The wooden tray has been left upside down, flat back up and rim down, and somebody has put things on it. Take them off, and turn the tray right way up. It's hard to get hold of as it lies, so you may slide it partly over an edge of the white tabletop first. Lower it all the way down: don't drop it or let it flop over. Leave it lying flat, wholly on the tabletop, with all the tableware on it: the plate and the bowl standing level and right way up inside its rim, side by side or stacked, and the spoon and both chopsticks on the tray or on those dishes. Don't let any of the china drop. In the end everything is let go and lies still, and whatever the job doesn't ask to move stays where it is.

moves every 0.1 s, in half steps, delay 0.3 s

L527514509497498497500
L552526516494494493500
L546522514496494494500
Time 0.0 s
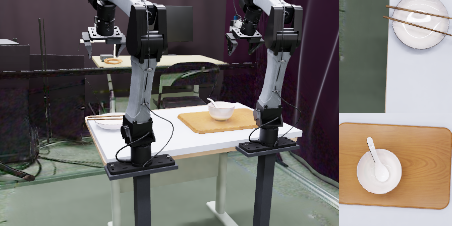C516 R566539597487589543594498533092 L442540548483589542592499538092

L543516517498486495492
L549516522497484497492
L564524528496482494500
L539516520497482497500
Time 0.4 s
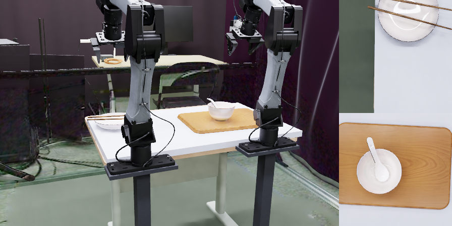C516 R566539597487589543594498533092 L451545551489592537593496537089

L537520521497478497494
L545524527497480497494
L562530533496480494500
L540520525497482497500
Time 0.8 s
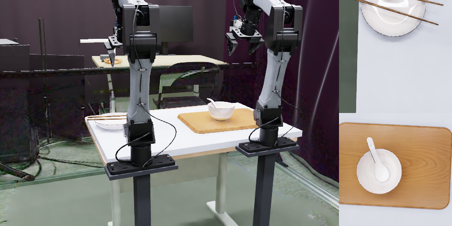C516 R566539597487589543594498533092 L460548554491593534592495540083

L539516526498480495495
L548514530500480496495
L566516539500482494500
L543506532503484497500
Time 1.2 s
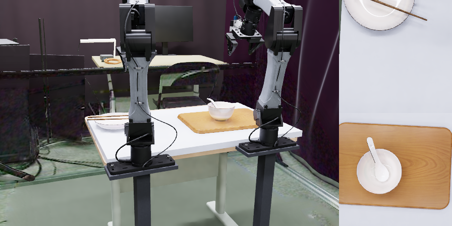C516 R566539597487589543594498533092 L470552558492595530589493544078

L543504532504482495495
L550502537506482496495
L568508546505482493500
L548502536505484493500
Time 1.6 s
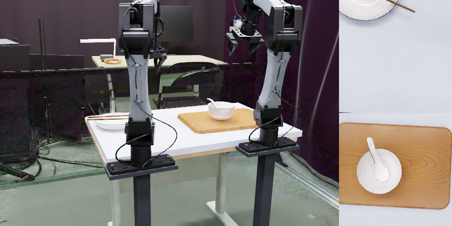C516 R566539597487589543594498533092 L480557562494597525586492550073

L546502536505482493494
L555500539505484493494
L572508546504484491500
L552506536505486493500
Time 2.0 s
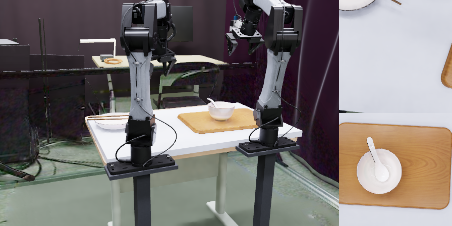C516 R566539597487589543594498533092 L490561566496598522583491555067

L553506534505486493495
L562504538504486491495
L578510546503486488500
L559508536504488491500
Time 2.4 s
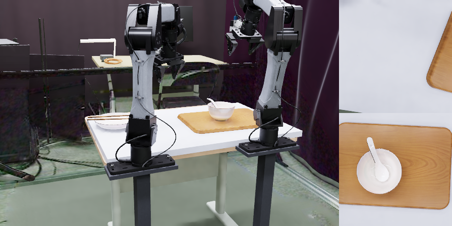C516 R566539597487589543594498533092 L498565570498598519580491559064

L562508533503488488494
L569504536503486488494
L584512542501486486500
L565512531500490489500
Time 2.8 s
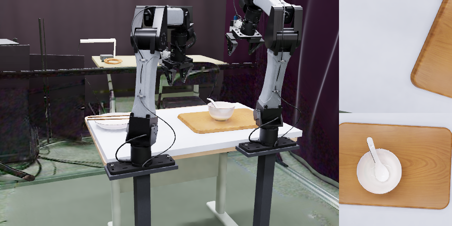C516 R566539597487589543594498533092 L508568575499599517577490563059

L563512532501488487495
L571508537501488486495
L585514541500488485500
L566512529498490488500
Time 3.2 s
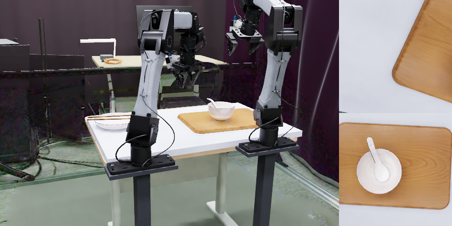C516 R566539597487589543594498533092 L518572580502599515573488567053

L563514525498490488500
L562510527498490488500
L569510528498490488500
L550510516497494490500
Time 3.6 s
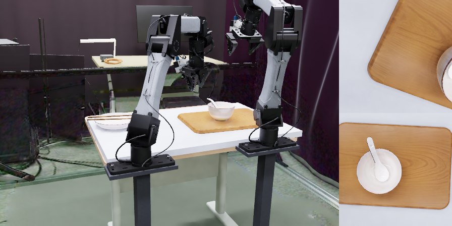C516 R566539597487589543594498533092 L528576585506599514570486570051

L542508513499494491493
L540502514499494493493
L542502515499494493500
L540508512499496493500
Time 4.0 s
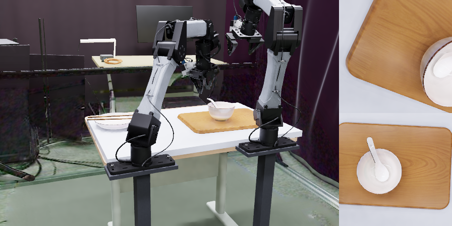C516 R566539597487589543594498533092 L536579588509599512566484573049

L534506507499496493500
L526500506
L524500505
L524504505499498497500
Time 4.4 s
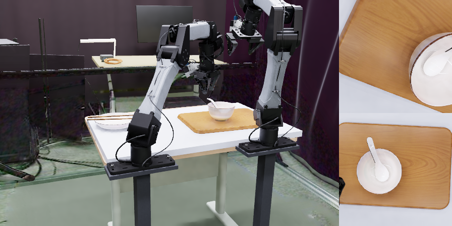C516 R566539597487589543594498533092 L540580591512599512564483575044

L526508504497498497500
L526510504497496497500
L523504503
L517500500
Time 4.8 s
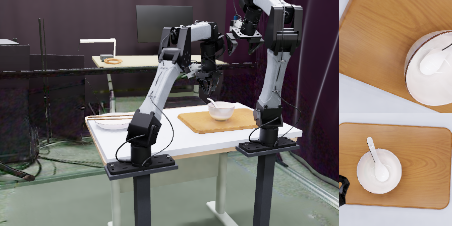C516 R566539597487589543594498533092 L542581591512599511563484576044

L514496501
L513496501
L513496501
L511498500
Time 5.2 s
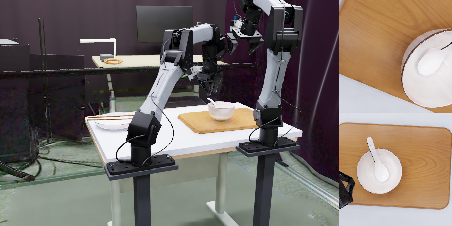C516 R566539597487589543594498533092 L544582592513599510561484577044

L510500497
L507500499
hold
hold
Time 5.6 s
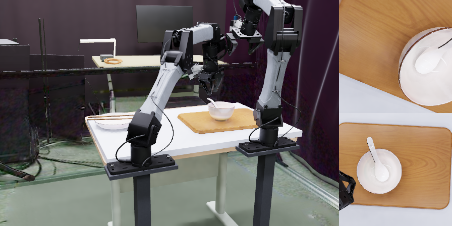C516 R566539597487589543594498533092 L545581592513599511561483577044

hold
hold
hold
R516524504498500499500
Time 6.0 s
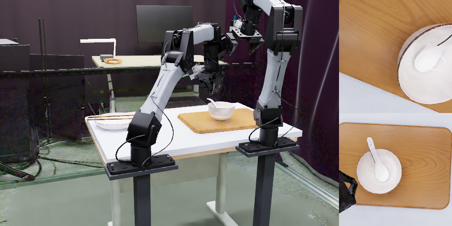C516 R566539597487589543594498533092 L545581592514598511561483577044

R529546507496502500500
R540566514
R539568516
R532558513499492502500
R531556515499490504500 L500522500497500501500
R531558519500490504500 L501544498495500502500
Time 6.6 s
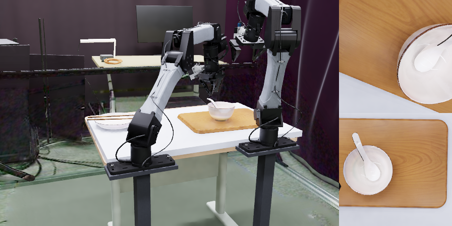C516 R572547599490591541596498529092 L545581592514598511561483577044

R529558520500490504500 L498556495494500504500
R525558519499490504500 L500568496492500503500
R522556520499490504500 L503562499
R519552518499492504500 L504558501
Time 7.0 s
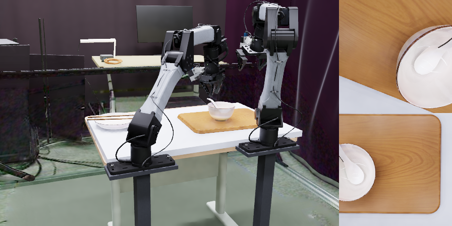C516 R579557603490591541596498529092 L546585592513599510561484577044

R509536510499492504500 L500542496
R505530509499492504500 L500538496
R506528511500494504500 L501538498
R509532510500494504500 L501542498
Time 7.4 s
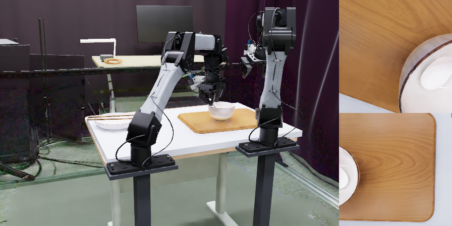C516 R584565606489591540595498530092 L546594593513599509561485578044

R506532507498496506500 L498542495
R504526506498494506500 L498538495
R503520510500494504500 L501534498497500503500
R504516512503494503500 L502532501499500502500
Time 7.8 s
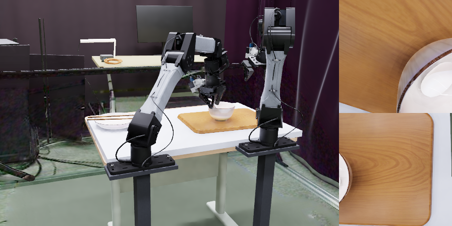C516 R586568607489590541595498531092 L547596594513599509561484578044

R503516514503494503500 L503532503502500501500
R502516512503496503500 L502528501
R499516508 L500524496
R497514503 L497520497
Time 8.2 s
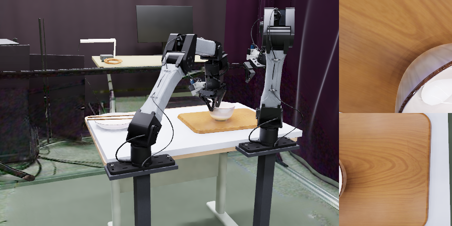C516 R588569609489590542595497532092 L548599595514599510561484577044

R495512502 L497518497
R496512500499496504500 L495518496
R495512502 L497516497
R495512502 L497516497
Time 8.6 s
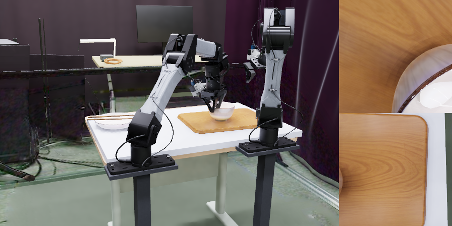C516 R589569610489589543595496532092 L548600595514598510561483577044

R496510500 L495514496
R498506499 L495512496
L496506499
hold
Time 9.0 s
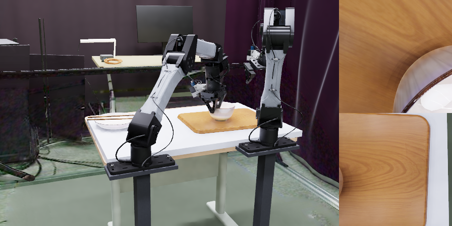C516 R588570610488590543594497533092 L548602595514599510561483577044

hold
hold
L499500502502500501460
L499500502502500501460
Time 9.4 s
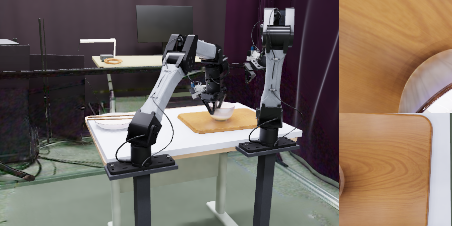C516 R588571610487589543594498533092 L548603595513599509561484577044

L498500499500500500481
L498498499500500500495
hold
hold
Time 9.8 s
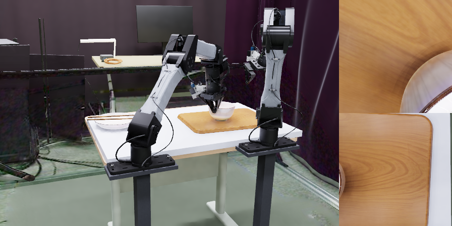C516 R588571610486589543594498533092 L548603595513599510561484577005

L502474505503500499496
L504452510503500497496
L507432514506500496496
L510420517509500493496
L509422516509500493496
L505428509507500494496
L505448509507500494496
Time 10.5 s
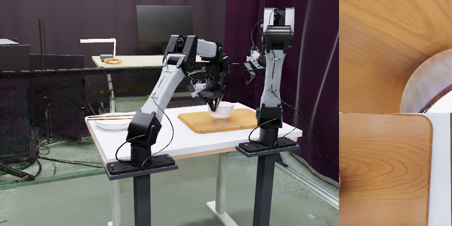C516 R588571610486589543594498533092 L547600593511599507562488578005

L508464512507500494496
L508470512507500494496
L507470514509500495496
L508468512509500495496
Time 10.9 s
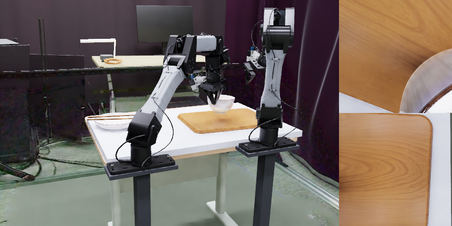C516 R588571610486589543594498533092 L547593593511599507562488578005

L508468512509500493496
L507472509507500494496
L504480506504500495496
L502482505
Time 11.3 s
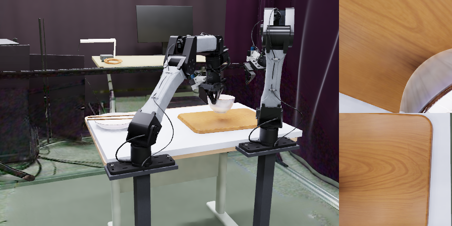C516 R588571610486589543594498533092 L547593594511599507562487578005

L500492500
L500494500
L500494500
L500494500
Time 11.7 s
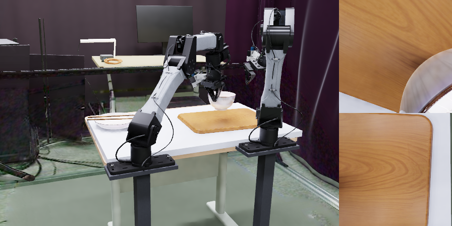C516 R588571610486589543594498533092 L548591595513599509561485577005

L500494500
L500494500
L501494498
L501494498
L501494498
L500494500
L500494500
L474498485499500502496
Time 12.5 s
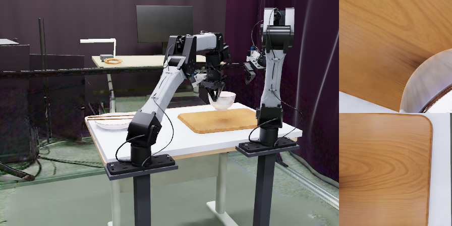C516 R588571610486589543594498533092 L548591595513599509561485577005

L448502468497500503496
L443500464
L431490468
L426492470
L419498461
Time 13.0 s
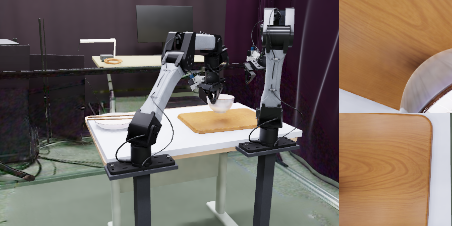C516 R588571610486589543594498533092 L544593590512599506561488578005

L417502460
L417504460
L419506461
L419508459
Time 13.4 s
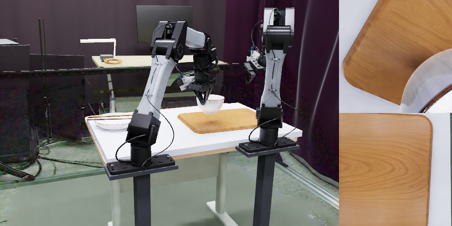C516 R588571610486589543594498533092 L532592585512599508560486579005

L419508459
L420510457500506500496
L419510459503506499496
L420512457502506501496
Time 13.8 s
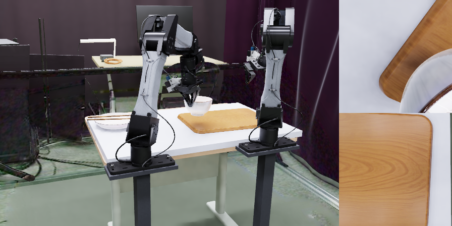C516 R588571610486589543594498533092 L520592579512599508560486579005

L421512455500506500496
R498506516497506501500 L423514456498506499496
R498512532494510500500 L423516456498508499496
R497514544492514499500 L425516457500508500496
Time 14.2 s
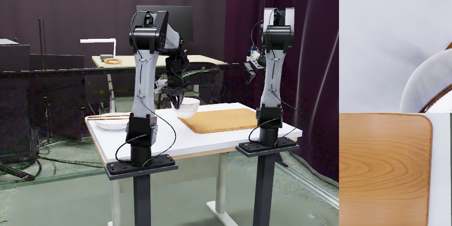C516 R588571610486589543594498533092 L507593572512599510559485579005

R497510561493520497500 L425516455500508500496
R496504574495526496500 L425516455500510500496
R499510577493530495500 L425518455498510499496
R499514577491532496500 L425518455498510499496
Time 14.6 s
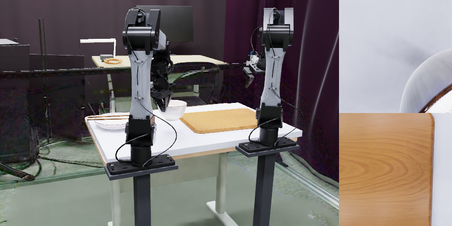C516 R588576613488592537596501529092 L493593566512599510558484580005

R500514580491532496500 L428520454498510499496
R498512579493532497500 L429520452498510499496
R497514577491532496500 L431520453496512499496
R496516574489532496500 L431520451496512499496
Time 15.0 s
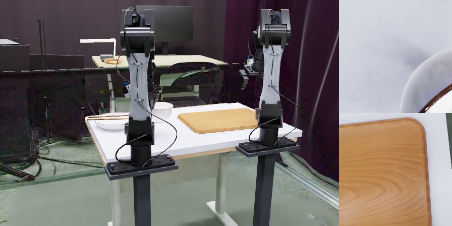C516 R588582627494595531599501515092 L478594558512599511558484580005

R496516574491532496500 L434520450495512496496
R496518574491532496500 L435522446495512496496
R497516568491530496500 L442522451495514496496
R495512561493526495500 L455520456495514496496
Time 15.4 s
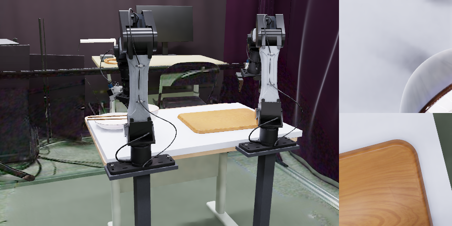C516 R588587638498597525600501503092 L466595553511599512557483580005

R495508550495522496500 L467516465496514494496
R494502541498518495500 L475516471496512494496
R494500536500516496500 L480514475497510492496
R494498530500512496500 L485514479497508492496
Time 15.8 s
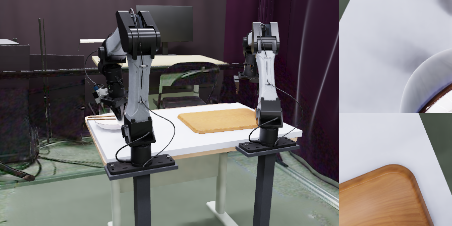C516 R588592648502599517599500489092 L455596547510599512558484580005

R492498525499510497500 L491514484497508492496
R493500519497508497500 L494514487497508492496
R494500515497506497500 L495516485497506492496
R495502513497506497500 L493516484495506491496
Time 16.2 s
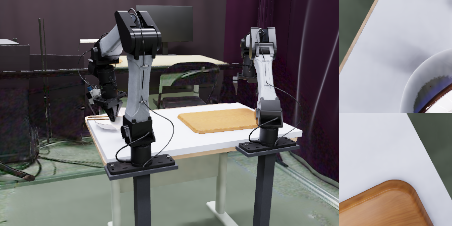C516 R589594653504599514598499481092 L449596544510599512560484579005

R493502512495506496500 L493516484495506491496
R493500512497506497500 L499516487495506491496
R493498512 L503516493495504491496
R493494508 L507516494495504491496
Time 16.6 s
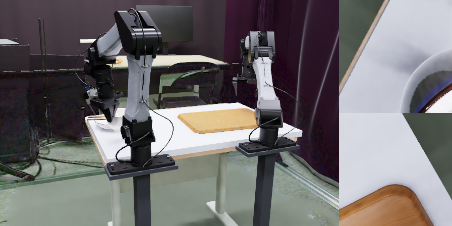C516 R589596654505599511598498478092 L447596543509599513561484578005

R491490505 L507516494496502490496
R491490505 L507516494496502490496
R491494505 L507516494496502490496
R497498503 L508516497495502491496
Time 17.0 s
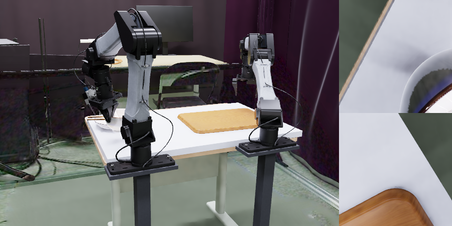C516 R589596655505599510597497476092 L446596542509599513562484577005

L505510498496502494496
L503506497
hold
hold
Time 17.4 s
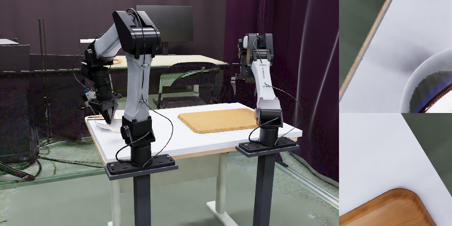C516 R588595656506599511597497476092 L447598541513599511562484577005

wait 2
R499528491497500501500
R498554484496500500500
R497564475491500501500
R496548479493500501500
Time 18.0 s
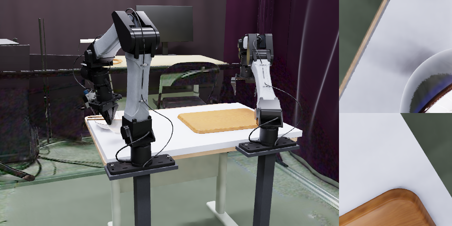C516 R588596656507599511597496476092 L447598541514599510562483577005

R496532494
R498530495
R497532492
R497528490
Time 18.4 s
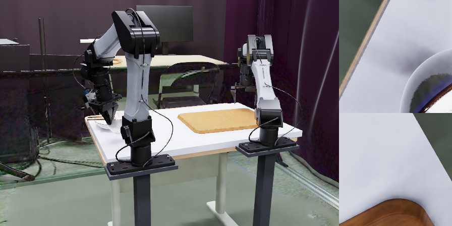C516 R588606654506600506597495476092 L447598541514599510562483577005

R497524492
R498522495500500500500
R496522499502500501500
R498524499502500501500
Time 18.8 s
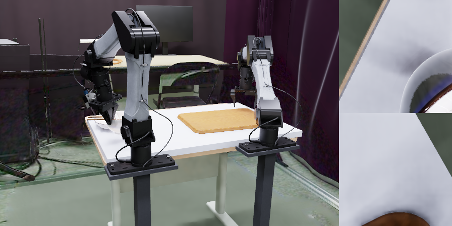C516 R588610654506600507597496476092 L447598541514599510562483577005

R498524499502500501500
R497520497
R497518492
R497516490
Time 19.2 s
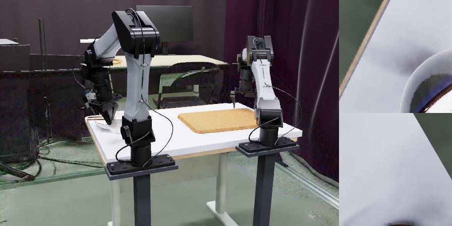C516 R588612656506599510597496476092 L447598541514599510562483577005

R497516490
R497516490
R497516490
R497512492
R498508495
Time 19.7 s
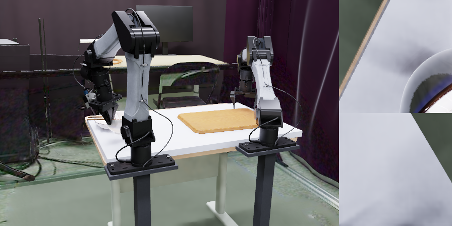C516 R588613656507599511597496476092 L447598541514599510562483577005

R498508495
R498508495
R498508495
R498508495
R498508495
R498508495
R498508495
R498508495
R498508495
R489498478
R481488462496498500500
R473488450494498500500
R467488448496496500500
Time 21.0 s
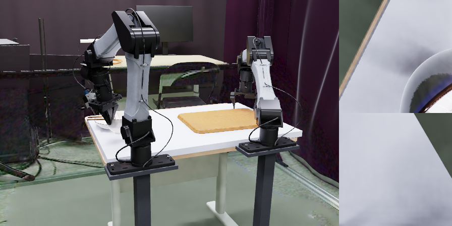C516 R588614656507599511597496476092 L447598541514599510562483577005

R466488452
R464488449496494500500
R462488450496496500500
R461488452
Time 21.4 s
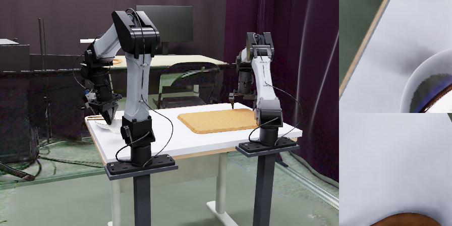C516 R585614650506599510597496475092 L447598541514599510562483577005

R459490451
R457490451499496502500
R457490451
R457490451
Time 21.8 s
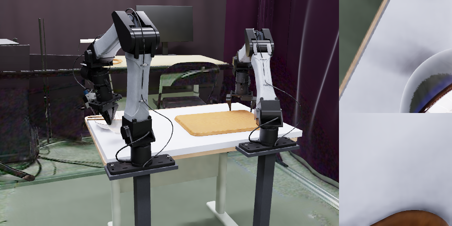C516 R580613642508599509597495476092 L447598541514599510562483577005

R455490450497496503500
R455490450
R455490450499496504500
R457492451499496504500
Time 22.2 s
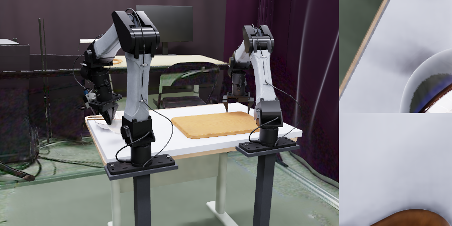C516 R575613635509599510597494477093 L447598541514599510562483577005

R457492451498496506500
R457492451498496506500
R465492462498498506500
R468492466498498506500
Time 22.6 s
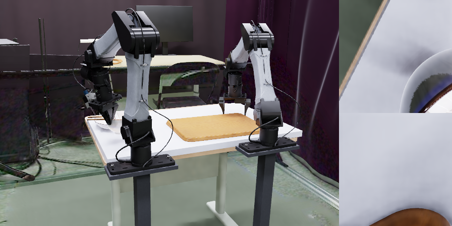C516 R570613629509599510597493478093 L447598541514599510562483577005

R471492469498498506500
R470494467498498506500
R471494469498498506500
R472494474498498506500
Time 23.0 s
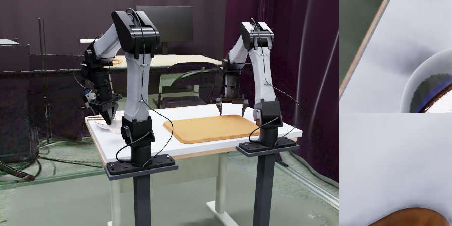C516 R567613625510599510597493479093 L447598541514599510562483577005

R474494474500498506500
R471494475499496508500
R469494475499496508500
R470494477497496507500
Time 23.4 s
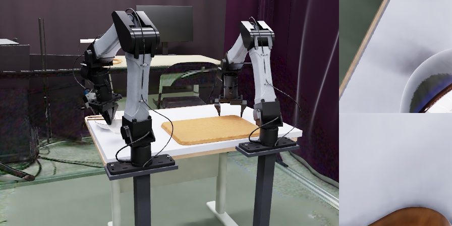C516 R565613622510599511597492478093 L447598541514599510562483577005

R475494481496498509500
R478494485496498509500
R480494485496498509500
R480494485496498509500
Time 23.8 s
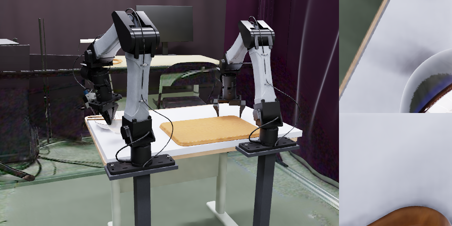C516 R563613620511599512597492479093 L447598541514599510562483577005

R480494485496498509500
R481494488497498507500
R484494491499498508500
R485494494499498508500
R489494496500498506500
R492494499
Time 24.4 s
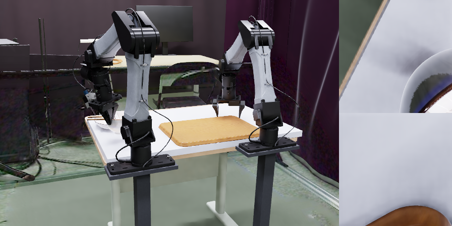C516 R562613619510599511598493479093 L447598541514599510562483577005

R494496500
R496496500
R499496502
R499496502
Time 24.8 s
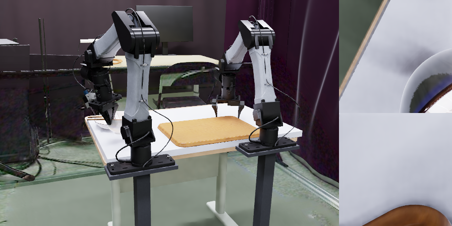C516 R561613618508599511598495480093 L447598541514599510562483577005

R501496503
R501498503
R503498503
R503498503
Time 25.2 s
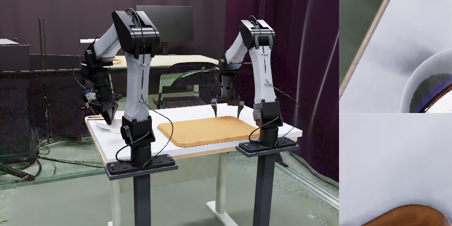C516 R561613618506599511598496480093 L447598541514599510562483577005

R501498503
hold
R501498503
R491496484
R482496465498498499500
R475496455
R477498461
R488498476
R493500480501504496500
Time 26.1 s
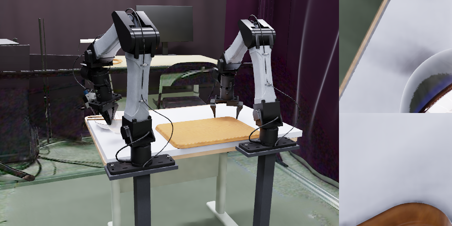C516 R558612614506599510598496482093 L447598541514599510562483577005

R496502483501504496500
R497502481
R498504484502502494500
R501504492502504494500
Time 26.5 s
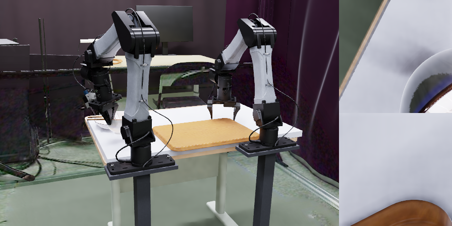C516 R554612609505599509599497483093 L447598541514599510562483577005

R500504496504504495500
R500504496504504495500
R496502494503504497500
R496504494
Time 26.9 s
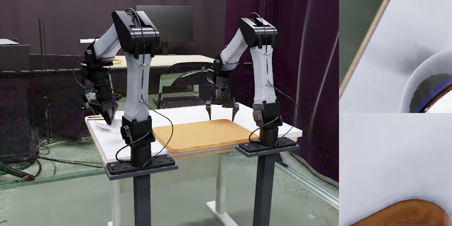C516 R552612605505599509599496483093 L447598541514599510562483577005

R499504497
R502504501
R506506502
R505506504
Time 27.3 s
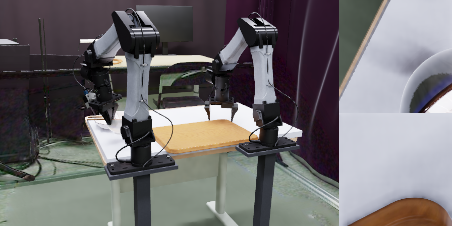C516 R551611604505599510599496484093 L447598541514599510562484577005

R505506504
R505504504
R506504502
R506504502
R504504501
R504502501
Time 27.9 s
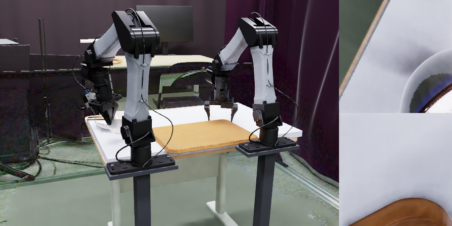C516 R551612604506599510598496482093 L447598541514599510562484577005

hold
hold
R504478517504500500500
R505454530506500500500
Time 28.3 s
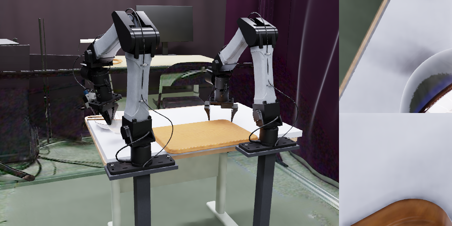C516 R551612604506599510598496482093 L447598541514599510562484577005

R499414530511496500500
R493376529514492501500
R495396502519480495500
R497428475522470487500
R505464465516472483500
R513484458513470477493
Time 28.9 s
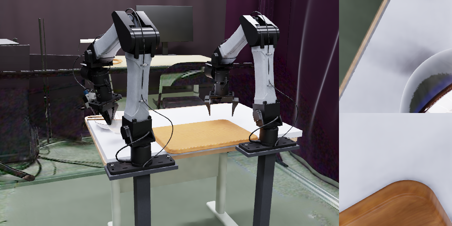C516 R551603603507599509598495483093 L447598541514599510562484577005

R512488460520466476493
R506482457526460474494
R502478462529458475500
R503478465532460474495
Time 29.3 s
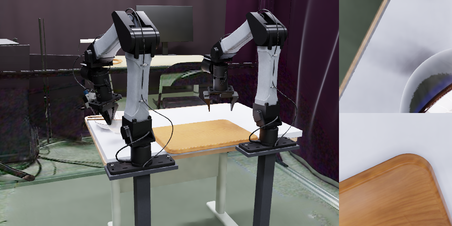C516 R549598595510598516599490497088 L447598541514599510562484577005

R505480465532460474500
R504478467532462474495
R502476468534462475500
R502476468534462475495
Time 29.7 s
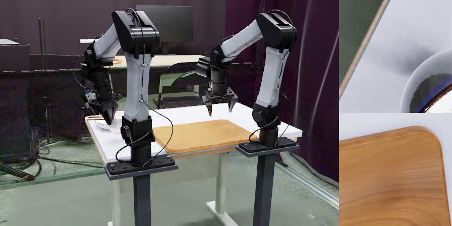C516 R547598584515594530596479518081 L447598541514599510562484577005

R502476468534462475500
R502476468536464476495
R502476468535466477500
R500478468535468477500
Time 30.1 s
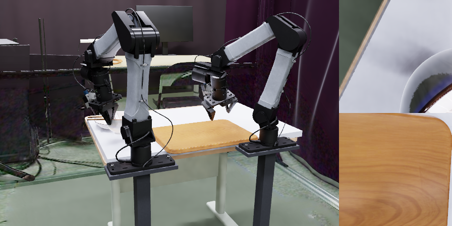C516 R545598573515587547585464539075 L447598541514599510562484577005

R498478467534470479500
R496476468535470482494
R491476468535470484494
R486474466536470486494
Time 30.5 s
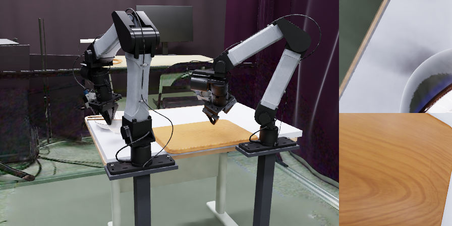C516 R544598564512580559570451552072 L447598541514599510562484577005

R480474464534470490500
R477474461533470492495
R473474459533470494500
R468472455530470495500
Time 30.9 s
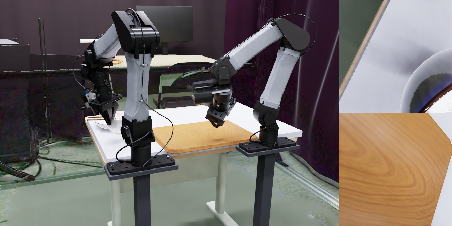C516 R543597554507570571550436559064 L447598541514599510562484577005

R462472450527468498500
R461474448526466500494
R463476446524466499494
R464478445523464496494
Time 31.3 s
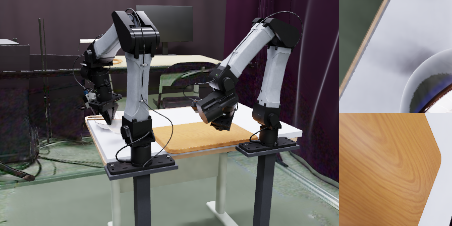C516 R543597545500559581528423557060 L447598541514599510562484577005

R464478440522464494500
R464480438523462492495
R465482436521462491500
R467498442525464493500
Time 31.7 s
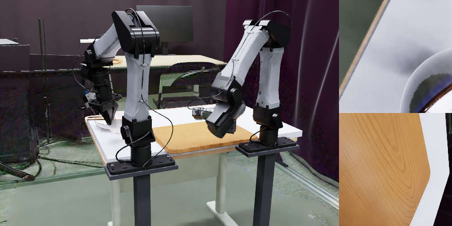C516 R541596536487550586510414551053 L447598541514599510562484577005

R470514445528464494500
R477538461530474499500
R479556472528484505500
R479550483520492510500
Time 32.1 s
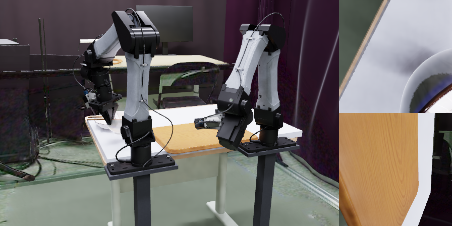C516 R540598526472538588490408537049 L447598541514599510562484577005

R479552483514494514500
R476558480510494519500
R478558480510494517500
R482548486509494516500
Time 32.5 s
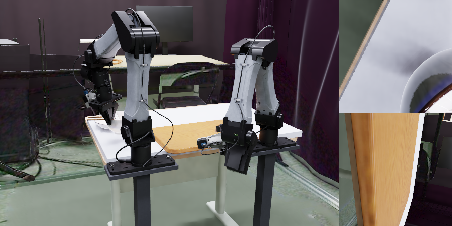C516 R540608524468525591487403522049 L447598541514599510562484577005

R478522511506496513500
R477504530503496508500
R475492535503496503500
R476488538504494500500
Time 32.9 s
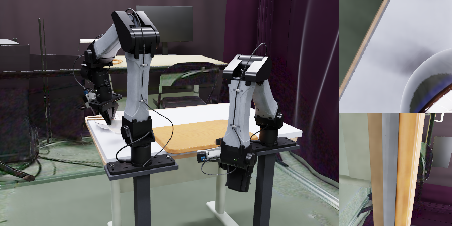C516 R539616524466518592491402516049 L447598541514599510562484577005

R472490527503492499500
R470488522502492501500
R471488519502492501500
R476488512503492499500
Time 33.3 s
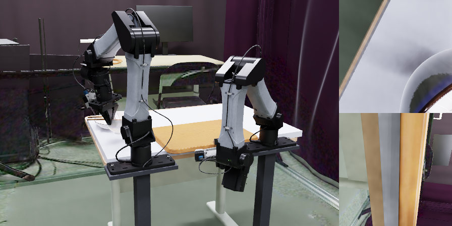C516 R538617530467517593494401516049 L447598541514599510562484577005

R475490507502492501500
R474492507499492502500
R471494508499494504500
R470492510499494502500
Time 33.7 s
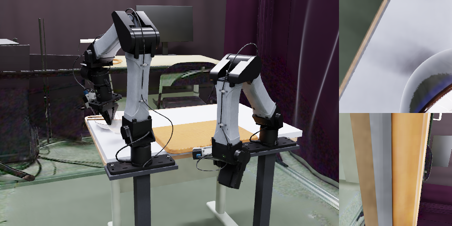C516 R536617533466517593493401515049 L447598541514599510562484577005

R474492507500494500500
R480488503502492501500
R481486499502492501500
R484488498502494501500
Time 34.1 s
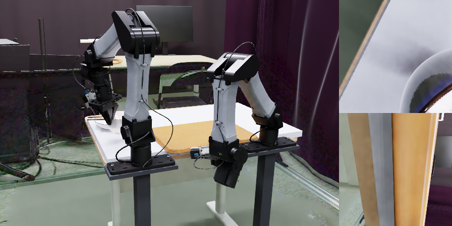C516 R534618535466518592495402517049 L447598541514599510562484577005

R483488495
R484490496
R486492497
R490494498
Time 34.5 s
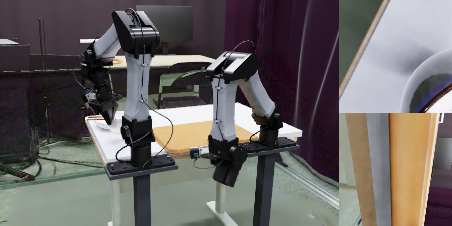C516 R534618535465518592494402517049 L447598541514599510562484577005

R493496497
R496498499
hold
hold
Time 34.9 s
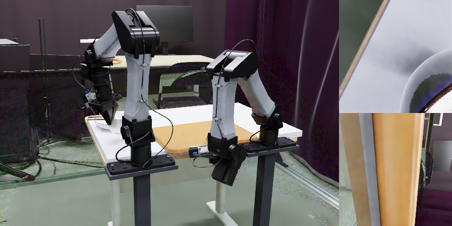C516 R532617535464517591494402516049 L447598541514599510562484577005

hold
R500500500500500500460
R500500500500500500460
R500500500500500500473
R503506499498502499482
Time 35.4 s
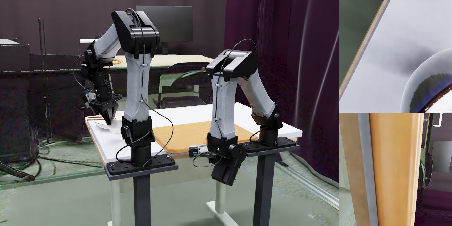C516 R532617535463517591494402516038 L447598541514599510562484577005

R503506499499502497482
R503506499499502497482
R504482506
R505458515497502497490
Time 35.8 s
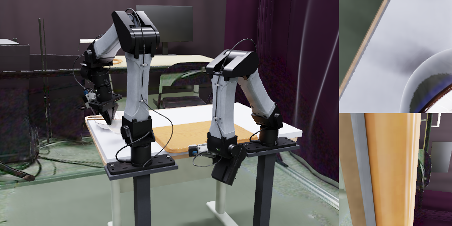C516 R532616536463516591495401516019 L447598541514599510562484577005

R501434518495502496490
R500424522
R498424521496502499484
R498426521494502498486
R495424517494502500488
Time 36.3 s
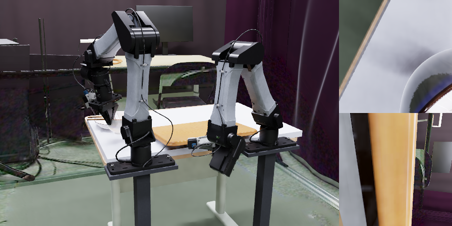C516 R531608537463519591494402518015 L447598541514599510562484577005

R491420516494502500489
R490422515498498499489
R482422512504494500490
R481428510509490499490
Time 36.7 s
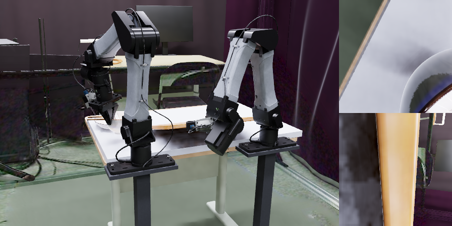C516 R531595540466526591495403526012 L447598541514599510562484577005

R479434509513490501490
R481420514505490509490
R483404521499490514490
R485372531488490523490
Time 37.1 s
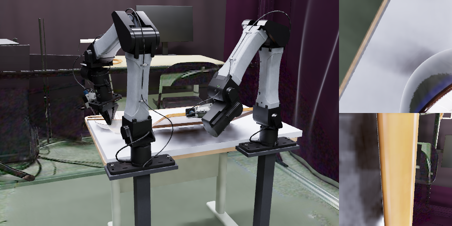C516 R531588541468531590492405530011 L447598541514599510562484577005

R486352535486490524490
R488342540484492524490
R490340541483492521490
R495350545480496518490
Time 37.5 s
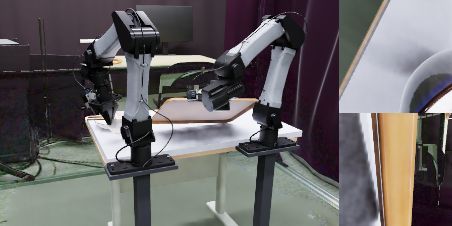C516 R531575544465539585499409541011 L447598541514599510562484577005

R497358544478498517491
R497376546476500516491
R496394543472502517491
R496412542467504517491
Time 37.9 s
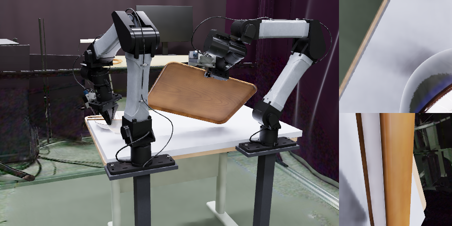C516 R530549551457551575513422561010 L447598541514599510562484577005

R493422538465504518491
R494436536462506519491
R490442535460506520491
R487452533458508524491
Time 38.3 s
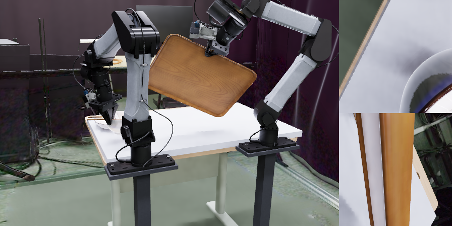C516 R531536558456559568522434572010 L447598541514599510562484577005

R485458533457508526491
R487466532457510526491
R487466532458512529491
R485476533460516529491
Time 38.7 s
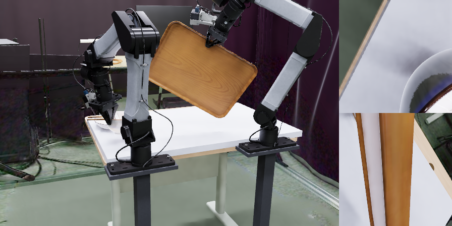C516 R532529567460573556534455583010 L447598541514599510562484577005

R485482533460518529491
R487490533460520529491
R488494534459524531491
R488508534457528532491
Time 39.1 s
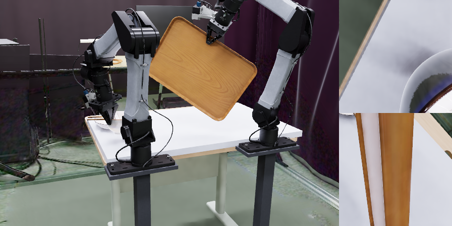C516 R533527575460580544546476585010 L447598541514599510562484577005

R490520530455530532491
R488526530456530534491
R489530528455530536491
R487538527456530540491
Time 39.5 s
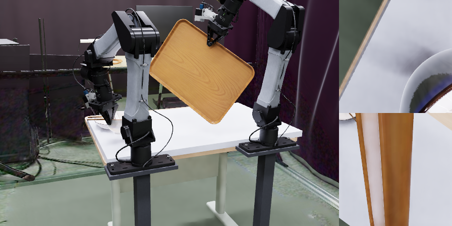C516 R535530583460584536558494581010 L447598541514599510562484577005

R484542528455530542491
R483548526454528544491
R482550523454526546491
R481558520453526548491
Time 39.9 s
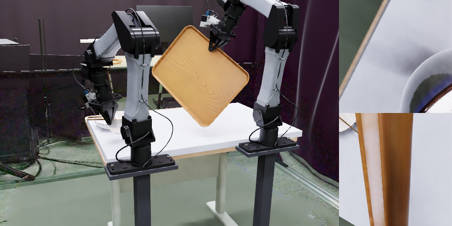C516 R537536590456585528571514569010 L447598541514599510562484577005

R480562518452524550491
R479564515450522549491
R478564513450518549491
R474538505461512543491
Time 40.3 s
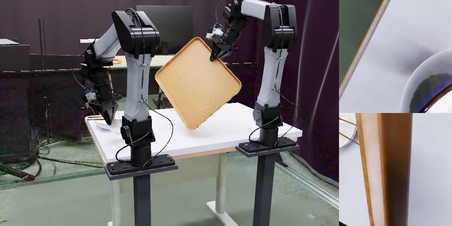C516 R539547597447582522577535553010 L447598541514599510562484577005

R473538502463512543491
R474540505464512546491
R477538504463510543491
R478548500459510542491
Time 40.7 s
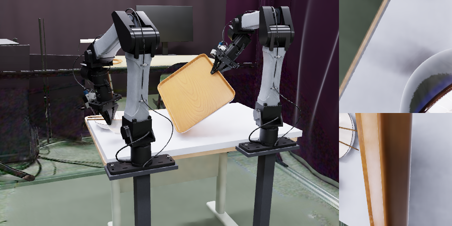C516 R541560602440579514577552537010 L447598541514599510562484577005

R476550501461508543491
R478554502461510543491
R478530496467508539491
R477530497470508537491
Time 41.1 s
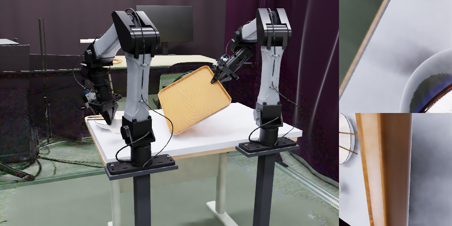C516 R542571605433574509573563526010 L447598541514599510562484577005

R475532503471508540491
R477542504468508541491
R480546496465506538491
R479538498473506535491
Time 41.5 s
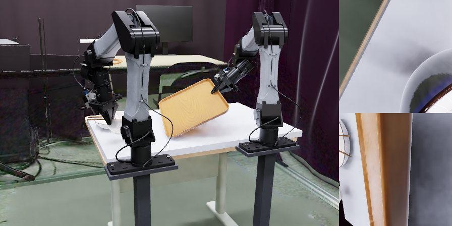C516 R542582607428570504569570516010 L447598541514599510562484577005

R480530501478504532491
R484512498483504527491
R484510496487504523491
R484510496489504522491
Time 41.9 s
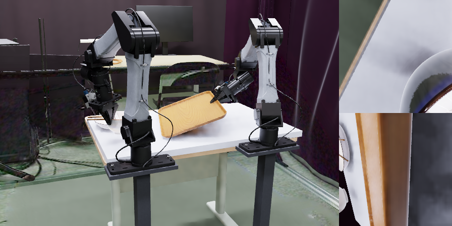C516 R542592608423563498563577505010 L447598541514599510562484577005

R485516494488504519491
R488516493487502516491
R490512494488502514491
R491514496490502513491
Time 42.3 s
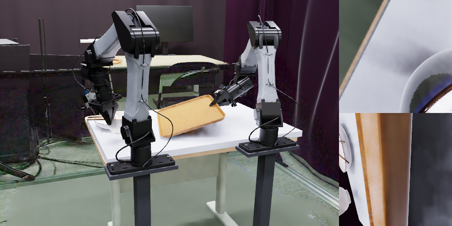C516 R541596609419559497559581503010 L447598541514599510562484577005

R490516498491502512491
R492518499494502510491
R494518500494502509491
R494516498494502509491
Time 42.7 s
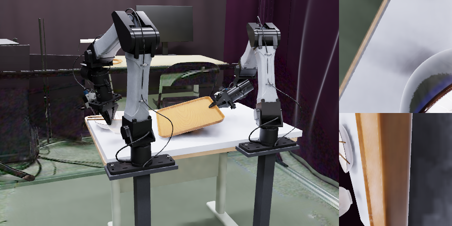C516 R541597609418557497557582503010 L447598541514599510562484577005

R494512498493502506491
R497510497493500506491
R497510497494500504491
R497510497494500504491
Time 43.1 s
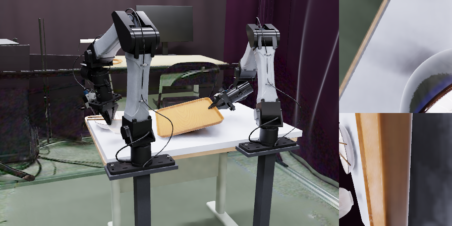C516 R541598610417555497555583502010 L447598541514599510562484577005

R497510497494500504491
R497508497494500504491
R497506497
R499502497
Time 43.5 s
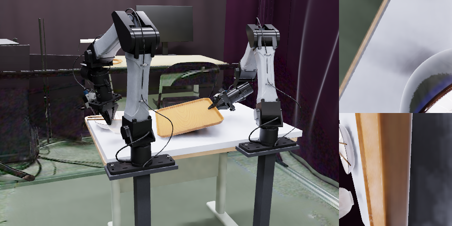C516 R541599610416555497555584502010 L447598541514599510562484577005

hold
hold
hold
R499510497496502500505
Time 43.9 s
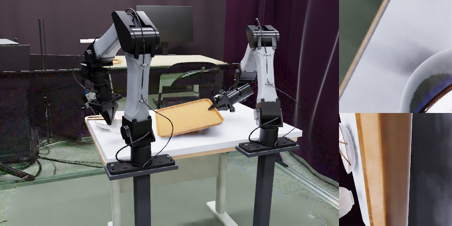C516 R541600610416554497553584502010 L447598541514599510562484577005

R500518494494502500500
R501524492494502500514
R501526492494502498500
R501526492
R500518494498500499491
R499516493
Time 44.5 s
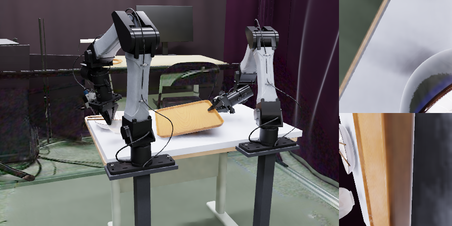C516 R541602610415553496553585500019 L447598541514599510562484577005

R499516493
R498514495501500503509 L513482520502498501496
R499514493501500503509 L524462542506498502496
R499508493501500503505 L522456548506496502496
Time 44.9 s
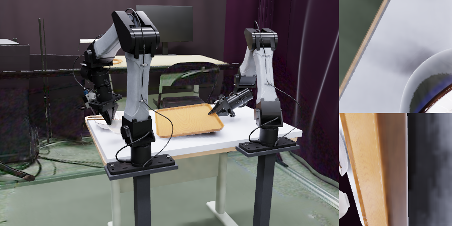C516 R541606610416555496555584498015 L447598541514599510562484577005

R504500500503500503500 L530452559507494503496
R512494507506500502500 L539456563506492502496
R517492511509500504500 L552458568502490501496
R516492515510500502500 L536470551500490500496
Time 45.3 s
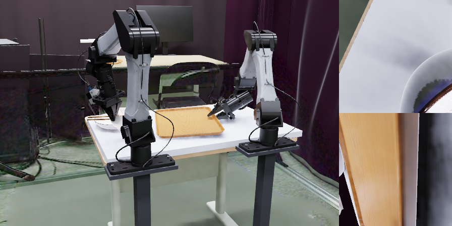C516 R541608610416555496555584498024 L451594546513598511561483577005

R517492516510498502500 L537476554500488500496
R520492515510498502500 L542480558499488502496
R524492514512498503500 L555480572501488503496
R519492512513498501500 L540482555502488501496
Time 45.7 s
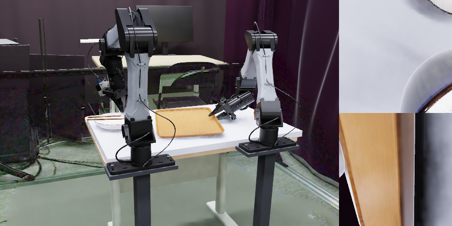C516 R543608610416554496554584498024 L458590554514598511560483578005

R521490513513498501500 L540484557502486501496
R523486513513496501500 L543486565503488503496
R526484515513498501500 L555486574503488503496
R518486514514496501500 L541488559503490503496
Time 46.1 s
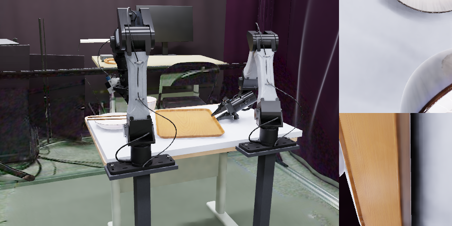C516 R545608611416554497554584497024 L466588562514598510558483580005

R515470510513496501500 L540488561506488502496
R515450510513496499500 L543488569505488504496
R520434515518496499500 L555488578505490504496
R517436517520496499500 L544488563505490504496
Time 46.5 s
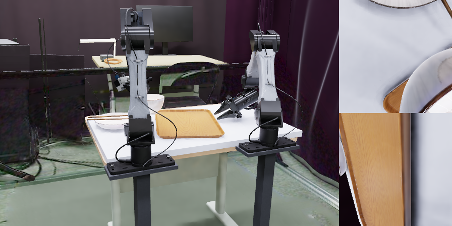C516 R549606612416554497554584497024 L474588571515598510555484582005

R527426519526496495500 L541490559505490504496
R535420516527496491500 L543490565505488504496
R543414515529498488500 L554490575505490504496
R537428515529496488500 L546492557505492504496
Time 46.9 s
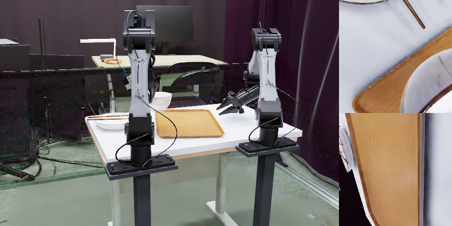C516 R551600612415553495553585495024 L483588581514598510551484584005

R543440511529496481500 L546494557505492504496
R552448504527494476500 L546492564505490504496
R566446503528496473500 L556494576507490505496
R556454505529494475500 L545496559505492504496
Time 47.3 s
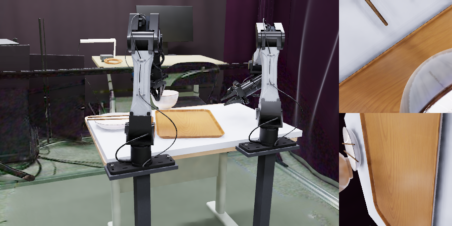C516 R556590613416555499555584498024 L490588589514598511549483586005

R555456503528494473500 L544498556505492504496
R552460499526492474500 L544498556505490504496
R554458500526494474500 L546500562507492503496
R542464502524494477500 L537500543505494504496
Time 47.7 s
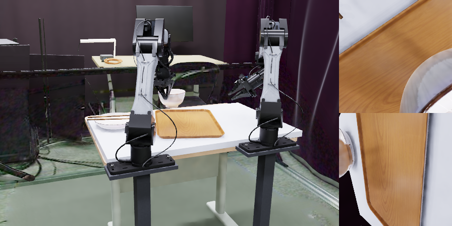C516 R564585613422562502562578503024 L498589599514598512546483587005

R537466500522494478500 L529502535505494504496
R533468498518494481500 L525502534505494504496
R535468499518494481500 L525502534505496504496
R532468500520494482500 L524504527504498506496
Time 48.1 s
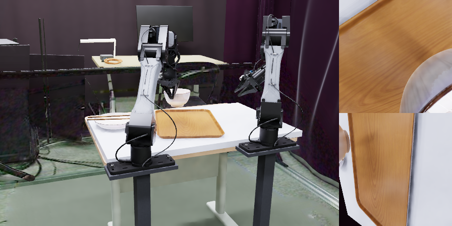C516 R570581612427568506569572507024 L504591606514598512543483589005

R528468500519494484500 L521504523504498506496
R520470499516496487500 L516498519504498506496
R519474497516496487500 L514498519504498506496
R519474495514494486500 L512500518504498506496
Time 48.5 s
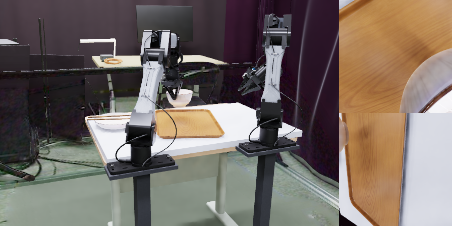C516 R574580612431572507572568509024 L507593610513598512541484590005

R522474494514494486500 L514504519504498506496
R522476494514494486500 L515506517502498505496
R517476496513496488500 L514504514502500505496
R512476496513496490500 L511498511505500504496
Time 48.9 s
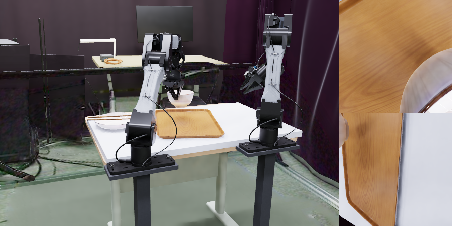C516 R575579612432573507574567510024 L508593612513598512540484590005

R510476497514496491500 L510494508507500505496
R509476499514496491500 L508492507507500505496
R509476499514496493500 L508492507507500505496
R509478499512496492500 L509492506505502504496
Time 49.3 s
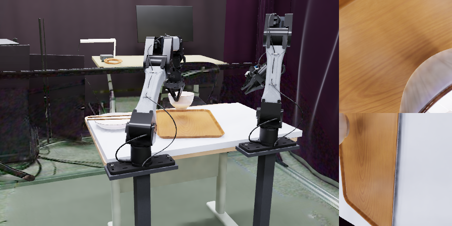C516 R577579611434575507575566510024 L509595613512599510539486591005

R508482501511496494500 L507494505505502504496
R504490500506496496500 L504492506
R503496499 L500494506
L498494506
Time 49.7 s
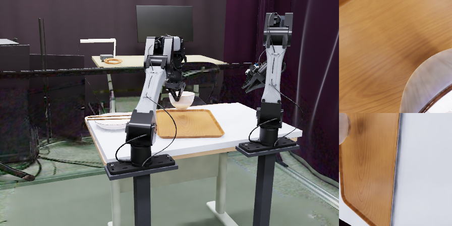C516 R577577611435576509576563513024 L509595613511599511539485591005

L498494506
L500494504
L499496502
hold
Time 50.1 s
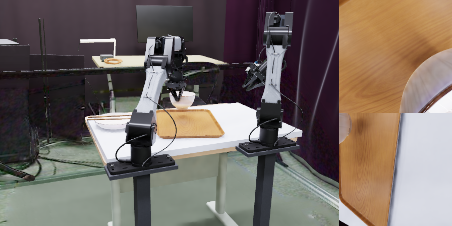C516 R578576611436576510577562516024 L510595613510599512540485590005

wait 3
L507498503501492498496
L517498505503484499496
L526498506503474499496
L533506504500470500496
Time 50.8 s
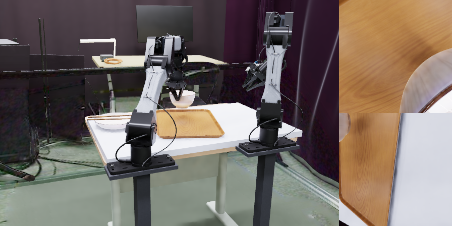C516 R578576611436576510577562516024 L510594614510599513539484591005

L528528494496470500496
L514554482488472504496
L502562479485478505496
L493558480487486506496
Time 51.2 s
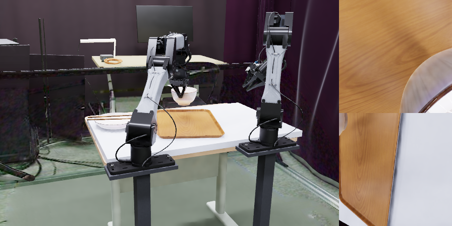C516 R578576611436576510577562516024 L514591616510598518529480593005

L494552487490492504496
L493548484490496504496
L493542486492496503496
L493538484492498503496
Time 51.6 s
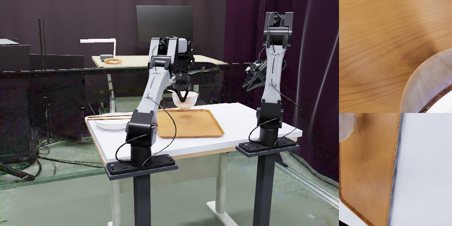C516 R578576611436576510577562516024 L515597615508598516520482596005

L494530487492498503496
L496522494497500503496
L496524499499500502496
L497530497
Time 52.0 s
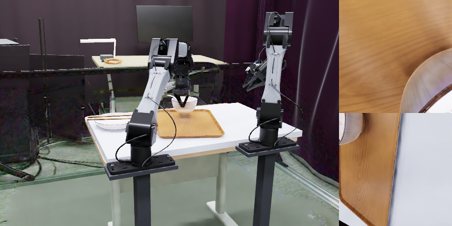C516 R578576611436576510577562516024 L515602615508599515519484597005

L494526487494500504496
L494520487495500502496
L493520486494500504496
L493514484494500504496
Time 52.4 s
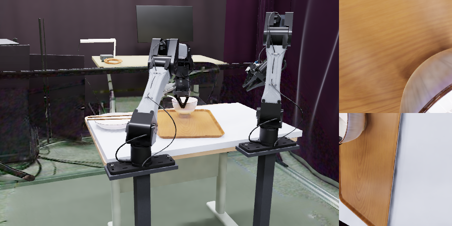C516 R578576611436576510577562516024 L515603616508598517519482596005

L494510487
L494510487
L496506490
L497504492
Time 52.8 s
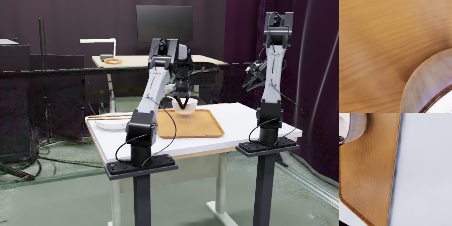C516 R578576611436576510577562516024 L515605616508598516519482597005

L497504492
L496504494
L498502495
L498502495
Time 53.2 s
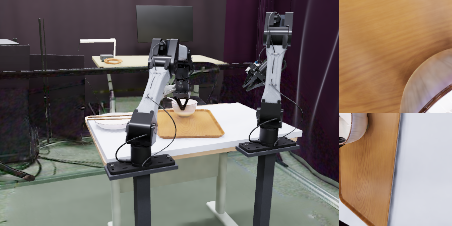C516 R578576611436576510577562516024 L515605615508598516519483597005

L498502495
L499502497
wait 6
L499502497498500499530
L499502497498500499530
L501500503501500498518
L502500505
L503500503
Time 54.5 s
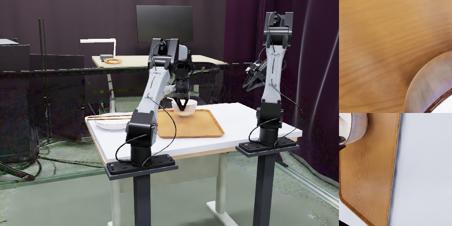C516 R578576611436576510577562516024 L514606614506599514519485597024

L503500503
L504476506503500497500
L505452509508500497500
L506422507510500496500
L506398507513500494500
L485404490512496496500
L465418473514492497500
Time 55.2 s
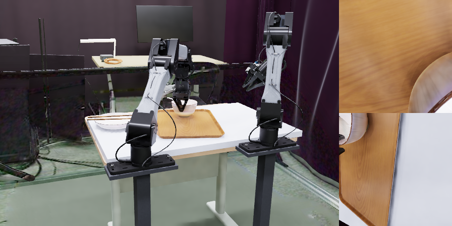C516 R578576611436576510577562516024 L514604613506599513519486597033

L447440451511490500500
L448462462508490501500
L434478465511488500500
L427486467515486500500
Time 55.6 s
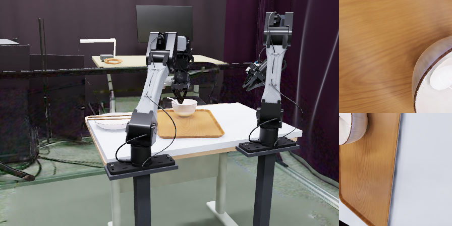C516 R578576611436576510577562516024 L512594609506599516519483597033

L418486456517486500500
L433478469517488500500
L435478469516488502500
L432484466518490503500
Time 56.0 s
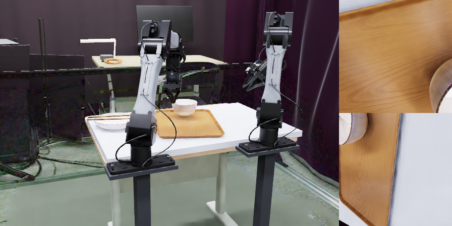C516 R578576611436576510577562516024 L503592602506598521513478597033

L420488457518488503500
L433486469516492502500
L435484469518492503500
L431488468518492503500
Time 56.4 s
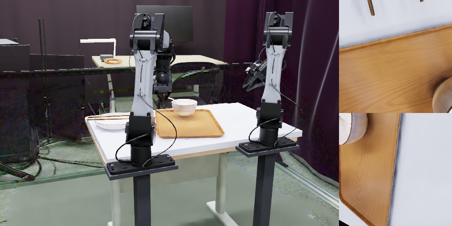C516 R578576611436576510577562516024 L493591595504595531505469595033

L422490458518490503500
L442488472514494501500
L445490471514496501500
L441492470519496501500
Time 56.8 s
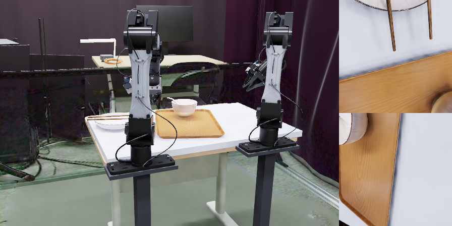C516 R578576611436576510577562516024 L481589589502592540499460592033

L428492458520492499500
L451490472515496500500
L454490475515498500500
L452494474516500498500
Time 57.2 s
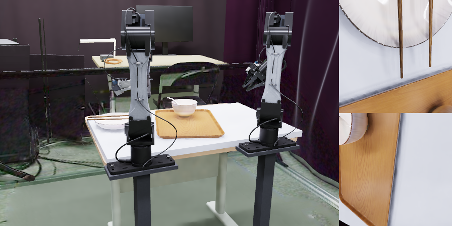C516 R578576611436576510577562516024 L468588583496587550492450586033

L444494467516498498500
L455490473516500498500
L467492480513502499500
L476494486512504498500
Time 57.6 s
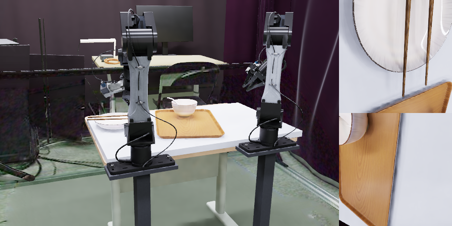C516 R578576611436576510577562516024 L460587578493583556488444582033

L480494490509504499500
L487494495509504499500
L487492499509504499500
L487490499509504499500
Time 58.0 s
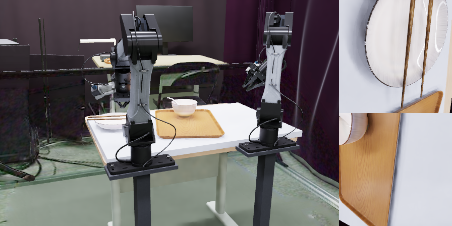C516 R578576611436576510577562516024 L453587574491579560485439578033

L487490501509504499500
L487488501509504499500
L487488501508504501500
L493490501508506501500
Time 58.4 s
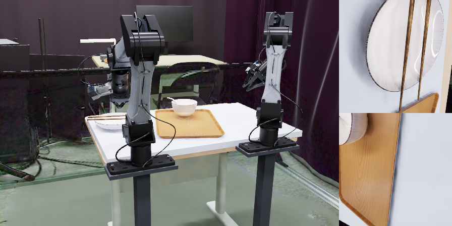C516 R578576611436576510577562516024 L450586573490577563484437576033

L497494503506506500500
L501496503504506500500
L500496504503506499500
L500496504
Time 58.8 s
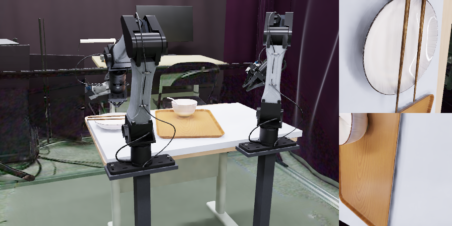C516 R578576611436576510577562516024 L448585572490575565484434574033

L500494504
L500494504
L500494504
L499496504
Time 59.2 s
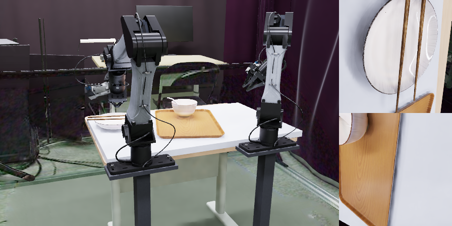C516 R578576611436576510577562516024 L449585572491575565484434574033

L499496504
L497496503
L499498502
L497496503
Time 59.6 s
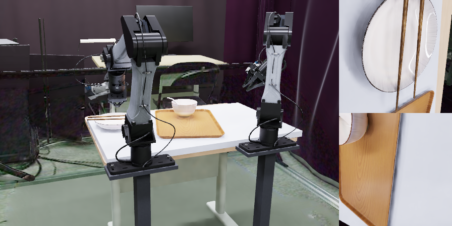C516 R578576611436576510577562516024 L449585572492575566485434574033

L498526499498498499500
L500556496494498498500
L503580486489498496500
L506608479483498493500
L504610484487498495500
L504588484487498495500
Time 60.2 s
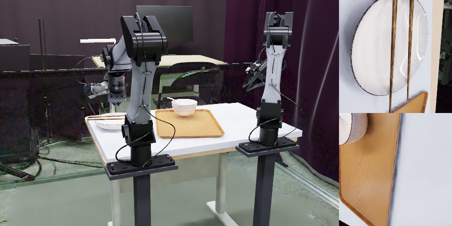C516 R578576611436576510577562516024 L448586574491572568486431571033

L505590483487500495500
L501582492491500496500
L504582489489500496500
L506566496489500496500
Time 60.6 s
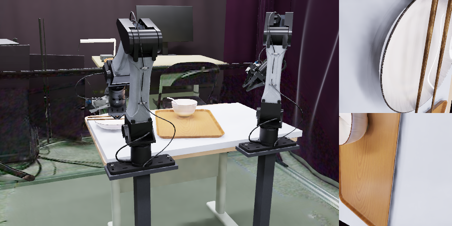C516 R578576611436576510577562516024 L448598574492574567486433573033

L501542509494500498500
L500530515
L501522518498500499500
L499512523
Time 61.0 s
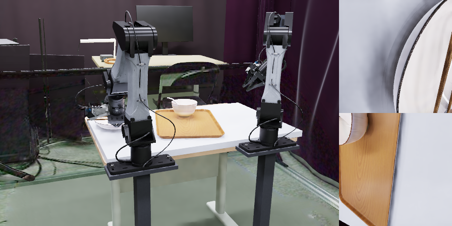C516 R578576611436576510577562516024 L447607576492574566486433573033

L499506519
L500510517
L501514518
L501516520
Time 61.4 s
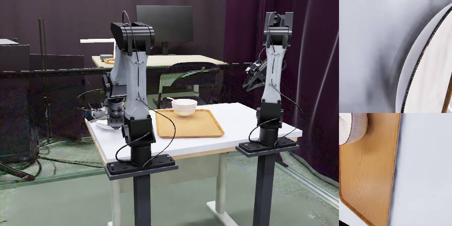C516 R578576611436576510577562516024 L446609578492574566486433573033

L501518518
L502514516
L504510510
L507508509
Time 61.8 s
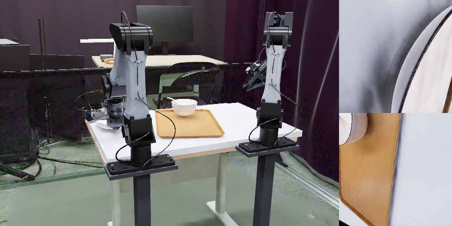C516 R578576611436576510577562516024 L445610580492574567486433573033

L507506509
L507506509
L506508507
L505508504
L502504501
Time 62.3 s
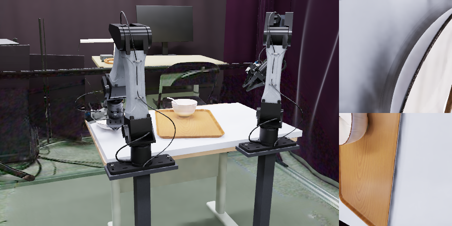C516 R578576611436576510577562516024 L445611581492574567486433573033

hold
hold
hold
hold
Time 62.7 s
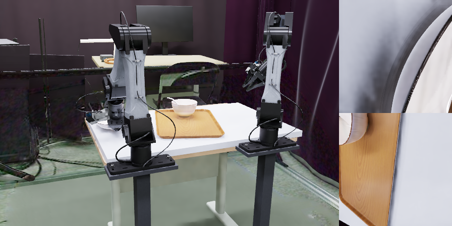C516 R578576611436576510577562516024 L446612581493575566485434573033

hold
hold
L503508493500500500486
L504516484498500499486
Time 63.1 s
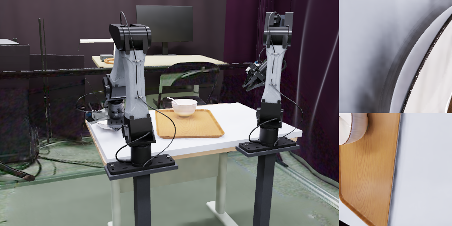C516 R578576611436576510577562516024 L446612581492575566485434573033

L505514487498500499493
L504510491498500499500
L504508491498500499480
L504508491498500499480
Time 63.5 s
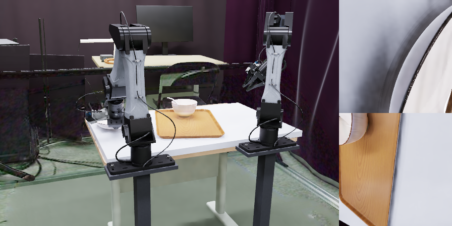C516 R578576611436576510577562516024 L445611582492574567485433573020

L504508491498500499494
L504508489498500499494
L504508489498500499495
L501478496502500501495
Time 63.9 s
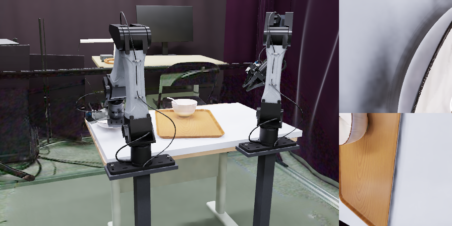C516 R578576611436576510577562516024 L445611582491574567485433573006

L497448503506500502495
L496428505506500502495
L496414511509500504495
L493418517511500504495
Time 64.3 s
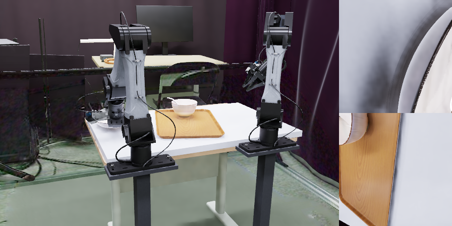C516 R578576611436576510577562516024 L446611581492574566485433573006

L493422519513500505495
L492426525516500504495
L491430529517500505495
L488432534519502506495
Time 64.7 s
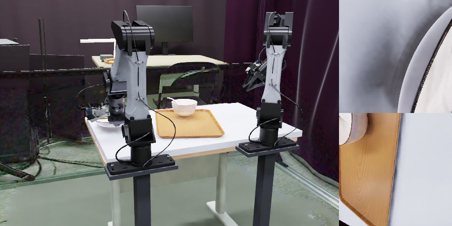C516 R578576611436576510577562516024 L447609577493579561483439578006

L488432534521502506495
L488432534521502506495
L488434534521502506495
L490442530517502505495
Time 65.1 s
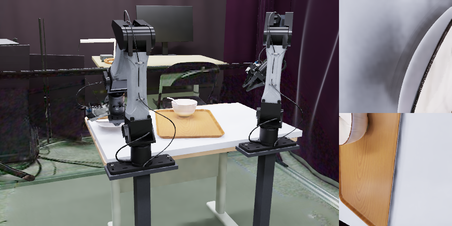C516 R578576611436576510577562516024 L447608576493580559482441579006

L494462519511502504495
L499486508
hold
hold
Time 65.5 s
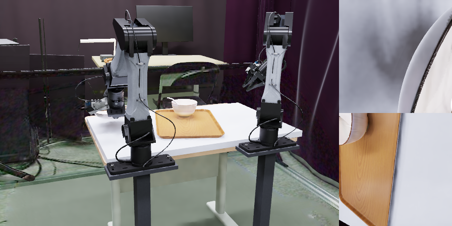C516 R578576611436576510577562516024 L446601580491575565484434574006

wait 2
L526480500502510501495
L551458501504520501494
L577460496504530501495
L587468494504536501495
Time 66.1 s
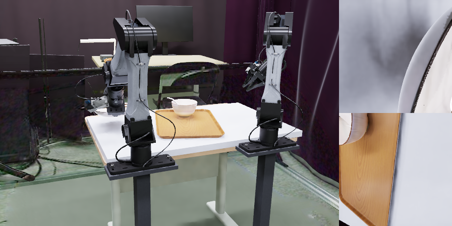C516 R578576611436576510577562516024 L446599580491575566485434573006

L588488486500536500495
L591504476496536499495
L595512473494536498495
L593522468492536499495
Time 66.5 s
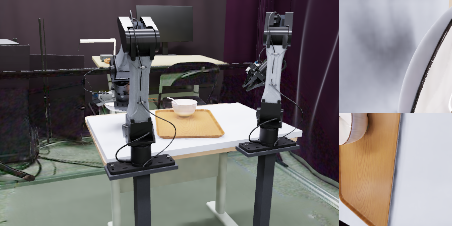C516 R578576611436576510577562516024 L457593580500573568495432573006

L593528466492536499495
L593528466492536499495
L589528467492534499495
L589530467492534499495
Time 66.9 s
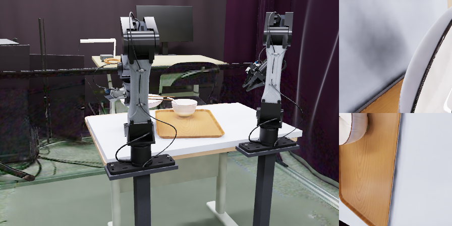C516 R578576611436576510577562516024 L473591578514573567511431572006

L590532465491536501495
L585534465489534500495
L584542463489534500495
L583552460487534499495
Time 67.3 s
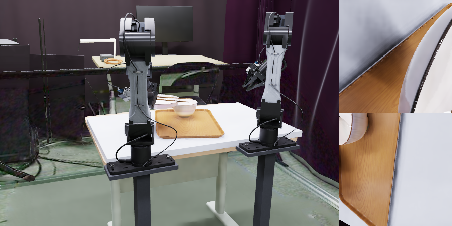C516 R578576611436576510577562516024 L486591576524573564523431569006

L576558461487532501495
L562574464487526501495
L546586465484520502495
L533592461481516503495
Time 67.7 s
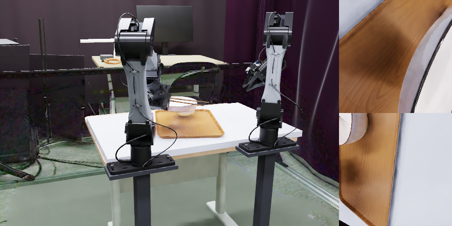C516 R578576611436576510577562516024 L501592573537573558536431563006

L521580463481512503495
L512570470486508503495
L506566474488506502495
L505568472487506501495
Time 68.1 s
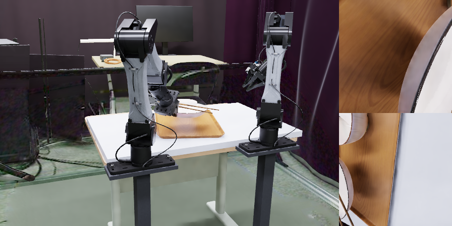C516 R578576611436576510577562516024 L507598571541573554541432561006

L504570467484506502495
L504564467484506502495
L503556475488504502495
L506552481491504501495
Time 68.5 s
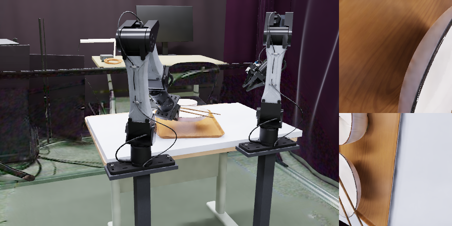C516 R578576611436576510577562516024 L508603571542573554542432560006

L505554483493504501495
L503554477491504501495
L503552471487504501495
L502548468486504503495
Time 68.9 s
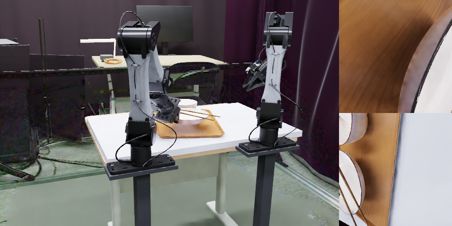C516 R578576611436576510577562516024 L509605573542572556542430558006

L501542470487504501495
L501542470487504501495
L501542470487504501495
L502536475488504502495
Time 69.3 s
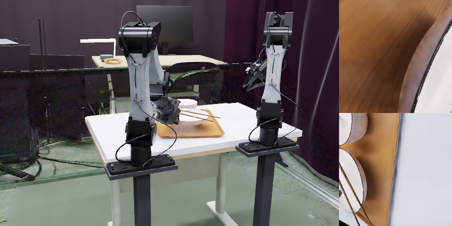C516 R578576611436576510577562516024 L509606574542571556542430557006

L502520484493502501495
L503506493
L502504494
L500504496
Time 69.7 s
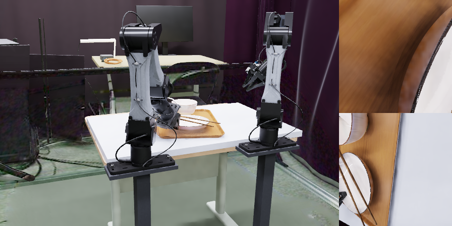C516 R578576611436576510577562516024 L509611570542574552543433560006

L500504496
L500504496
L500504496
L500504496
L499504497
L499504497
L499504497
L500504496
L503496503500500500515
L507490509503500499515
L505490509500500500521
L498494510500498500511
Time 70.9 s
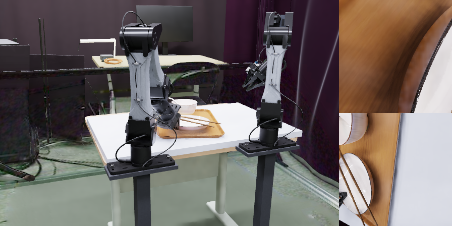C516 R578576611436576510577562516024 L509611570543574552543433560008

L486482503502496501505
L477470493502494501500
L472436495508494501500
L469408503514494501500
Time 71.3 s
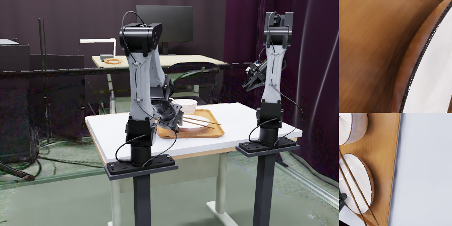C516 R578576611436576510577562516024 L511611569545574550544433560030

L454390503514494501505
L442374505516494504505
L428382514518496503513
L420402517520498504511
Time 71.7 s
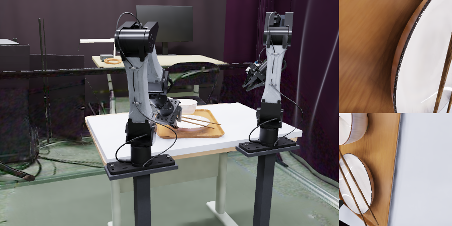C516 R578576611436576510577562516024 L508604564545575548544434561031

L416428511515500506505
L421440505510502506510
L426442507512504507510
L432444509513506505500
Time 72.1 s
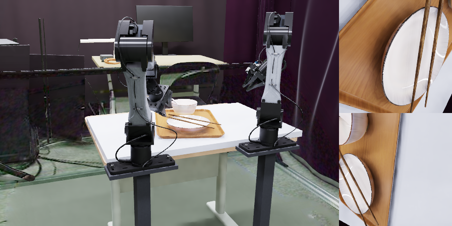C516 R578576611436576510577562516024 L497590563543574551541433562045

L455456510513506505500
L461462510510504506506
L464470505507502505506
L457472506505500504500
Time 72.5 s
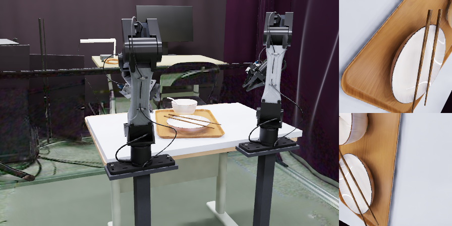C516 R578576611436576510577562516024 L486584562543574552542432561054

L460474508504500506500
L466476510504500506500
L467478506504498506505
L469480503503498503505
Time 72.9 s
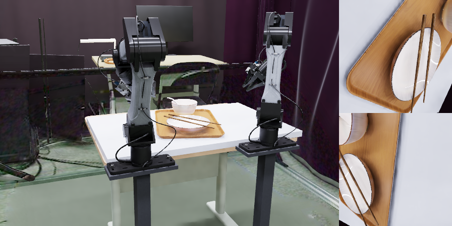C516 R578576611436576510577562516024 L482582561544574551543432560060

L468484500501498503500
L470482501501498503500
L474484505
L477484508
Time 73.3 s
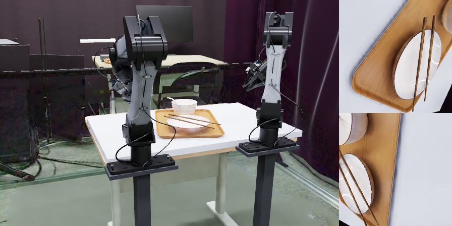C516 R578576611436576510577562516024 L480582560545574551543433560064

L482484508
L482486508
L482486508
L482486508
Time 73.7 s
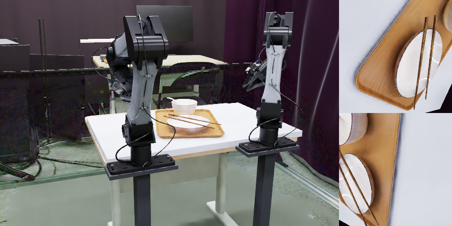C516 R578576611436576510577562516024 L479581559545574550543433560064

L484488507
L490494504
L493500501
L496502500
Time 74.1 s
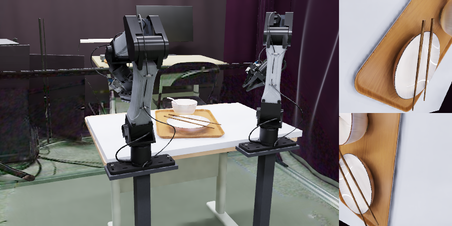C516 R578576611436576510577562516024 L478580560544573551543432559064

L496502499
hold
hold
hold
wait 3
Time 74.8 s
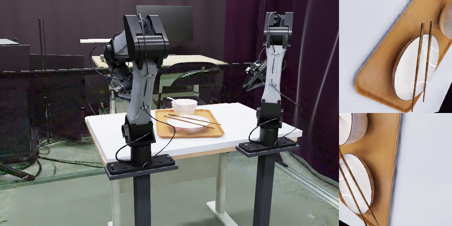C516 R578576611436576510577562516024 L477579560544574552543432560064

hold
hold
hold
hold
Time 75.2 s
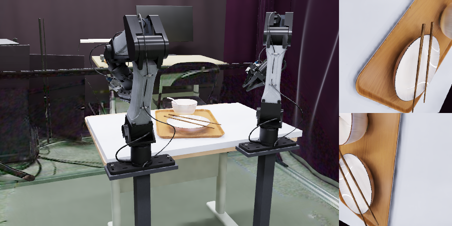C516 R578576611436576510577562516024 L477580560543574552543433560064

hold
hold
hold
hold
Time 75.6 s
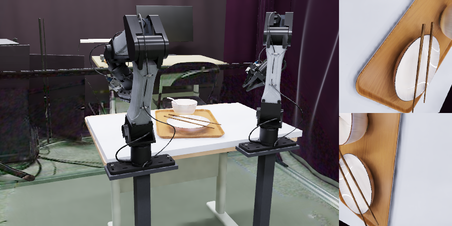C516 R578576611436576510577562516024 L477580560543574552543433560064

done
